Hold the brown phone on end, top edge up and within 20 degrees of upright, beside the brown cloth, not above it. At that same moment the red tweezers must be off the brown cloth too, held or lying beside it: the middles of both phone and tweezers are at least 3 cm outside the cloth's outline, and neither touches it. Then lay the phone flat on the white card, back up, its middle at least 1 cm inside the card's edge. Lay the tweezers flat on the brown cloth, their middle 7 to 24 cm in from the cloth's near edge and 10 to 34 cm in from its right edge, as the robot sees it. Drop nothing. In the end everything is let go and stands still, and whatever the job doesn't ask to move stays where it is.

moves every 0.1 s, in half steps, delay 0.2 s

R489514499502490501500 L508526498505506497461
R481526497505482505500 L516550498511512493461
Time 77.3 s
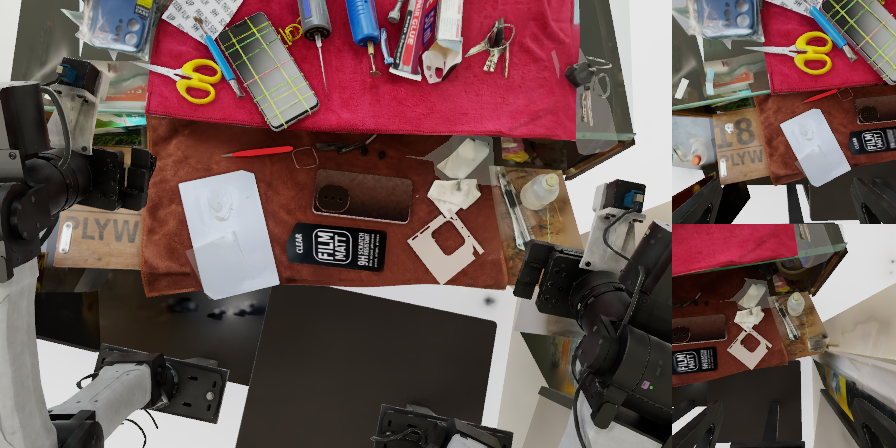C580 R566675270510588547598500479095 L433675300512587547598498479095

R469538494508472506500 L527570493518520489480
R463536493514468507500 L533560499527524486500
R462528498518464506500 L534550510533526485500
R459528503519462507500 L534548518536526486500
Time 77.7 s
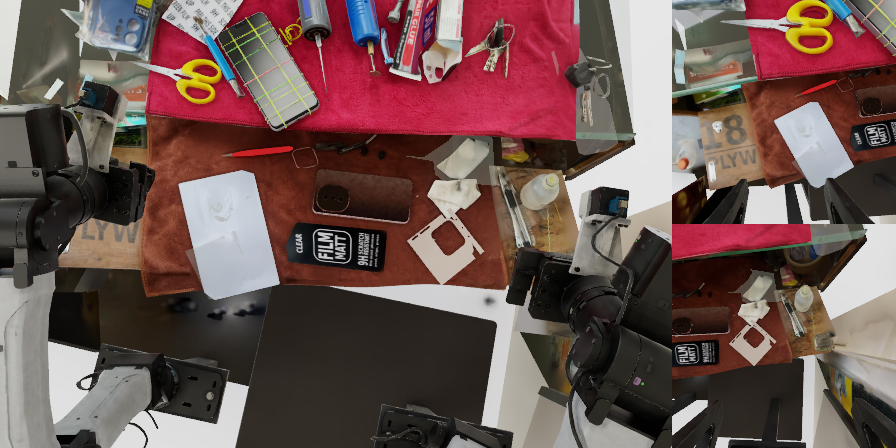C580 R564681268505588546599502486095 L435687297516587546596495474057

R460528505519460507500 L534552520535528484500
R458532505519460507500 L534552520535528484500
R457532503519460509500 L535548522537528484500
R455532502521460509500 L536546526539530483500
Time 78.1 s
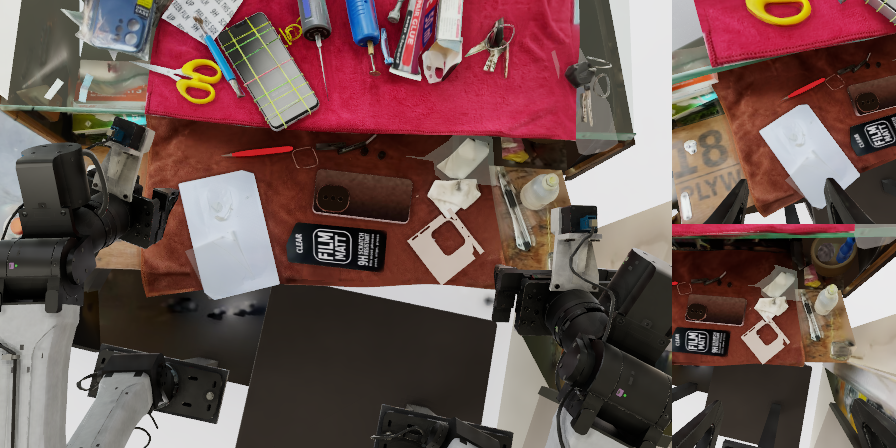C580 R559688267494586551600507501095 L439701295527581551593492463057

R457528501521460509500 L534542526537528484500
R454530500521458509500 L533542531539530483500
R452532500521458509500 L532542533541530483500
R454530500519460509500 L530536533540530485500
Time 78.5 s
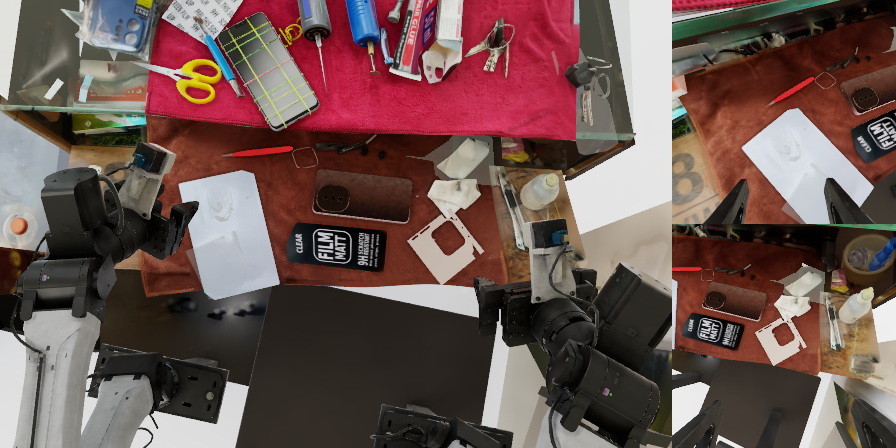C580 R554695266481582553598511518095 L443715295539573555587490452057

R454532498519458509500 L529538540540530485500
R454532500521458509500 L529536546541532483500
R456530497519462509500 L525530545541530485500
R452530498520460511500 L523530548543530484500
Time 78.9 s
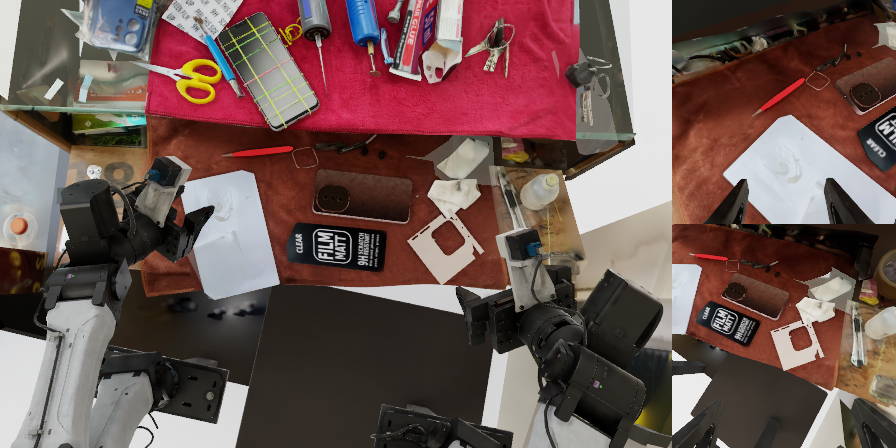C580 R549702265469579553593513535095 L447728298551564557580489441057

R451530501522458511500 L525526553547532483500
R454530500520462511500 L522520550544530486500
R451540501518458514500 L519512547544528486500
R445546504519454516500 L516502545546528488500
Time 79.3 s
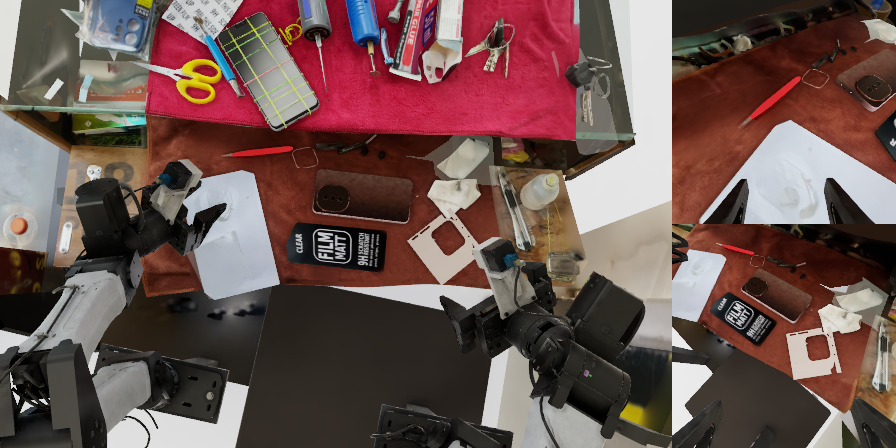C580 R544708265457574552585513551095 L450741302563555556572488431057

R438554508519448518500 L513492534539522490500
R435554511522446519500 L508480523529516494500
R435550521526446518500 L505464519526510497500
R437550527527446518500 L504472514518508497500
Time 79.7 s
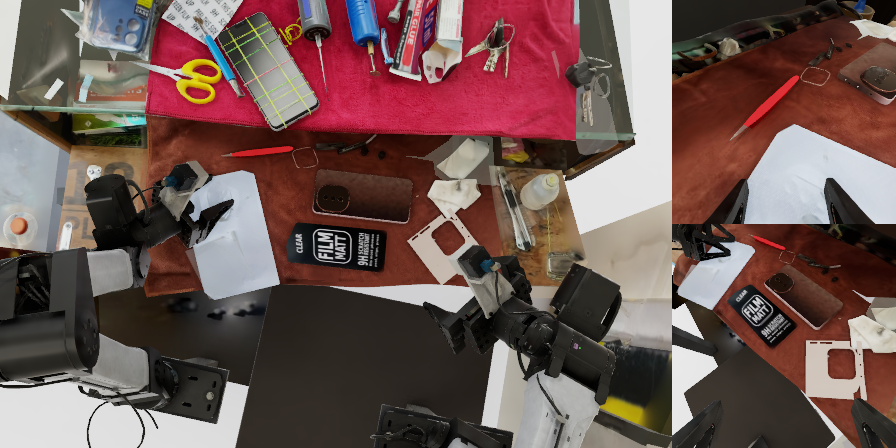C580 R537718265443569545572515568095 L451747306570545555564493424057

R438546539527448518500 L503478510512506497500
R442546547526450518500 L502482508509504495500
R454528537521462517500 L502486506505504497500
R464514553523468515500 L499492504
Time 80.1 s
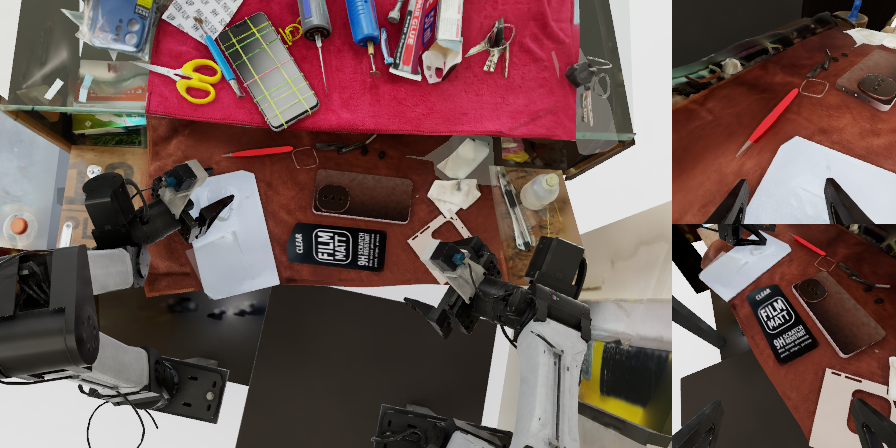C580 R529729270429562532550513585095 L452745308572541556562498422057

R468508565523470515500 L501496502
R463514572519470516500
R462520568513472517500 L501504496
R464516557510474516500 L501504498
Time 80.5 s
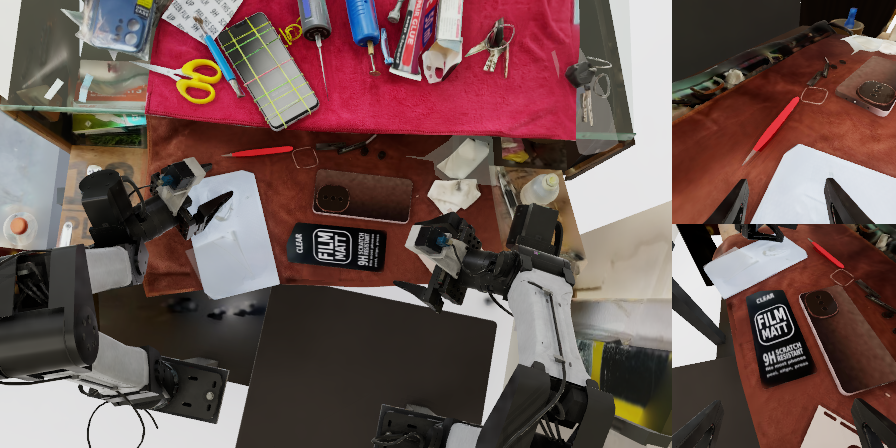C580 R525736279422557524534507594095 L452743309573538556561500421057

R468510550509478516500 L501504498
R471506537506482515500 L499504498
R474502519502486514500 L499504498
R475500509498488515500
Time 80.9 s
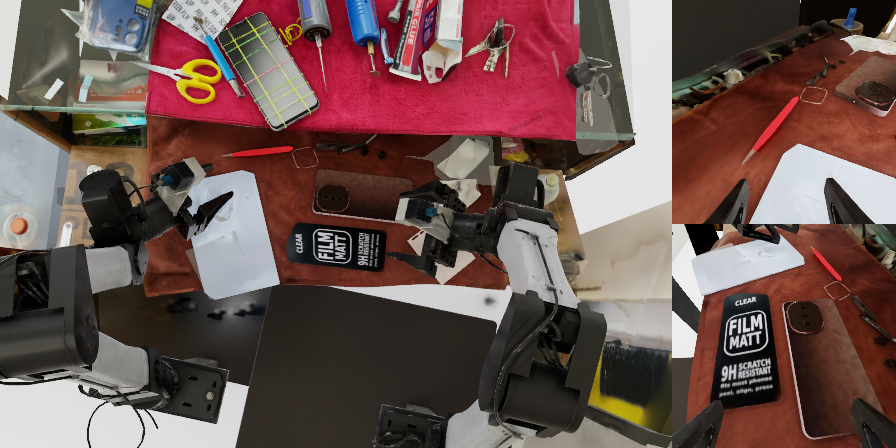C580 R522741291418554518522501598095 L452743309574538556561499421057

R476498504495488514500
R478498504493490514500
R477498500492490515500
R478498496492492515500
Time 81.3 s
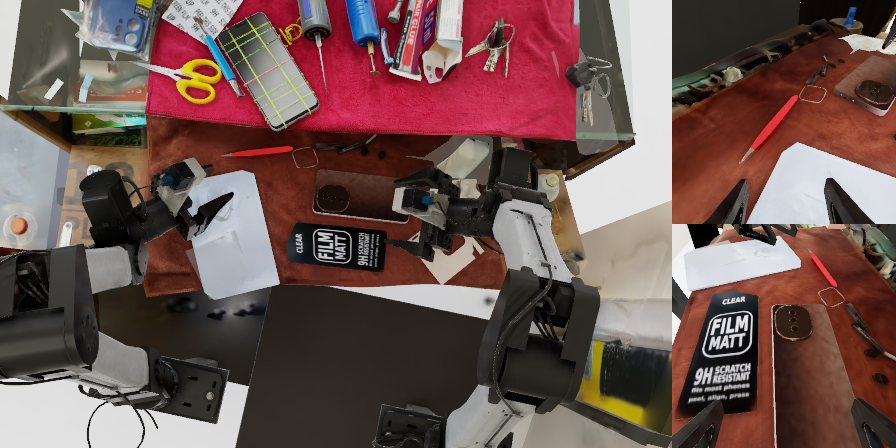C580 R521742296417553516517497599095 L452743308574538556561498421057

R478500496489492513500
R478500496489492513500
R480498495489494513500
R482496488489496513500
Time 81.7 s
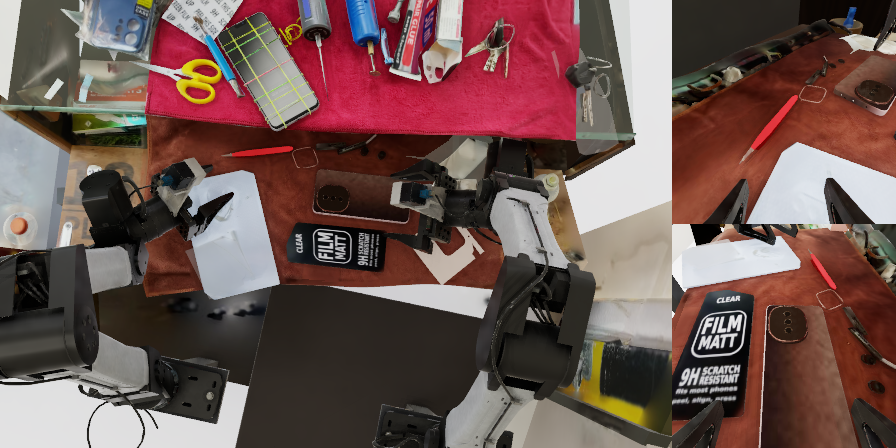C580 R520743298416552513513496599095 L452743308574538556561498421057

R483494482489496513500
R483492482489498513500
R483492482489498513500
R483494484489498511500
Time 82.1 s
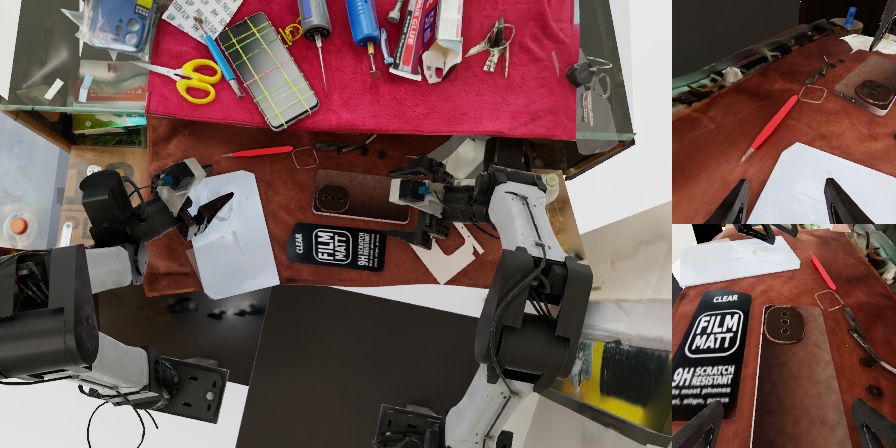C580 R519744299415552512512496599095 L452743308574538556561498421057

R486496485490498511500
R491498488491498506500
R497496495
R499496498
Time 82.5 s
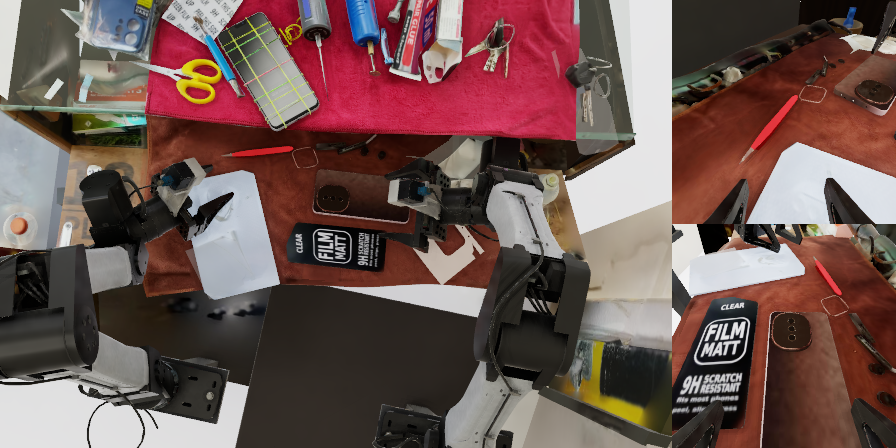C580 R518744298413549510511500599095 L452743308574538556561498421057

hold
hold
hold
hold
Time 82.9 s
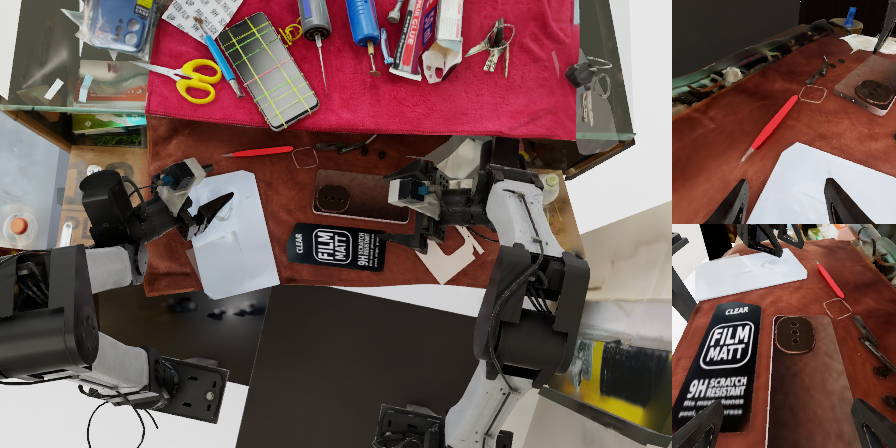C580 R517743297412547508511502599095 L452743308574538556561498421057

R492502510 L507500512
R484504519 L516502523
R477506529 L523502533502498499500
R476508535 L529500538
R477508537 L527496540
R479508539 L526494545503498497500
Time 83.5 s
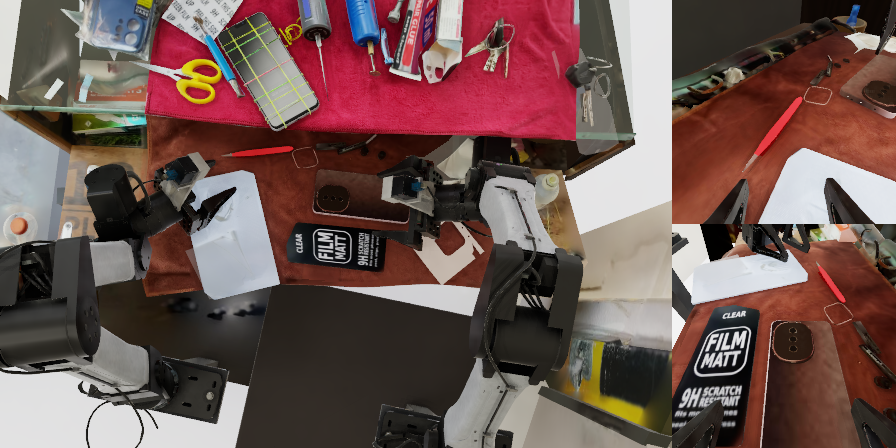C580 R514743299412548507509502600095 L454744311573539556561499421057

R485514531 L526494545503496495500
R492522525 L528498542503498495500
R498528517 L529496540
R502530514 L528494542
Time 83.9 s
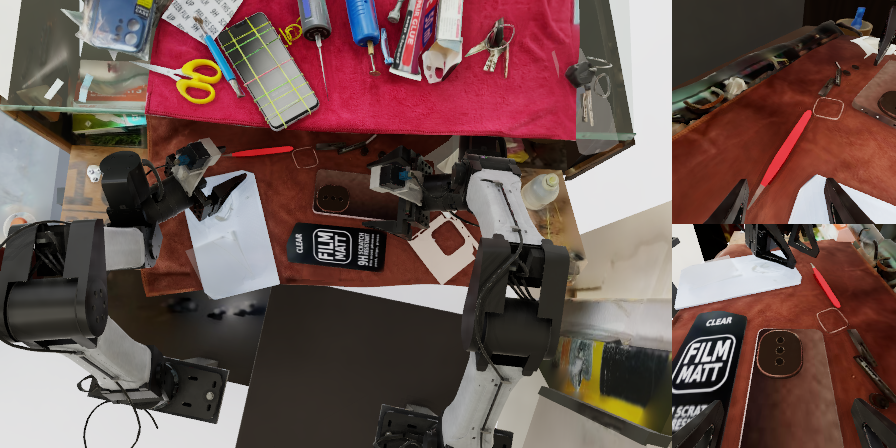C580 R511745303412548507509502600095 L457745317574538556561499421057

R501522510 L527494540
R500512508 L526498535
R500506506 L519502524
R501506504 L512508515494496502500
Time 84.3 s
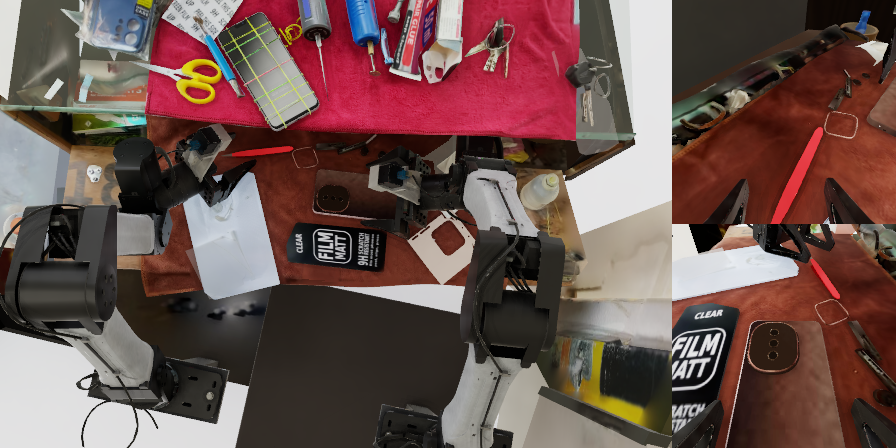C580 R511748304413548507510502600095 L461745323574537556561500420057

R501506504 L509512510493496506500
R501506504 L508516506490498509500
R501506502 L509522502489498511500
R500504500 L506524498487500514500
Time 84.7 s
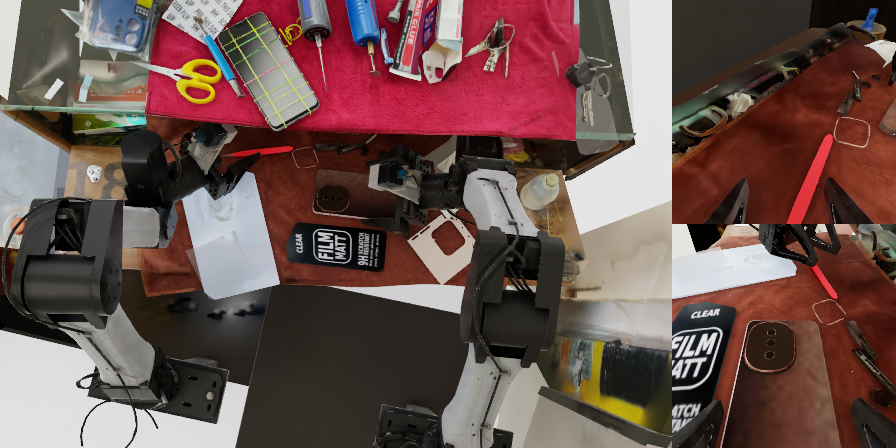C580 R511748305413548508510501599095 L462746326573539557562500421057

R499504498 L505522497489500513500
R499504496 L505514497492500510500
R499502498 L506506498496500507500
L508500498
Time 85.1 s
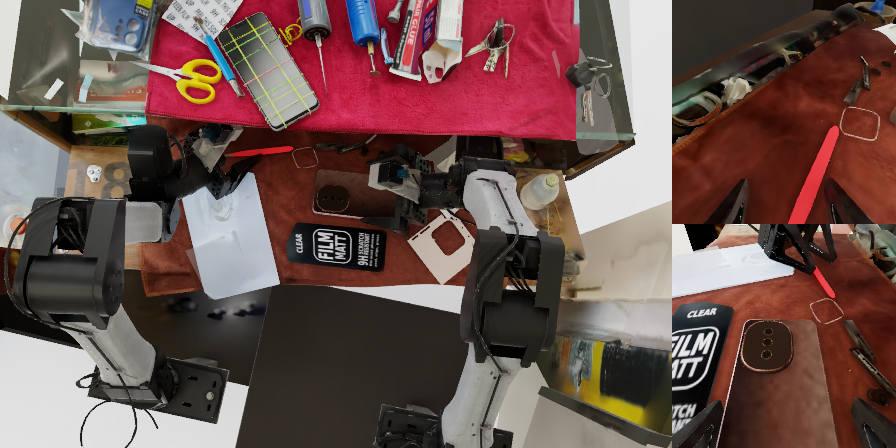C580 R511749305413548509511501599095 L462749326570546555562498422057

L508500498
L505500497
L505498497
L505498497
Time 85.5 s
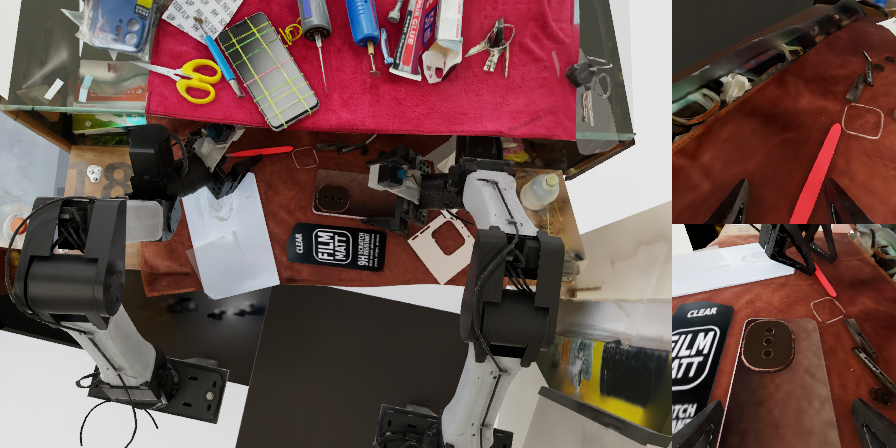C580 R511749305413548509511502599095 L463750326569547555562499422057

L505498497
L505498497
L503500497
hold
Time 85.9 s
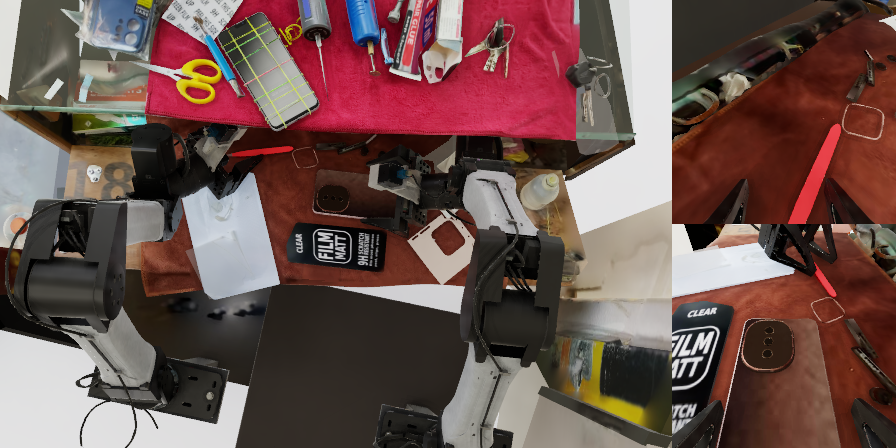C580 R511749305413548509511502599095 L463750326568549555563499422057

hold
hold
R500498500500500500466 L501498498499502498460
R500500500500500500466 L501498498499502498460
R500500500502500499481 L499500498499502498462
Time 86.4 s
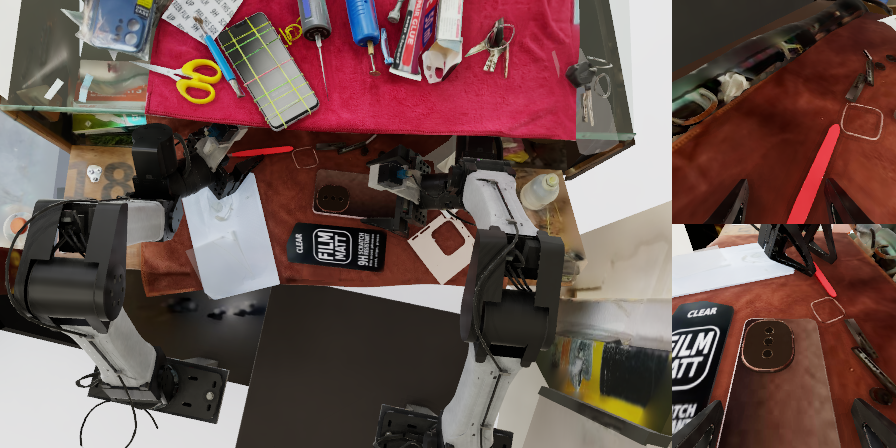C580 R511749305413548509511502599087 L463750326568549554562499422047

R500500500502500499486 L499504498499500498482
R500500500502500499485 L498504499500500500492
R500500500502500499485 L498502501500500500492
R500500500 L498502501500500500492
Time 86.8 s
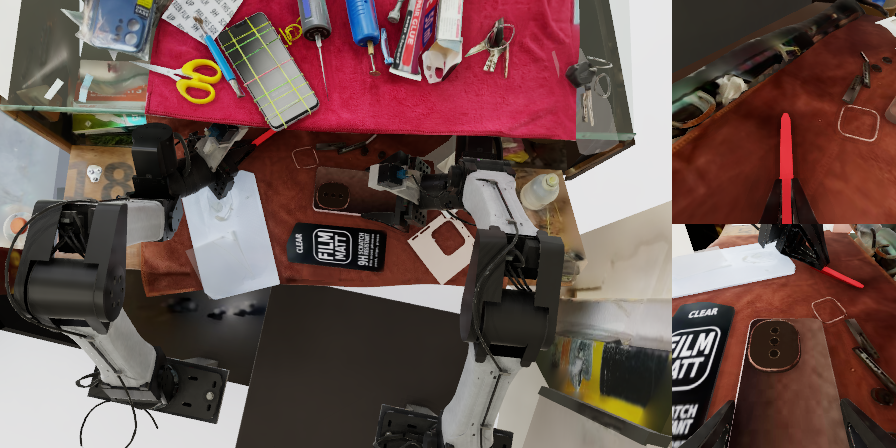C580 R511749305413548508511502599076 L463749326569548554562499421008

hold
hold
hold
hold
R502484499
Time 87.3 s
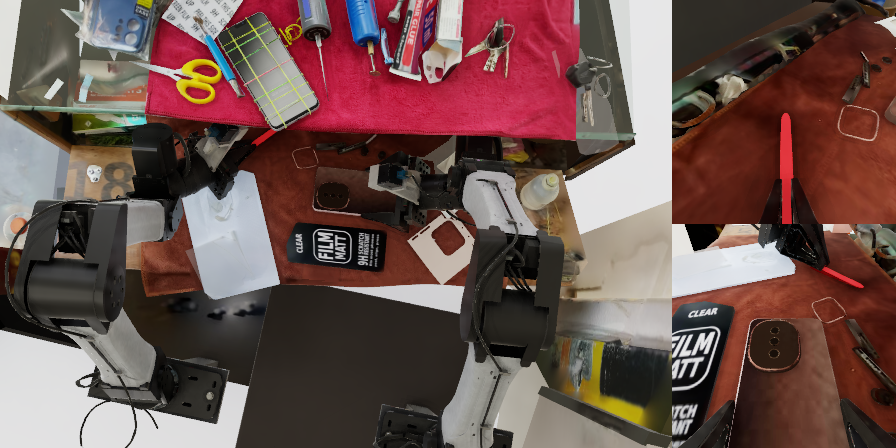C580 R511749305412548509511502599076 L463749326569548554562499421008

R502468499
R502454499
R501440498
R500438485 L500490500507500494492
R500438477 L502478499511500487492
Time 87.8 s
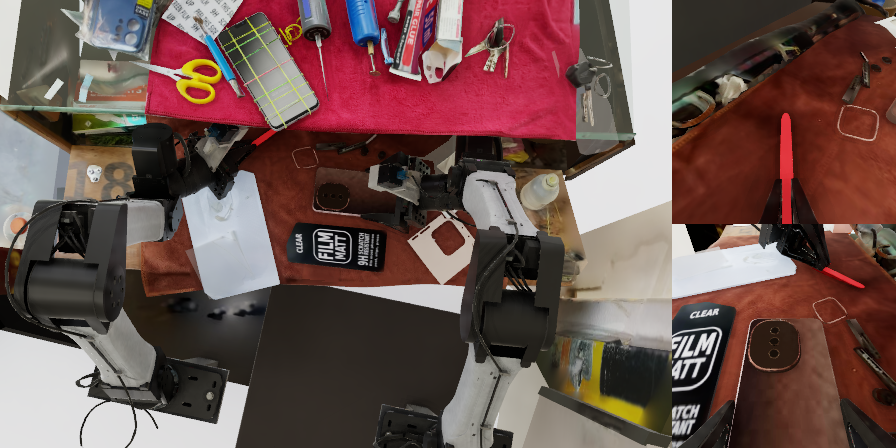C580 R511749304412548508511503599076 L463749326569548554562499421008

R501448465 L502468499514500482492
R501458456 L501460504517500479492
R503466456 L497460511516498483492
R504466460506500500490 L495464514515498488492
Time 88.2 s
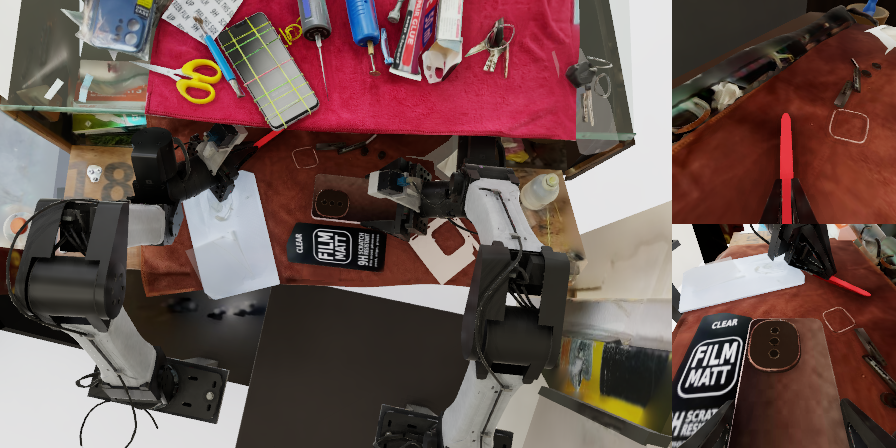C580 R510744299413548507511504599076 L465748325572543554560499420008

R505462465510500499490 L497468511514496492492
R506456467512500499490 L496476509511496493492
R506446467514500498490 L495478503509496495492
R506440467512502499490 L494478502509496495492
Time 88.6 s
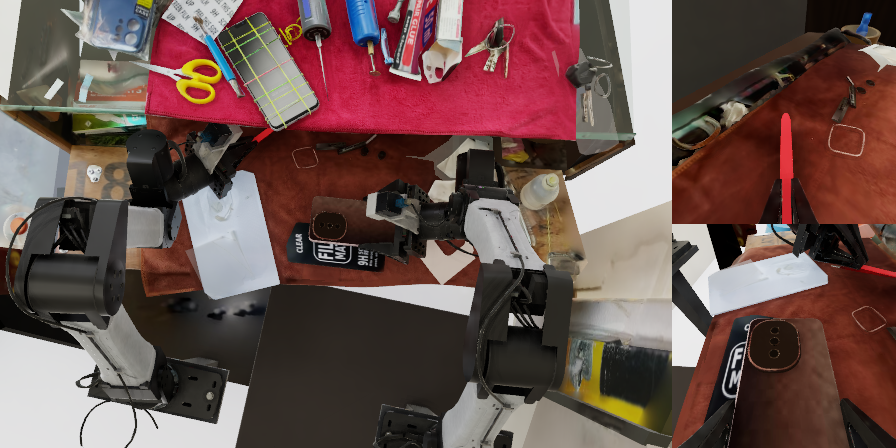C580 R509743290412548505510507599076 L465744326574536556560501420008

R513426472516506504490 L494482487507496496492
R519416472517510508490 L494482477505496497492
R527404476520518513490 L493478473506498498492
R527392478524520519490 L494470477510498497492
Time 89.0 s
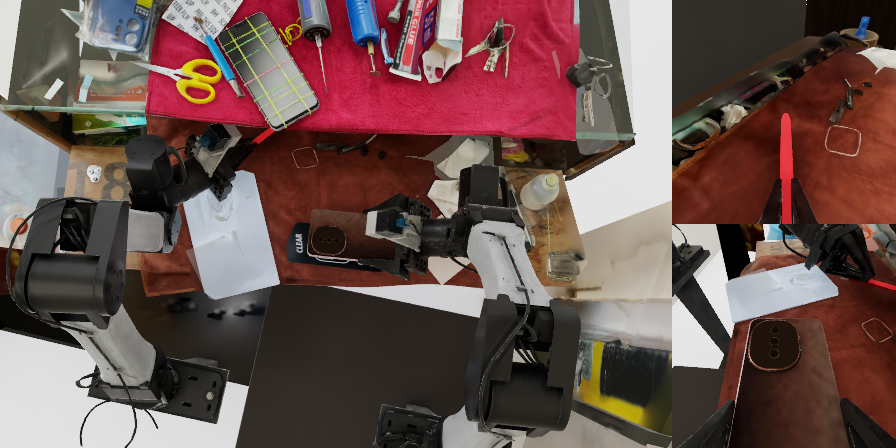C580 R509736284413548508511503599076 L465744324574535557560502420008

R521398484522520521490 L494464487512498497492
R521394492525520524490 L494466487512496497492
R521392492526522526490 L494468485510496497492
R523392492526522526490 L494468485510496497492
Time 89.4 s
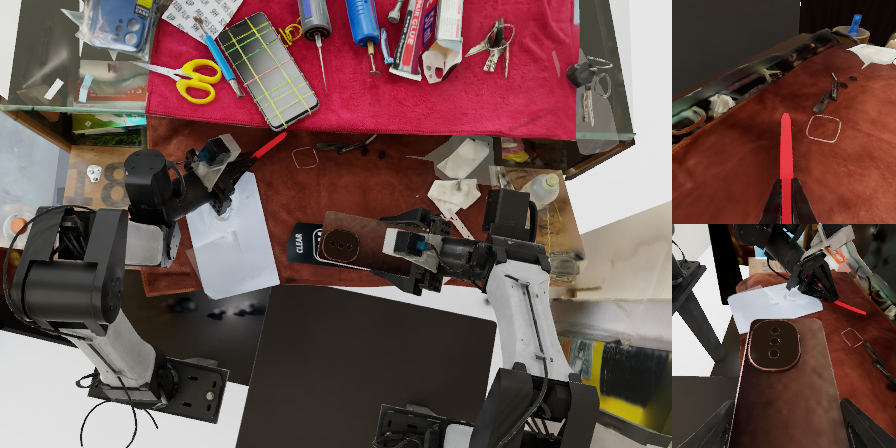C580 R514725279413544521521494598076 L465744319575535556560501420008

R525386491530522527490 L494468485510496497492
R525382491531522529490 L494470485510496497492
R525390491530520527490 L494472485510496497492
R526386489530520527490 L494470485510496497492
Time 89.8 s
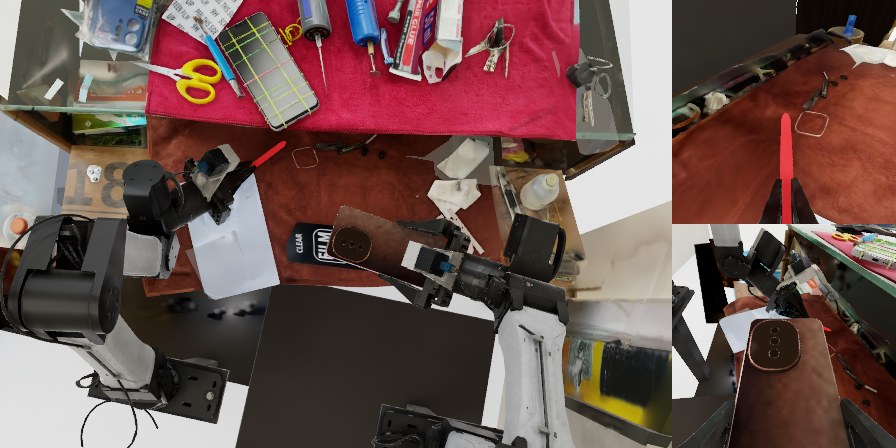C580 R518713276413533537534487593076 L465744314575535556560501420008

R528382488532520527490 L494468485510496497492
R526386489531518525490 L494468485510496497492
R528380488533516522490 L494462487510496497492
R530376490534518520490 L494458487508496498492
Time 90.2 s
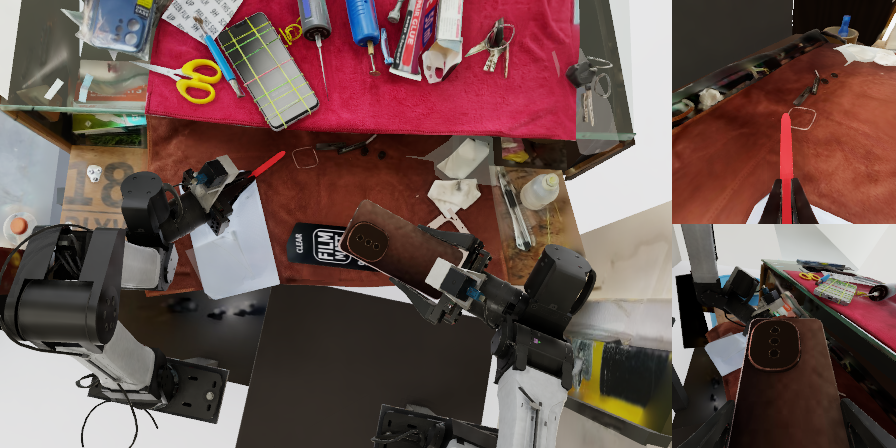C580 R522701273417519552549482585076 L464743310575534557560501420008

R530382490533518516490 L495458489508496498492
R531376483537520515490 L495458489
R532366481541522514490 L494464487
R530372480540524510490 L495468489
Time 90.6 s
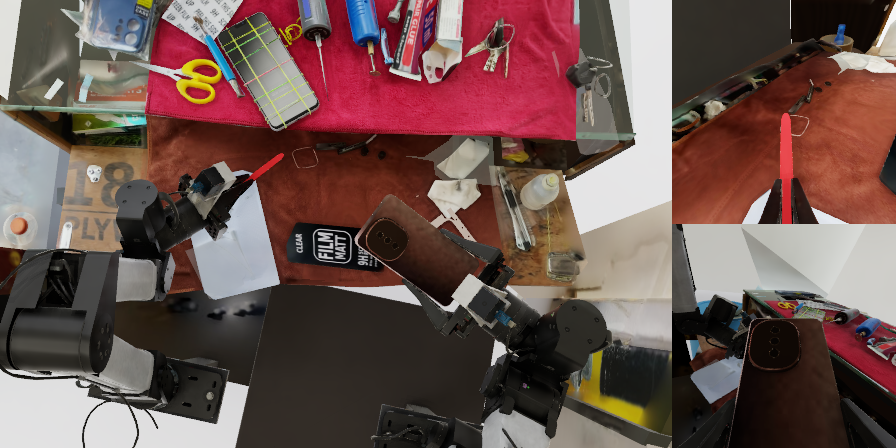C580 R526690272421503561560481578076 L464738308575532558560505420008

R536360472545530513490 L503458464492506502492
R541350468550538516490 L511450439488514507492
R540356471548540518490 L518448419486522510492
R538366471547538521490 L522460411482526511492
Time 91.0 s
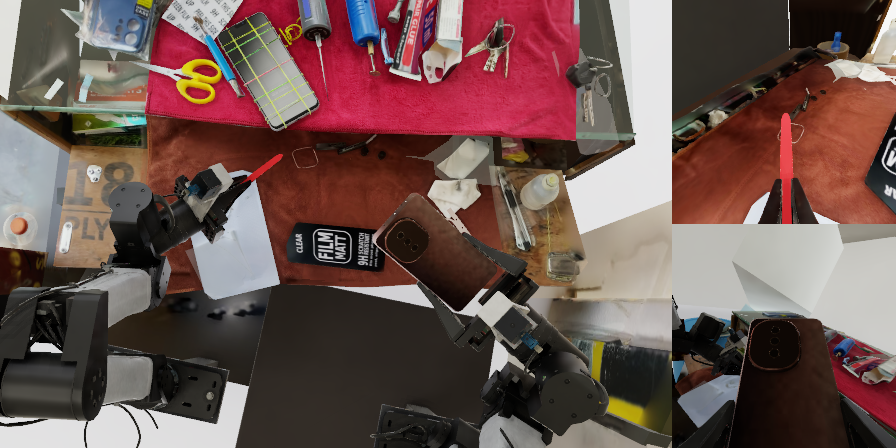C580 R530678269427492567567478571076 L464731305575531558559506420008

R538374473545536521490 L523480409475526513492
R537398482536530519490 L518496427476520511492
R539400483537530521490 L515492424480516510492
R540394479539532523490 L514488420484516509492
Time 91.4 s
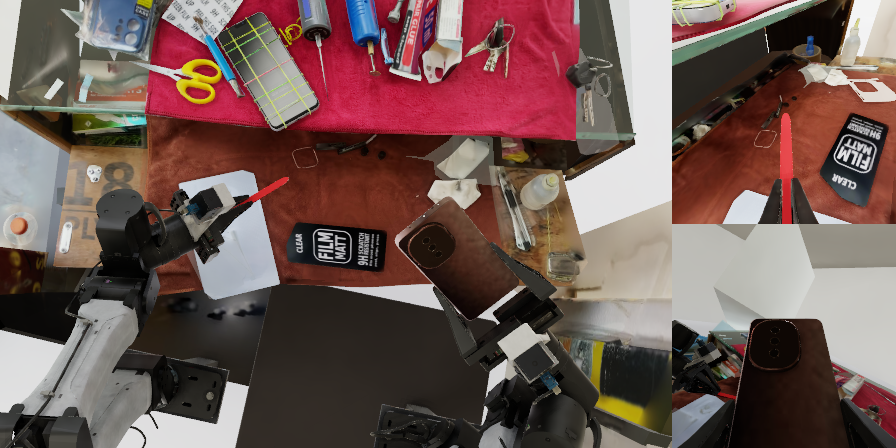C580 R534666265436479574577474558076 L467721294580536548549507413008

R545384475542536524490 L516474411488516507492
R539394477538532519490 L512474435491512506492
R542394478539532521490 L511476431491510505492
R546392479537534523490 L509480425491508505492
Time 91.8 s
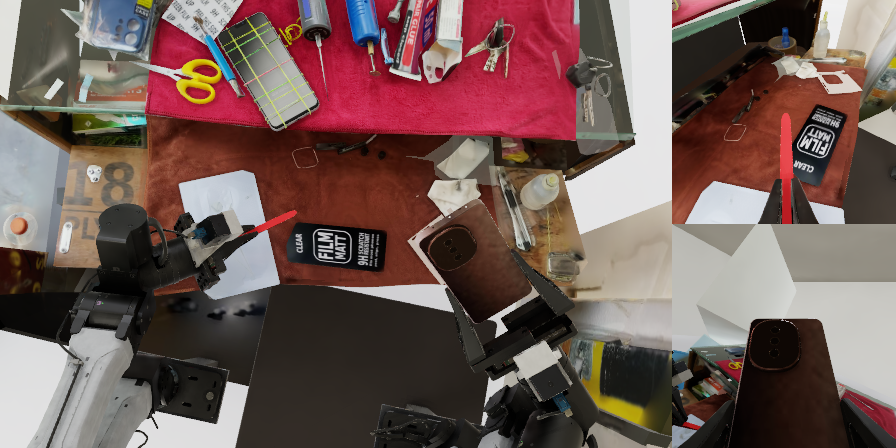C580 R536659263445469577583474549076 L469719282582542539542504409008

R551386474540536525490 L510476413491508505492
R548400477535532522490 L505476434495502505492
R550402476537534521490 L504482437491500506492
R548398471539534523490 L501484434488498507492
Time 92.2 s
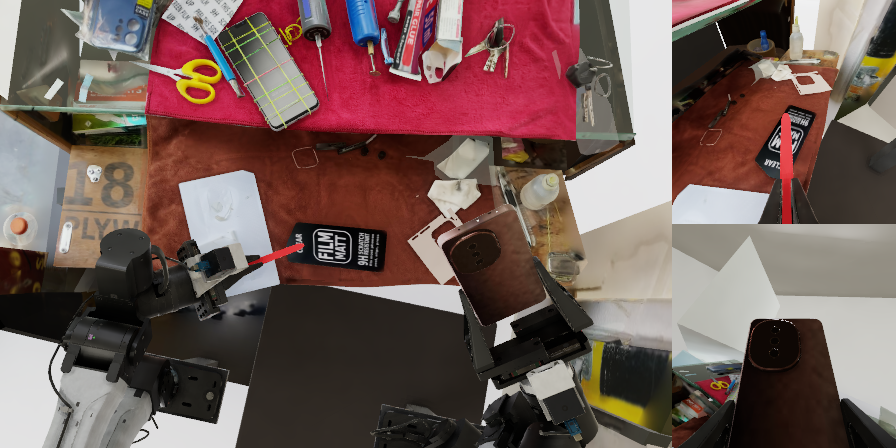C580 R539651261454458579589476539076 L472714270584542533535504406008

R551390466542538524490 L502476421489498505492
R543402468538534519490 L498480445491494505492
R547394460541538520490 L497482449491492505492
R551388457544540524490 L496488453489490507492
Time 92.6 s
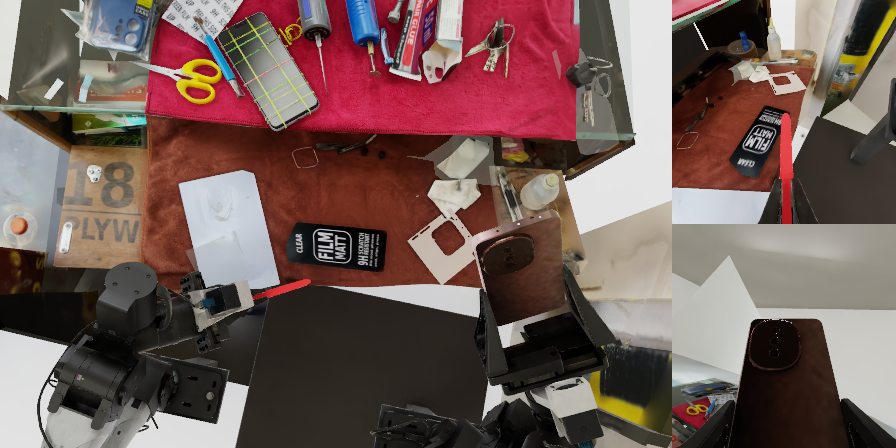C580 R543643260466448579594481528076 L474711258586544527528504404008

R546394457541538520490 L494484460495490503492
R543394453540538518490 L490482486498484501492
R544404455538536519490 L485488514496478501492
R540408454538534517490 L488488518498482501492
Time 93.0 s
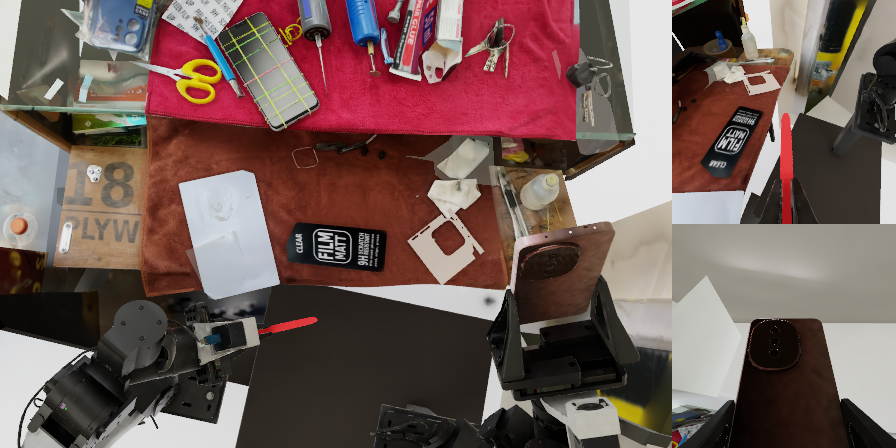C580 R547635258479439576598486515076 L476710248586547521523501403008

R535412453537532515490 L491484513502488499492
R529422453532530510490 L494482510503490497492
R524426452531526508490 L494482510503490497492
R523430453529524507490 L496484509503492497492
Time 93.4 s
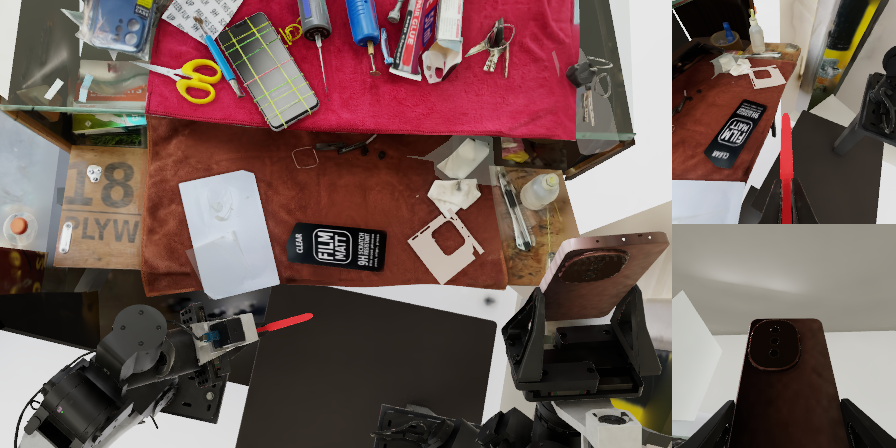C580 R551628257491432573600493506076 L475710249584549524528499404008

R516432452529522507490 L497488505503496497492
R514430453528522505490 L499492502
R512432451528522505490
R514432451528522505490
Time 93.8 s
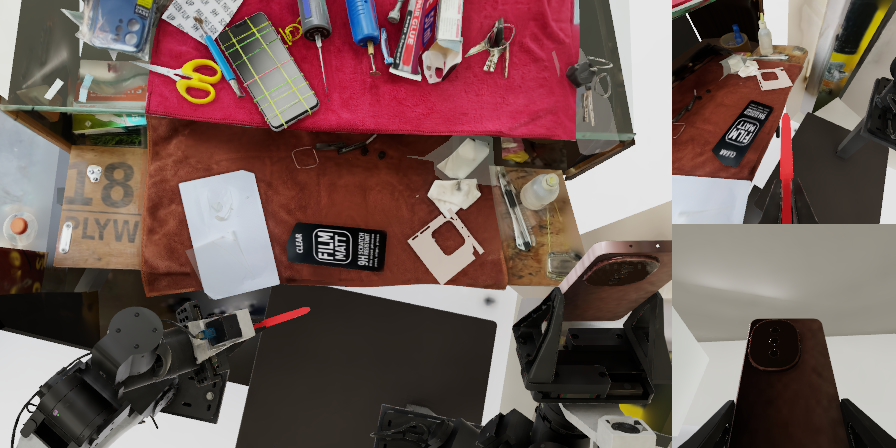C580 R554625256498429570600497500076 L474709250583548528532500405008

R510438452528520503490
R508444454525518502490
R507448455523516500490
R505448455522514498490
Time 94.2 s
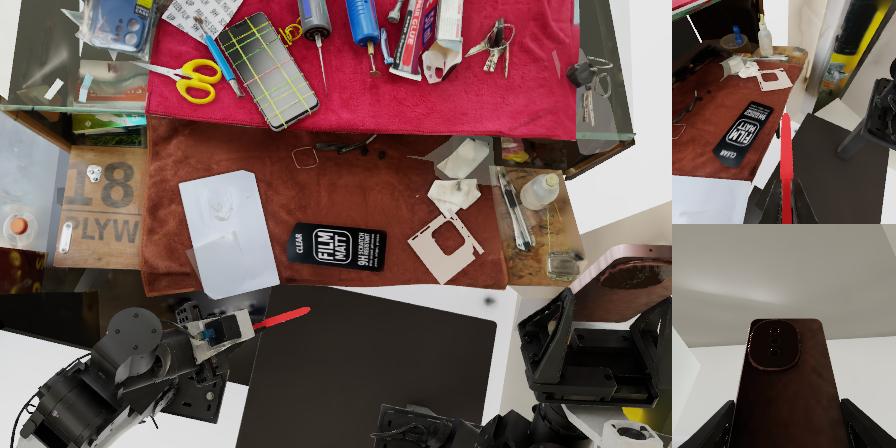C580 R555623255502427568600499496076 L474709250583548528532500405008

R503448456522512498490
R501448456522512498490
R502454460520510499490
R502470468516510500490
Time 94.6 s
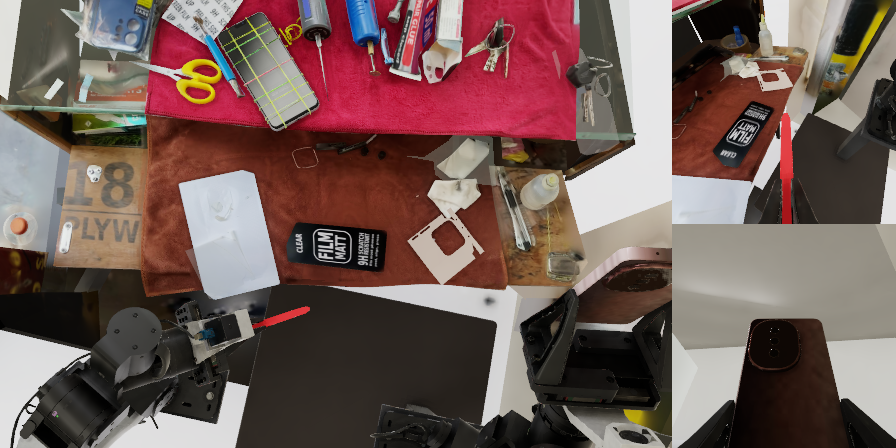C580 R555621254503426567600499495076 L474708250583548528532500405008

R501486481510506499490
R502496491
R499500498
R499504502
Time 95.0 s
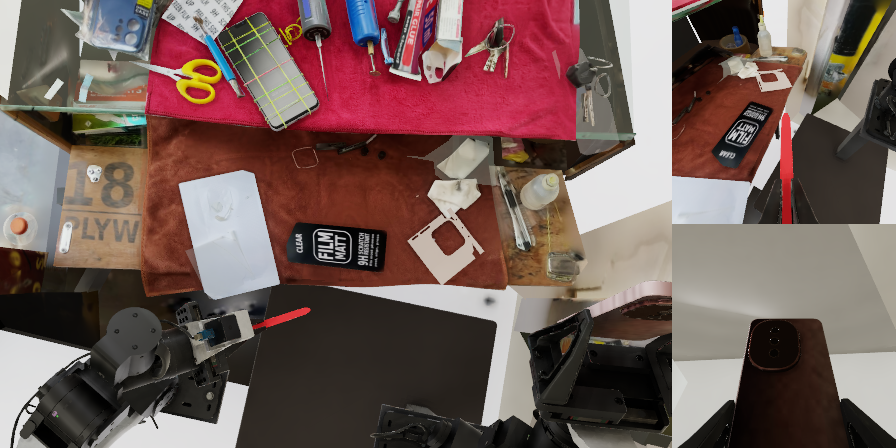C580 R555616250506420560599500490076 L474708250584547528531500405008

R501504504
R499504504
R499504504
R499504504
R499504504
R499504504
R499504504
R501504504
R501504504 L516512521
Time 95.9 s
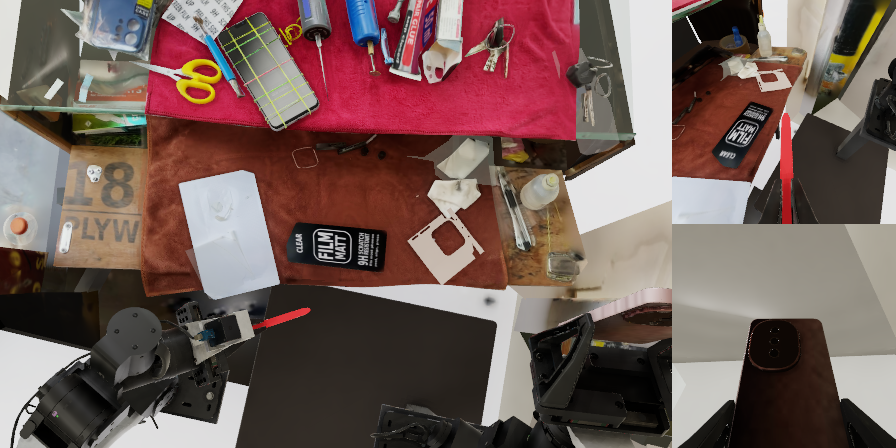C580 R555616249506420559599499489076 L474708250584547528531500405008

R499504504 L532524543
R499504504 L548538562
R501504504 L554550570
R501502502 L556542572
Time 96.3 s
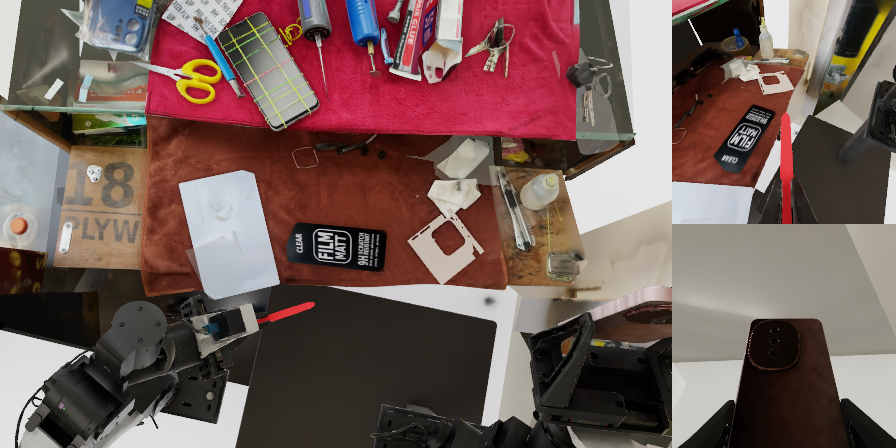C580 R555616249506420560599500490076 L476709253583548527532500405008

L543518553511500493492
L543512553512500491492
L546518556510500491492
L553528567509500494492
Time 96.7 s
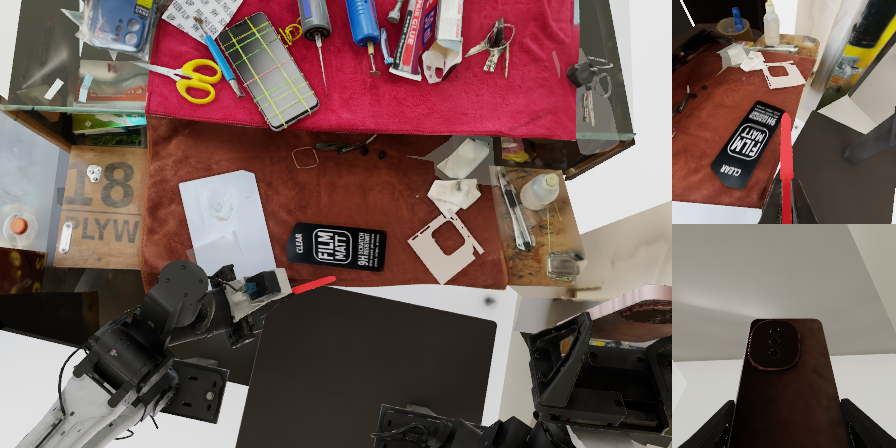C580 R555616249505420560599499490076 L483718262582552526532497405008

L540532549
L538522550509500494492
L544510555512500491492
L551524565509500494492
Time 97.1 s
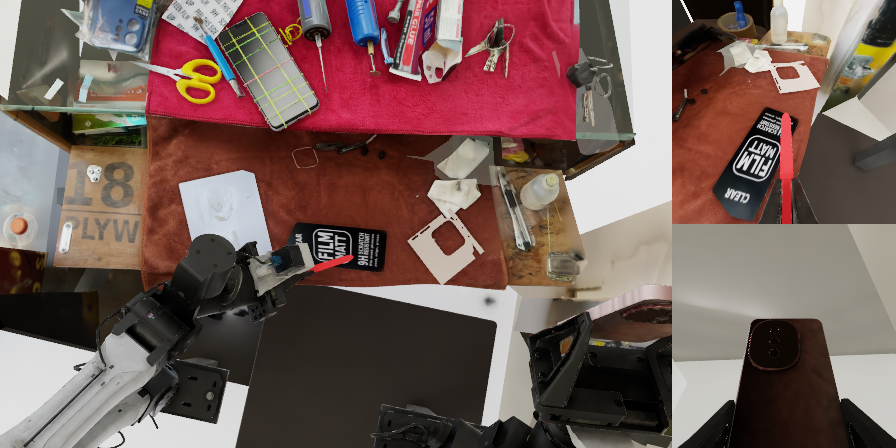C580 R555616250505420560599499490076 L490723271581553525532496405008

L541514551509500494492
L542502557512500491492
L548496564513500488492
L555514572510500491492
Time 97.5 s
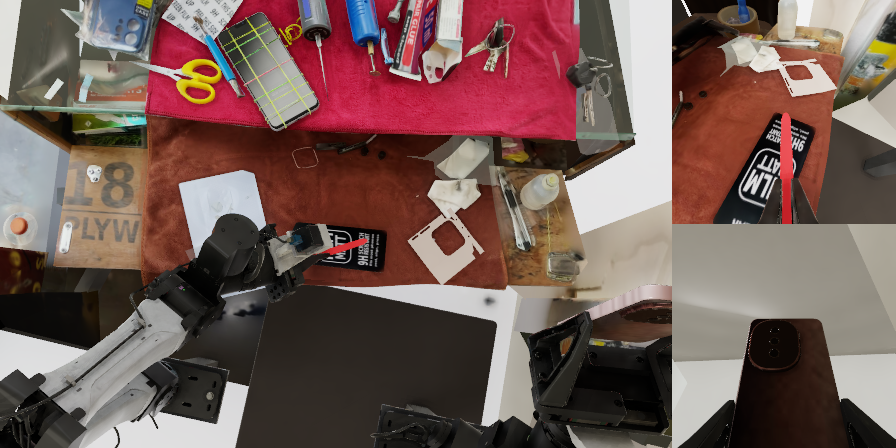C580 R555616250505420560599499490076 L496730278581553525532496405008

L540514549507500494492
L540514547507502494492
L543514553507502494492
L550528563505500497492
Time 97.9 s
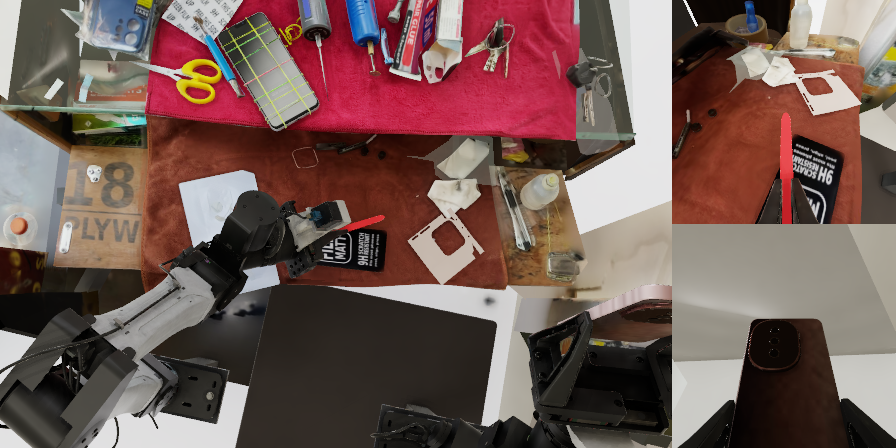C580 R555616250505420560599499490076 L503733287582551526532497405008

L547540558
L538540550
L532536541
L522526529
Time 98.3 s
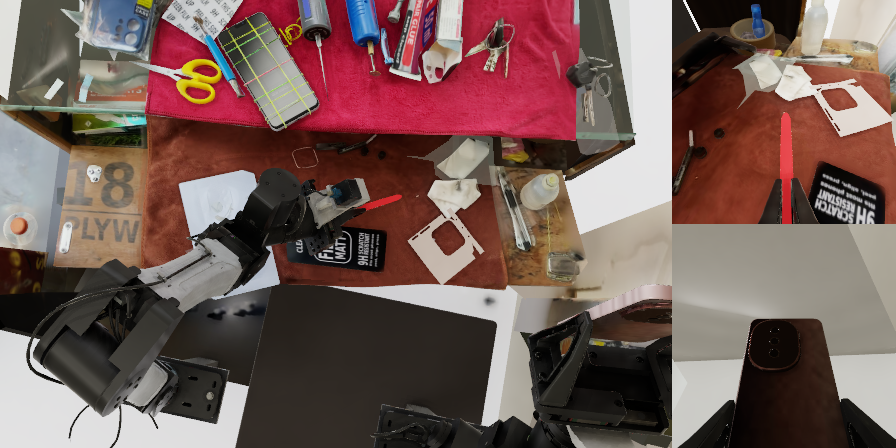C580 R555616250505420560599499490076 L510738297583550527532498405008

L512528515
L506532507
L502538501
L500538500
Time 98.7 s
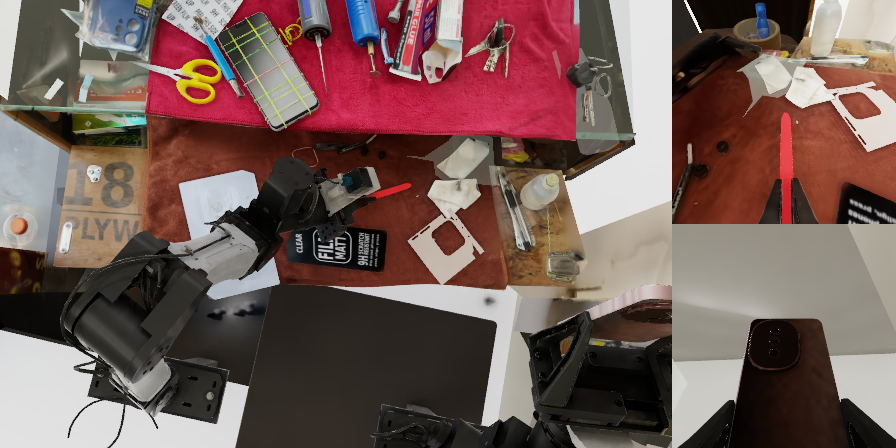C580 R555616250505420560599499490076 L514741301583549527532499405008

L500532500
L499524498
L497526497
L497528497
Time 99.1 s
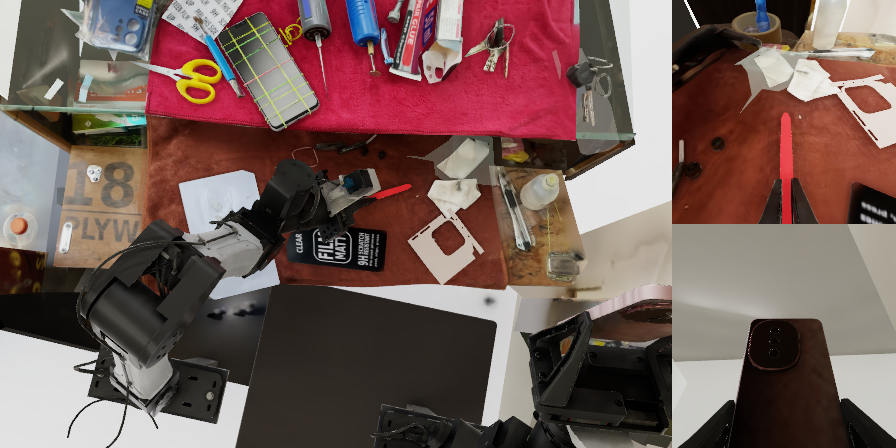C580 R555616250505420560599499490076 L514745302583548527532499405008

L497534495
L494534493
L496526493
L494520493
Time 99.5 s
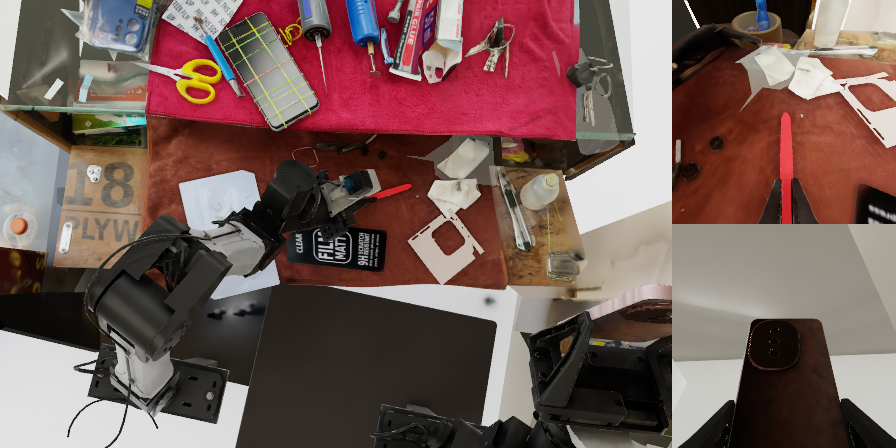C580 R555616250505420560599499490076 L514747302583548528532500405008

L494520493
L494520491
L494522491
L494520491
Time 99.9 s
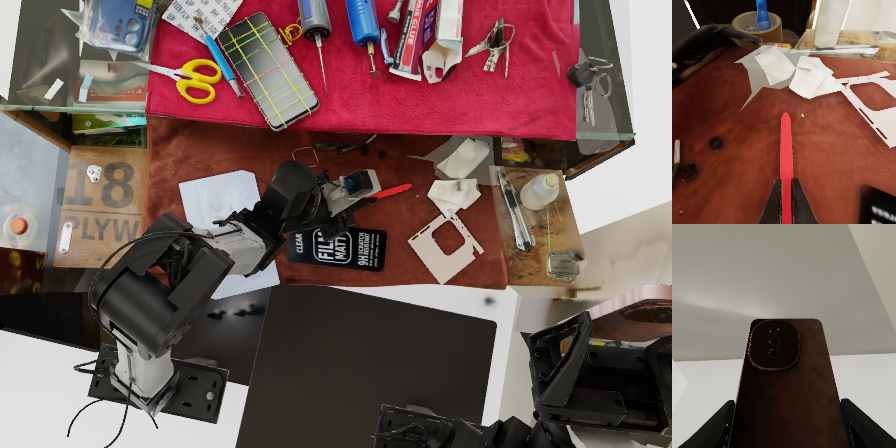C580 R555616250505420560599499490076 L515747303584547528532500405008

L494518491
L494512493
L497506497
L497506497
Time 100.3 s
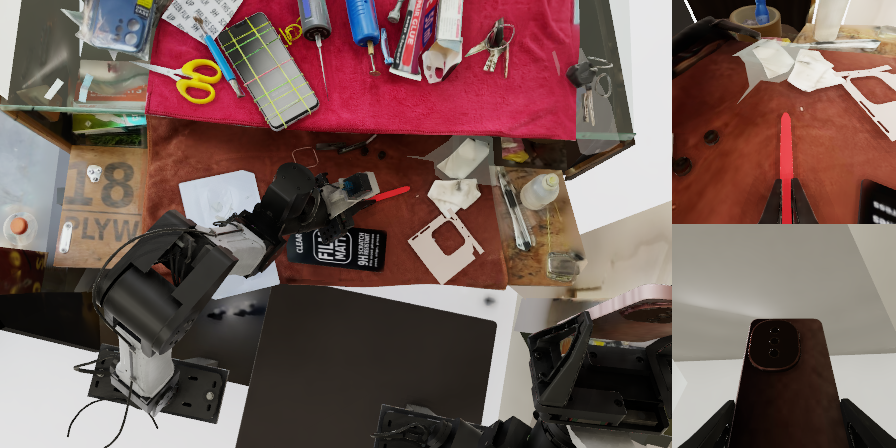C580 R555616250505420560599499490076 L514749302583548528532500405008

L499504498
L499504498
L499504498
L499504498
L499504498
L499504498
L499504498
L499504498
hold
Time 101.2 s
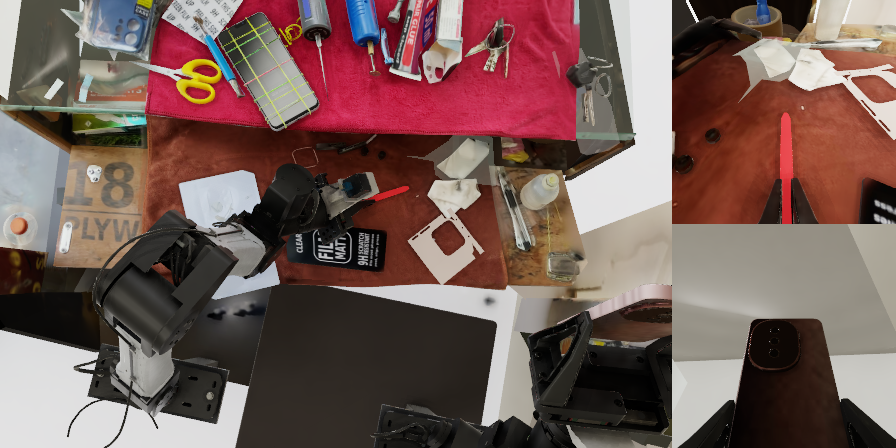C580 R555616250505420560599499490076 L514749302583548528532500405008

hold
hold
L498502499498502501515
L499502498498502501515
L499502498498502501512
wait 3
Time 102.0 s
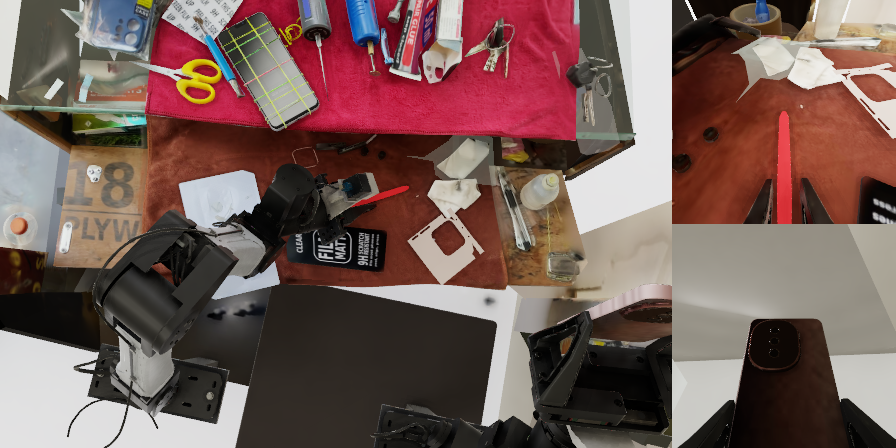C580 R555616250505420560599499490076 L514750302583549528532499405022

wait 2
R482522511493494496490 L500478500
R462542521487488491490 L500456500
R445562527480484487490 L487442497500496500500
R433562526480482480490 L476430496500494500500
R441548518485488481490 L473432501503492497500
R441548520484488479490 L459440501502488499500
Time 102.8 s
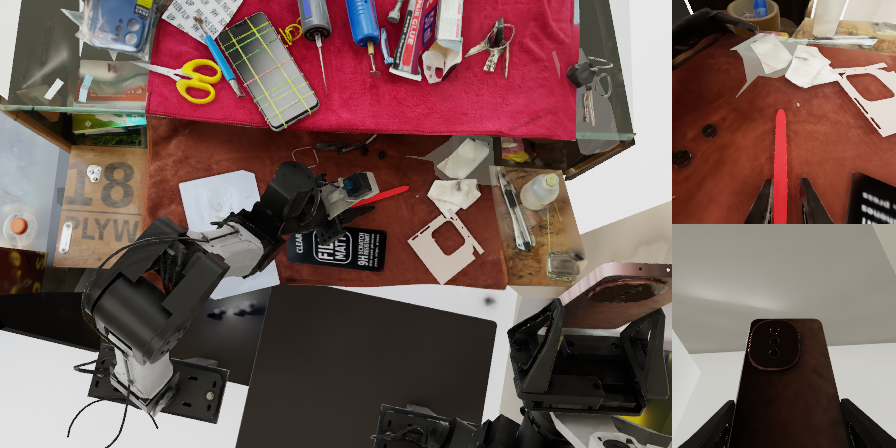C580 R551624253500425566600498497076 L513747301582551526532497405022

R439554520484488479490 L448448497499484502500
R435560521484486477490 L439446496497482503500
R454540512489490482490 L457452501500484500500
R456538512489490482490 L452454500499482502500
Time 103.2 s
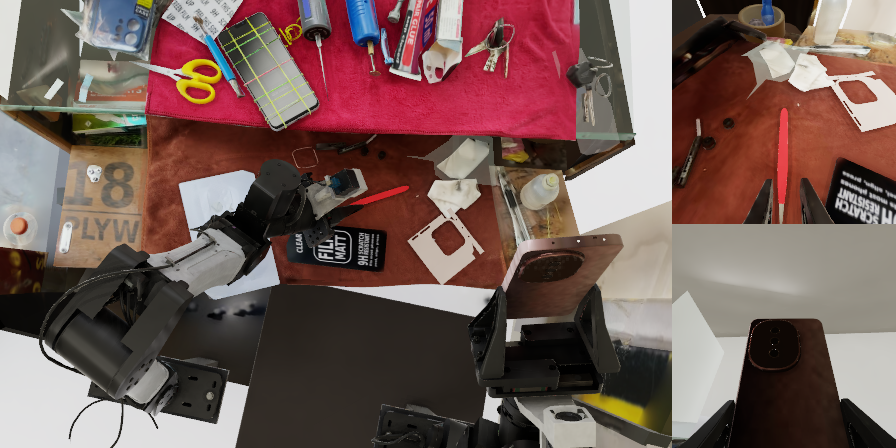C580 R542633258489432573599492508076 L507740299580553528536496407022

R449540510490488480490 L443458497497480503500
R435552513488484478490 L428448494495478505500
R450536507493488481490 L446454500499482502500
R453536509493490481490 L445456496497482503500
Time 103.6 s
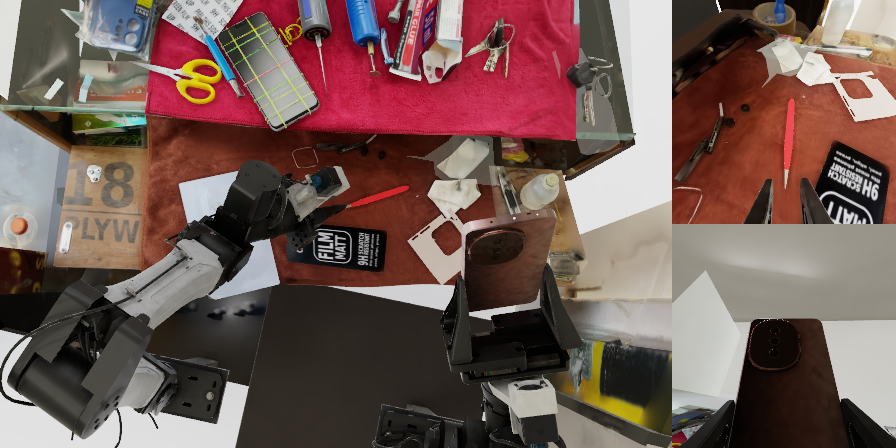C580 R535642262479441578598487517076 L499734298576556532542495409022

R450536507495488481490 L437464490493480506500
R439548512490484480490 L421452490493476506500
R457532509496490485490 L443458495497480503500
R458534513494490485490 L442462491495480505500
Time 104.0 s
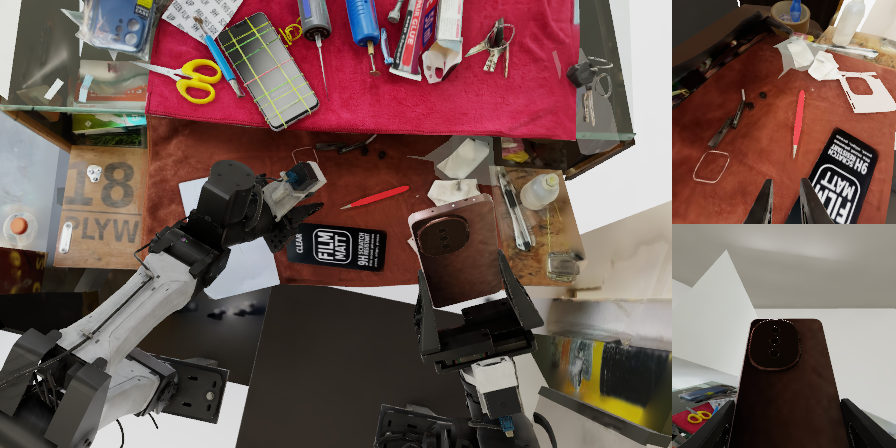C580 R527650265468450580595483526076 L490727297572559537549494413022

R454536514494488485490 L437464490491480506500
R444544515491484484490 L424446493493476506500
R461528508496490486490 L446446500501482504500
R461528508498490486490 L448444497501484504500
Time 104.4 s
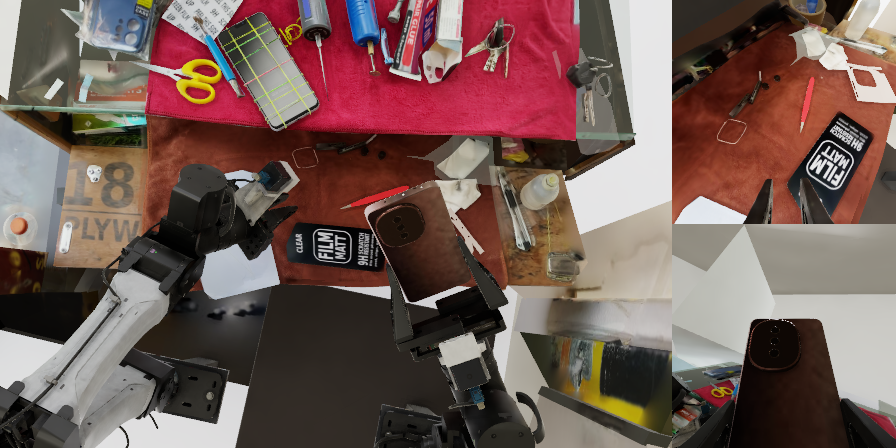C580 R520659269459460582591480536076 L480723295566564540558491419022

R456526508500488485490 L440450493500482506500
R445536513496484485490 L424440495500478506500
R460518506503488489490 L448444497503486505500
R460514505506488490490 L447446494502488506500
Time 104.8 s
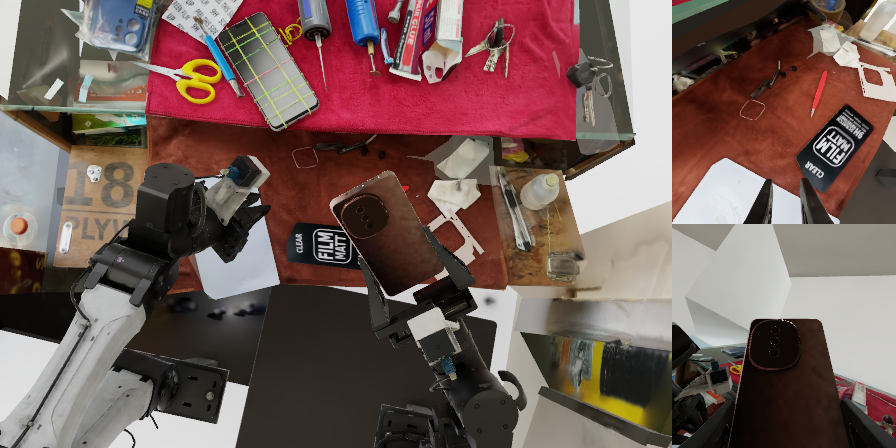C580 R513669273450472582587478545076 L471718294560567543566489426022

R454512506506484490490 L441448489500486506500
R444514507505480488490 L427438489500482508500
R459492501511484493490 L452444490503490505500
R457490501512484493490 L455448487503490505500
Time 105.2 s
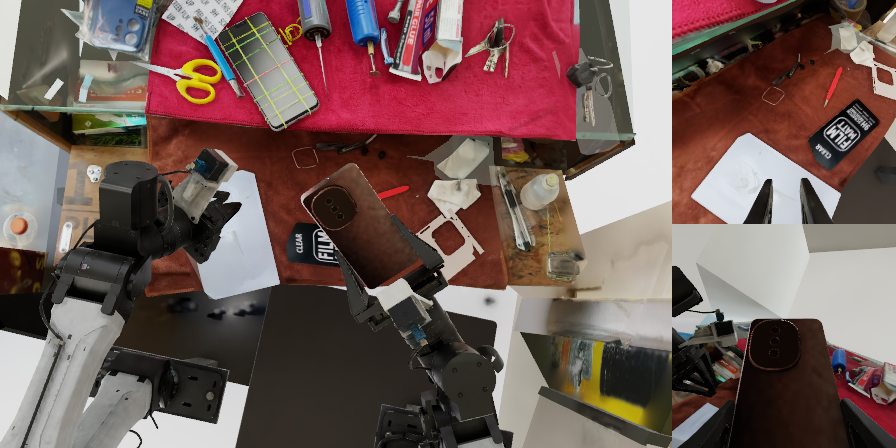C580 R506681277443486581582479554076 L460712293553571546573489433022

R451488503512480493490 L448452483499490504500
R437502511508476492490 L433442483500484506500
R452482507513482494490 L454446490505490505500
R450468507518480497490 L467454486505496505500
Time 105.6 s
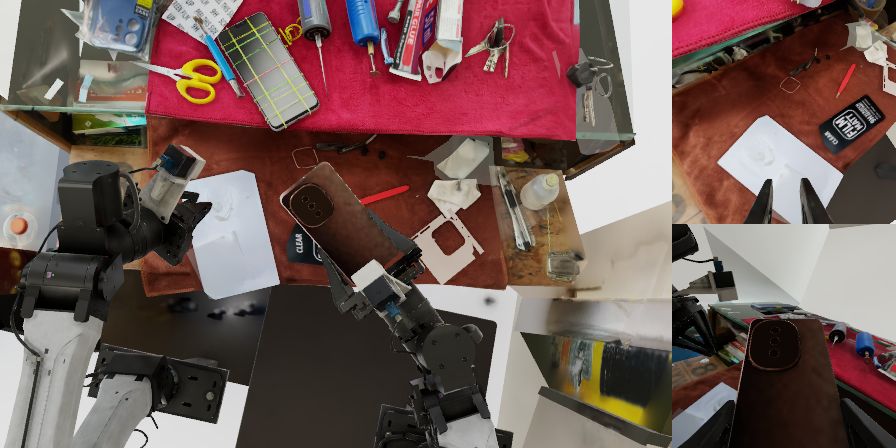C580 R499692280438499578577481561076 L451706292546575548579489440022

R445460513520478499490 L471464485503496503500
R433476520514474496490 L462456489503494503500
R447468512516478498490 L474460495505496503500
R447470512516478498490 L489472497507500502500
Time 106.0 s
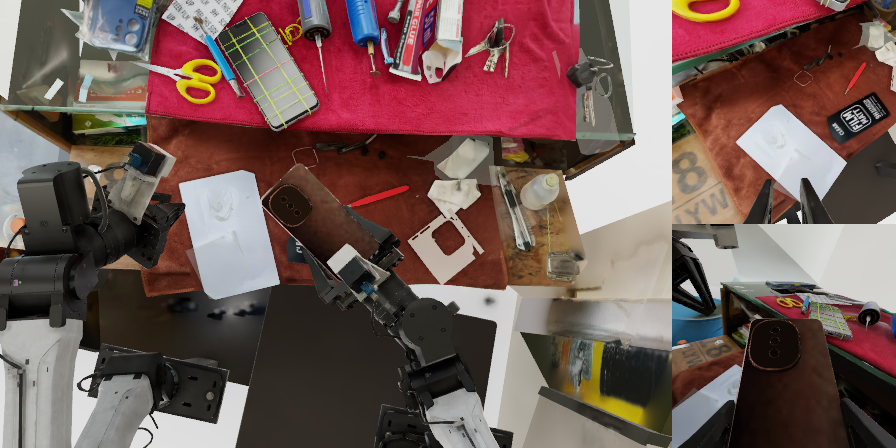C580 R493701283432509573571482568076 L444701290542577549583489445022

R440476516514476498490 L501482498506504500500
R428494524507474496490 L502484499508502500500
R444482515510478499490 L501482504510502499500
R444482515510478499490 L502480506510502499500
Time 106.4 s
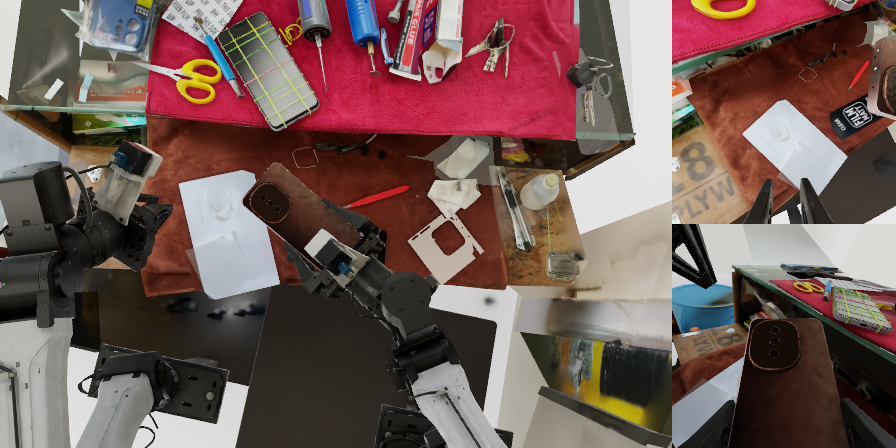C580 R486708286428518567565484575076 L441699289540578548584489447022

R439486518510476499490 L500480506511500501500
R426504526503472497490 L500482506511500501500
R424518525498470494490 L500486506508500500500
R425520522497470495490 L500492506
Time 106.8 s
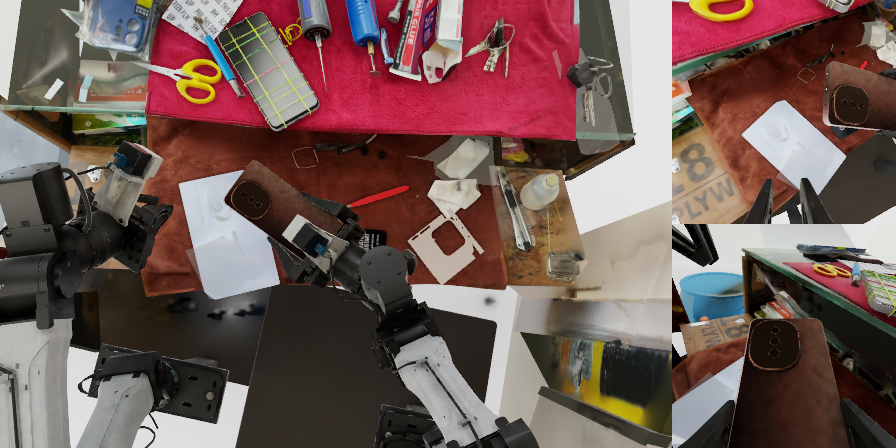C580 R479714289424525560558486580076 L442698289541577548584490446022

R427516520498470494490 L500496506
R425520520497468495490 L499498504
R425526520495468495490
R430524517495470495490
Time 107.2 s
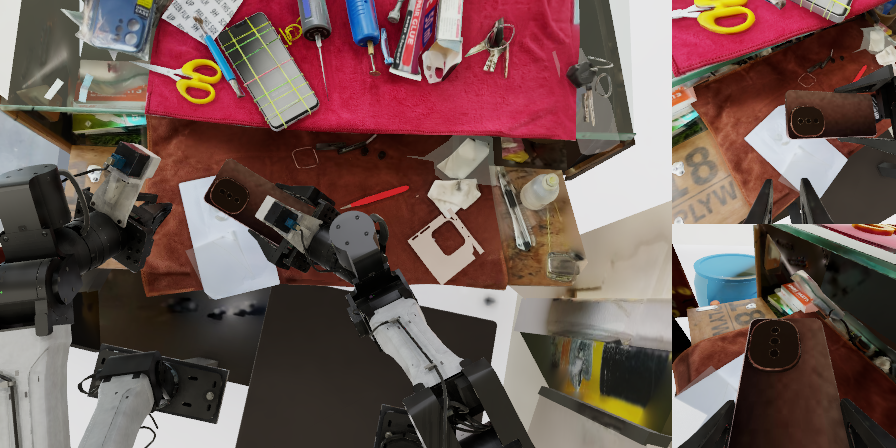C580 R470724294420535549550491586076 L442697289541576551584491446022

R431528512495470495490
R428530511493470496490
R437522511496472499490
R440524508496474499490
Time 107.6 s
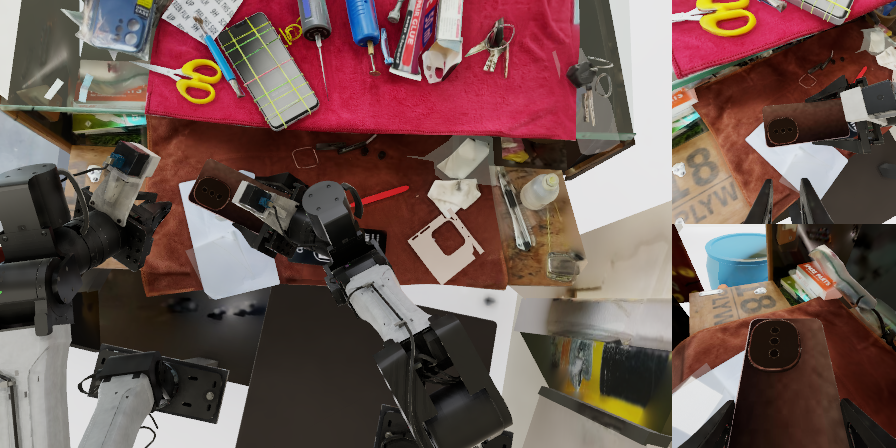C580 R462733298419544538541496591076 L442696290541576551584491446022

R447522504496474501490
R447518504496476501490
R456504499499478504490
R465500495504482507490
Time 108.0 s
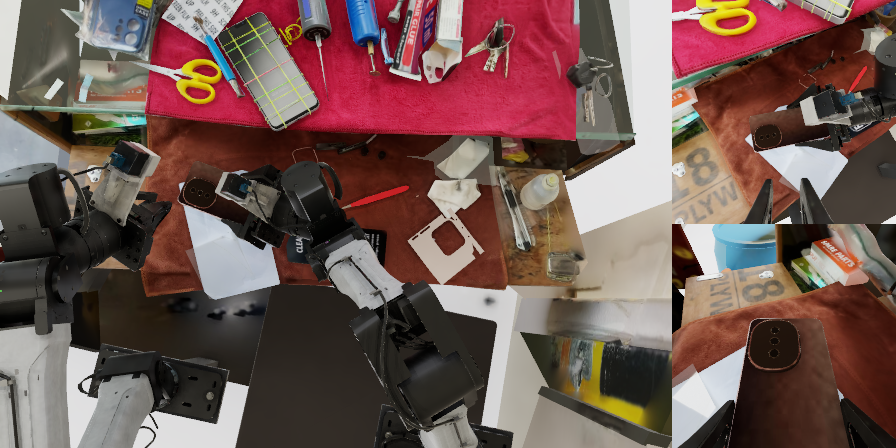C580 R456742301419551530535501594076 L442697290541576551584491446022

R471498493506484509490
R472498495507484511490
R470494496509484512490
R472494497509486512490
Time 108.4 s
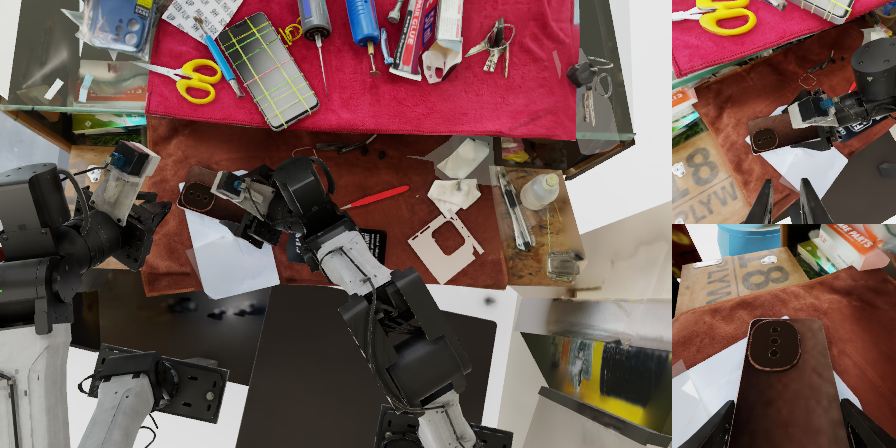C580 R455747301420554526533504594076 L442697290541576551584491446022

R474492495509486510490
R476496494506488509490
R478500494506488507490
R478506494506488507490
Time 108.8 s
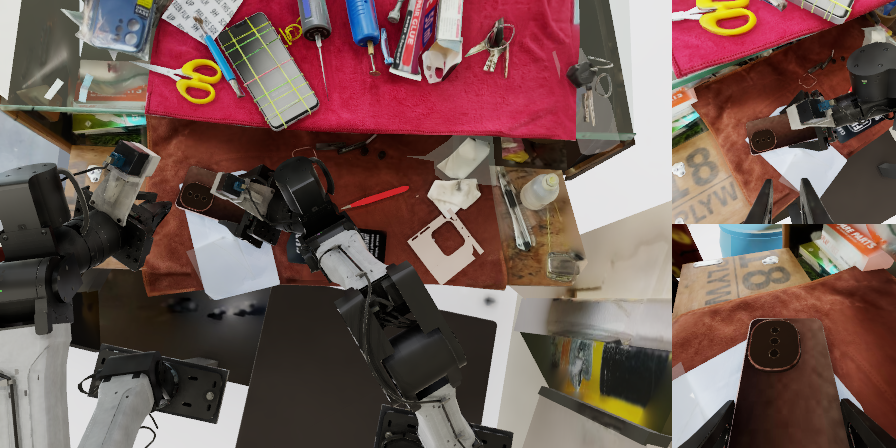C580 R454748301418552525532503595076 L442697290541576551584491446022

R480506493504488507490
R479504491503488505490
R483502490503490505490
R483502490501490504490
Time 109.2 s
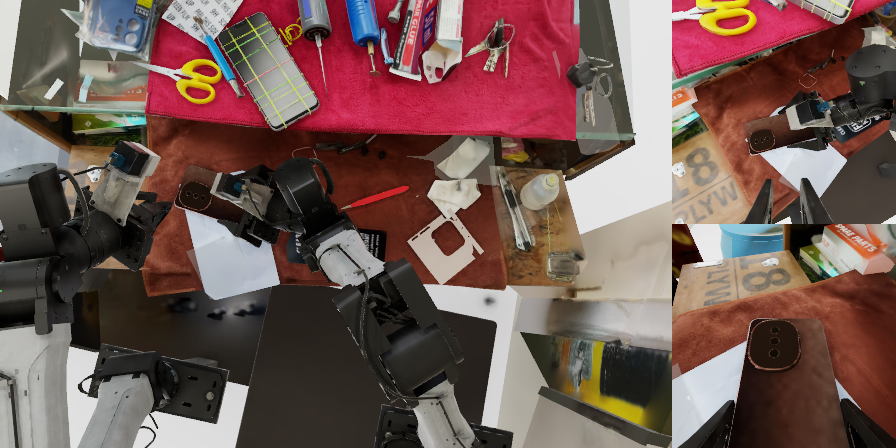C580 R453748302418550526531502595076 L442697290541576551584491446022

R483502490501490504490
R483502490501490504490
R485502490501490504490
R489500489501492502490
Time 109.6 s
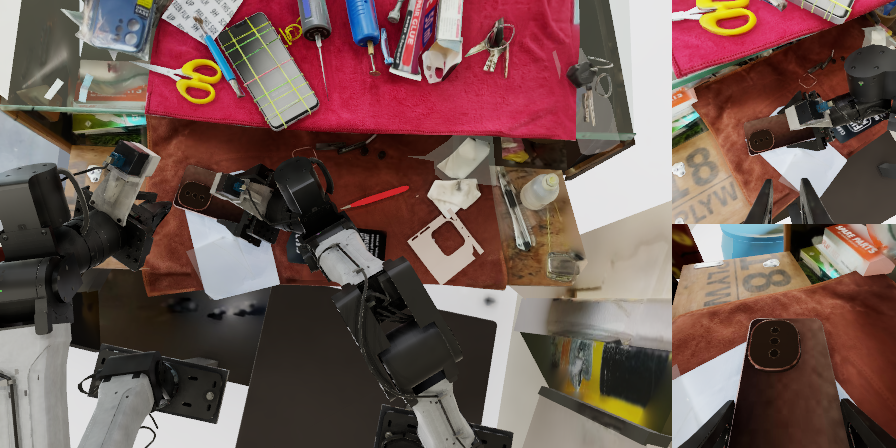C580 R453749302417550525530502595076 L442697290541576551584491446022

R491500488501494502490
R493500489
R496500493
hold
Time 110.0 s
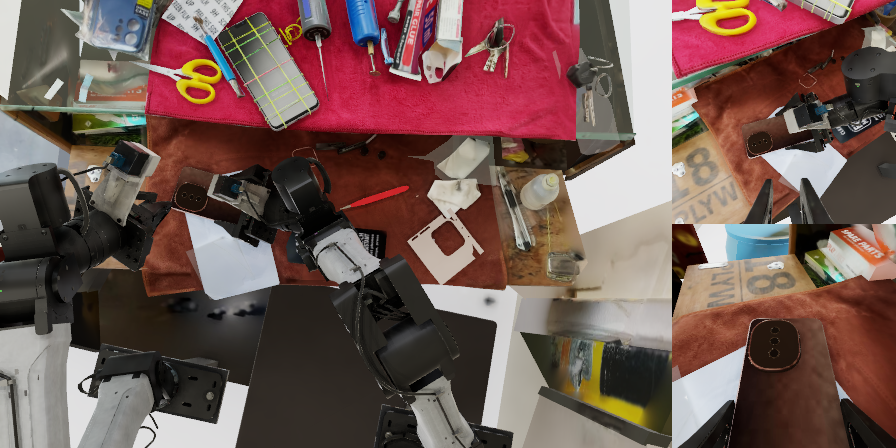C580 R452749301416549524528501596076 L442697290541576551584491446022

hold
hold
hold
hold
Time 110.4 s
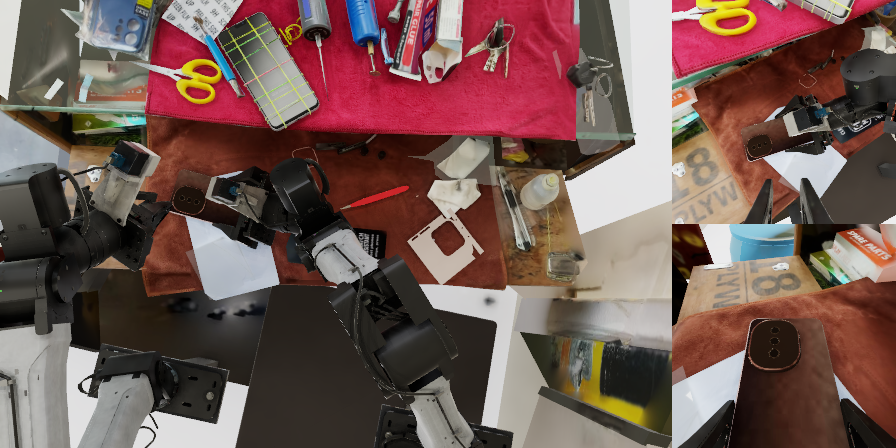C580 R451749300415548522526501596076 L442697290541576551584491446022

R502500501500500500515
R502500501500500500515
R504500501500502500512
R505500503
R505502505
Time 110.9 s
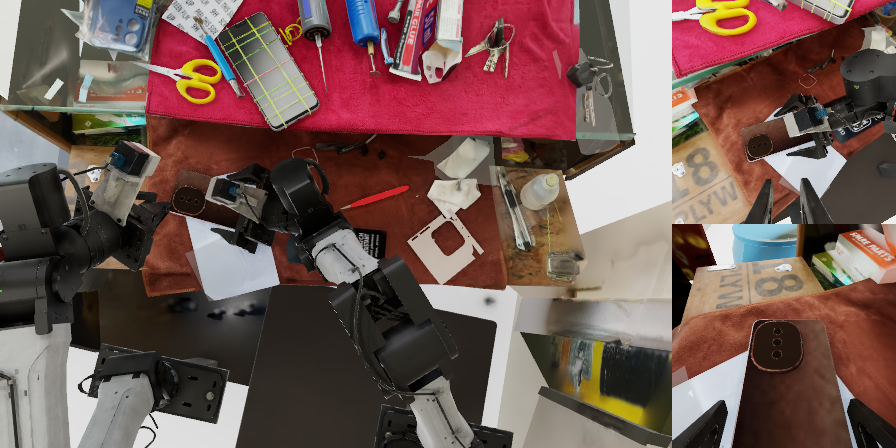C580 R451749300415548521525502597089 L442697290541576551584491446022

R505502505
R505502505
R505502505
R503480505
R503460505
R508436500
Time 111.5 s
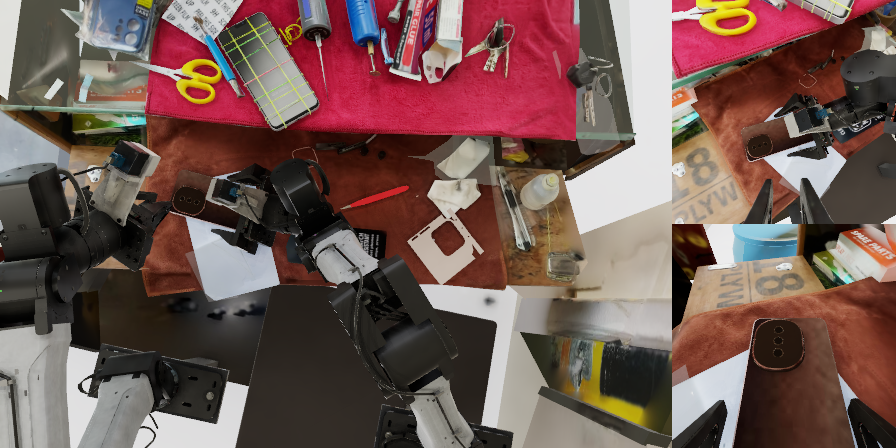C580 R451749300415548521525502597090 L442697290541576551584491446022

R514412496
R529388486
R543382474
R548400469
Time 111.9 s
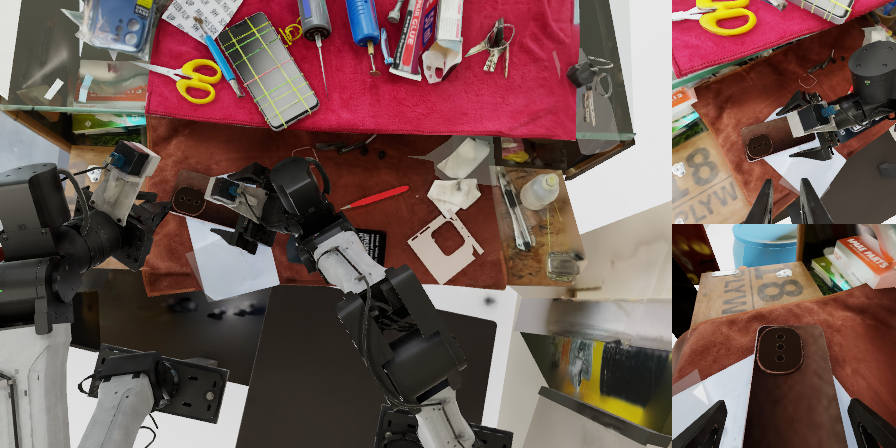C580 R452742299415548522526502597090 L442697290541576551584491446022

R544420470
R526454474495496497500
R517482477493494498500
R508494483493494498500
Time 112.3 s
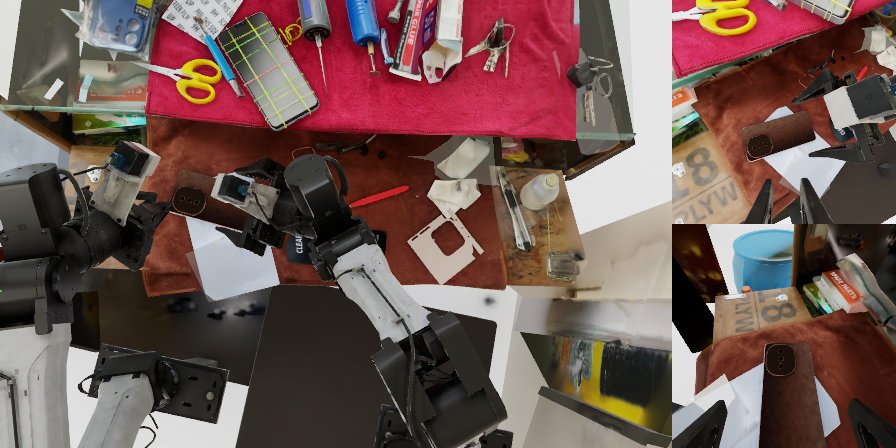C580 R458727297415547525528499596090 L442697290541576551584491446022

R505492488
R504488491
R502484493
R503482495
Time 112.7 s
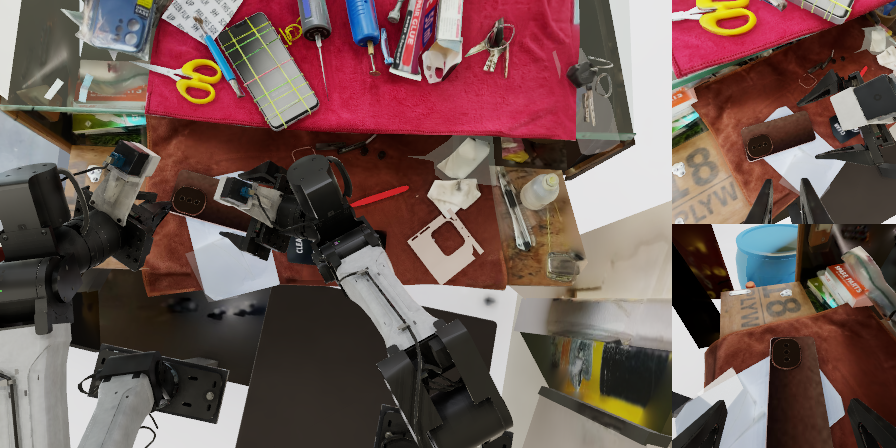C580 R459727295416549523527502596090 L442697290541576551584491446022

R501482498
R500482500
R499490502
R499496502
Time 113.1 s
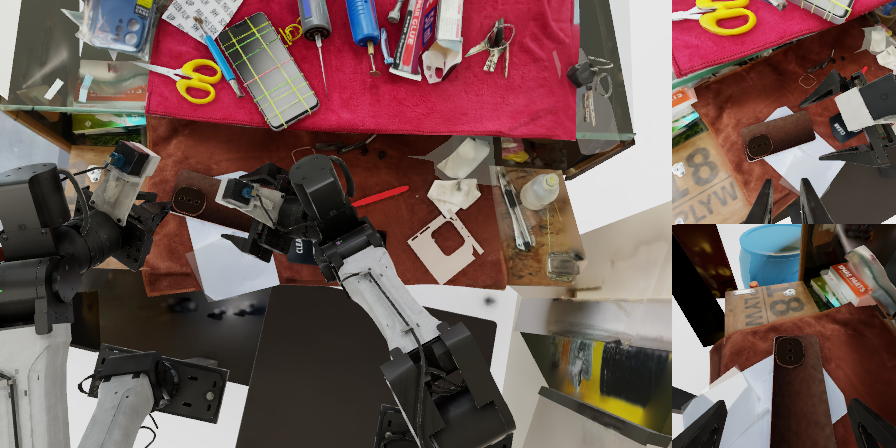C580 R459726294416549521526502597090 L442697290541576551584491446022

R499498502
R499498504
R499498504
R499498504
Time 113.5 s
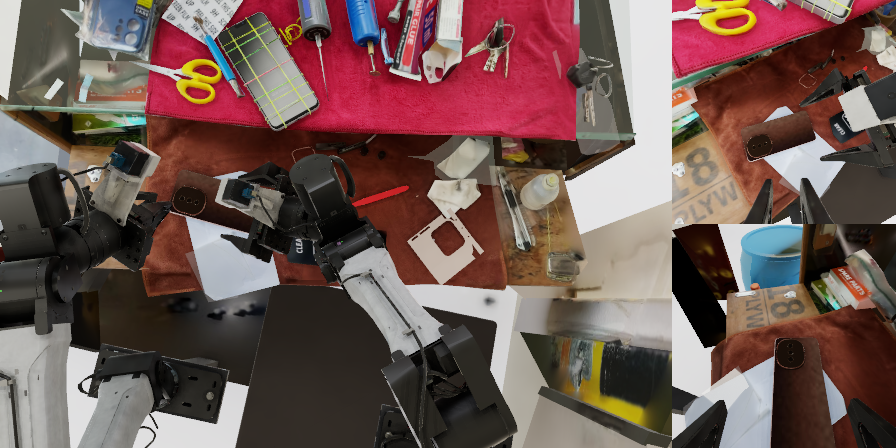C580 R459725294415549521525502597090 L442697290541576551584491446022

R499498502
R499498502
hold
hold
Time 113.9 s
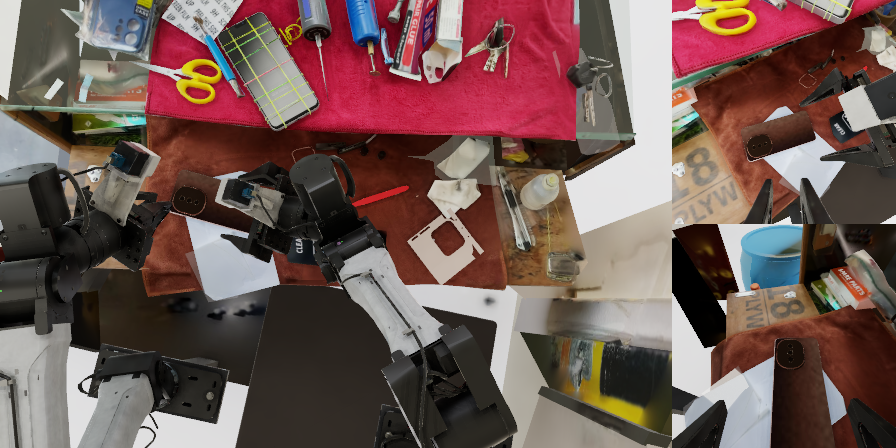C580 R459725294415549521525502597090 L442697290541576551584491446022

hold
hold
hold
hold
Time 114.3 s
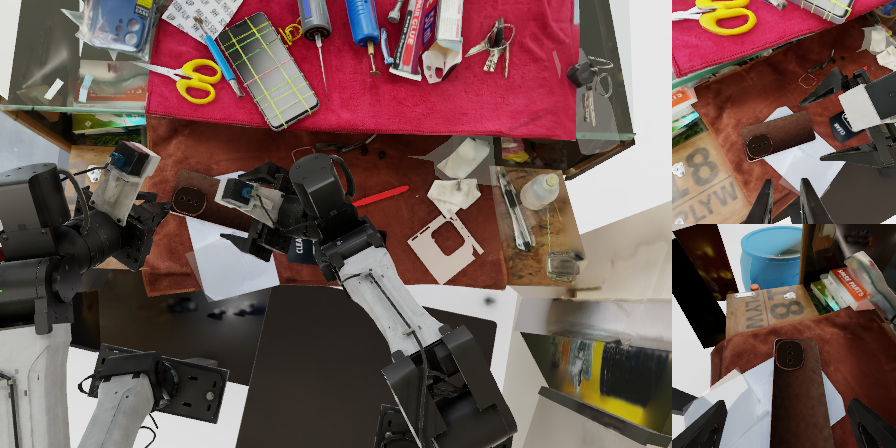C580 R459725294415549521525502597090 L442697290541576551584491446022

hold
hold
hold
hold
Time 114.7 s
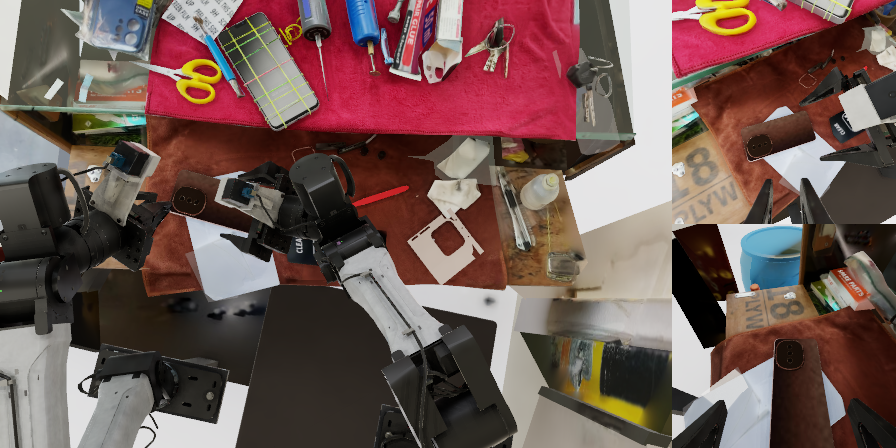C580 R459725294415549521525502597090 L442697290541576551584491446022

done
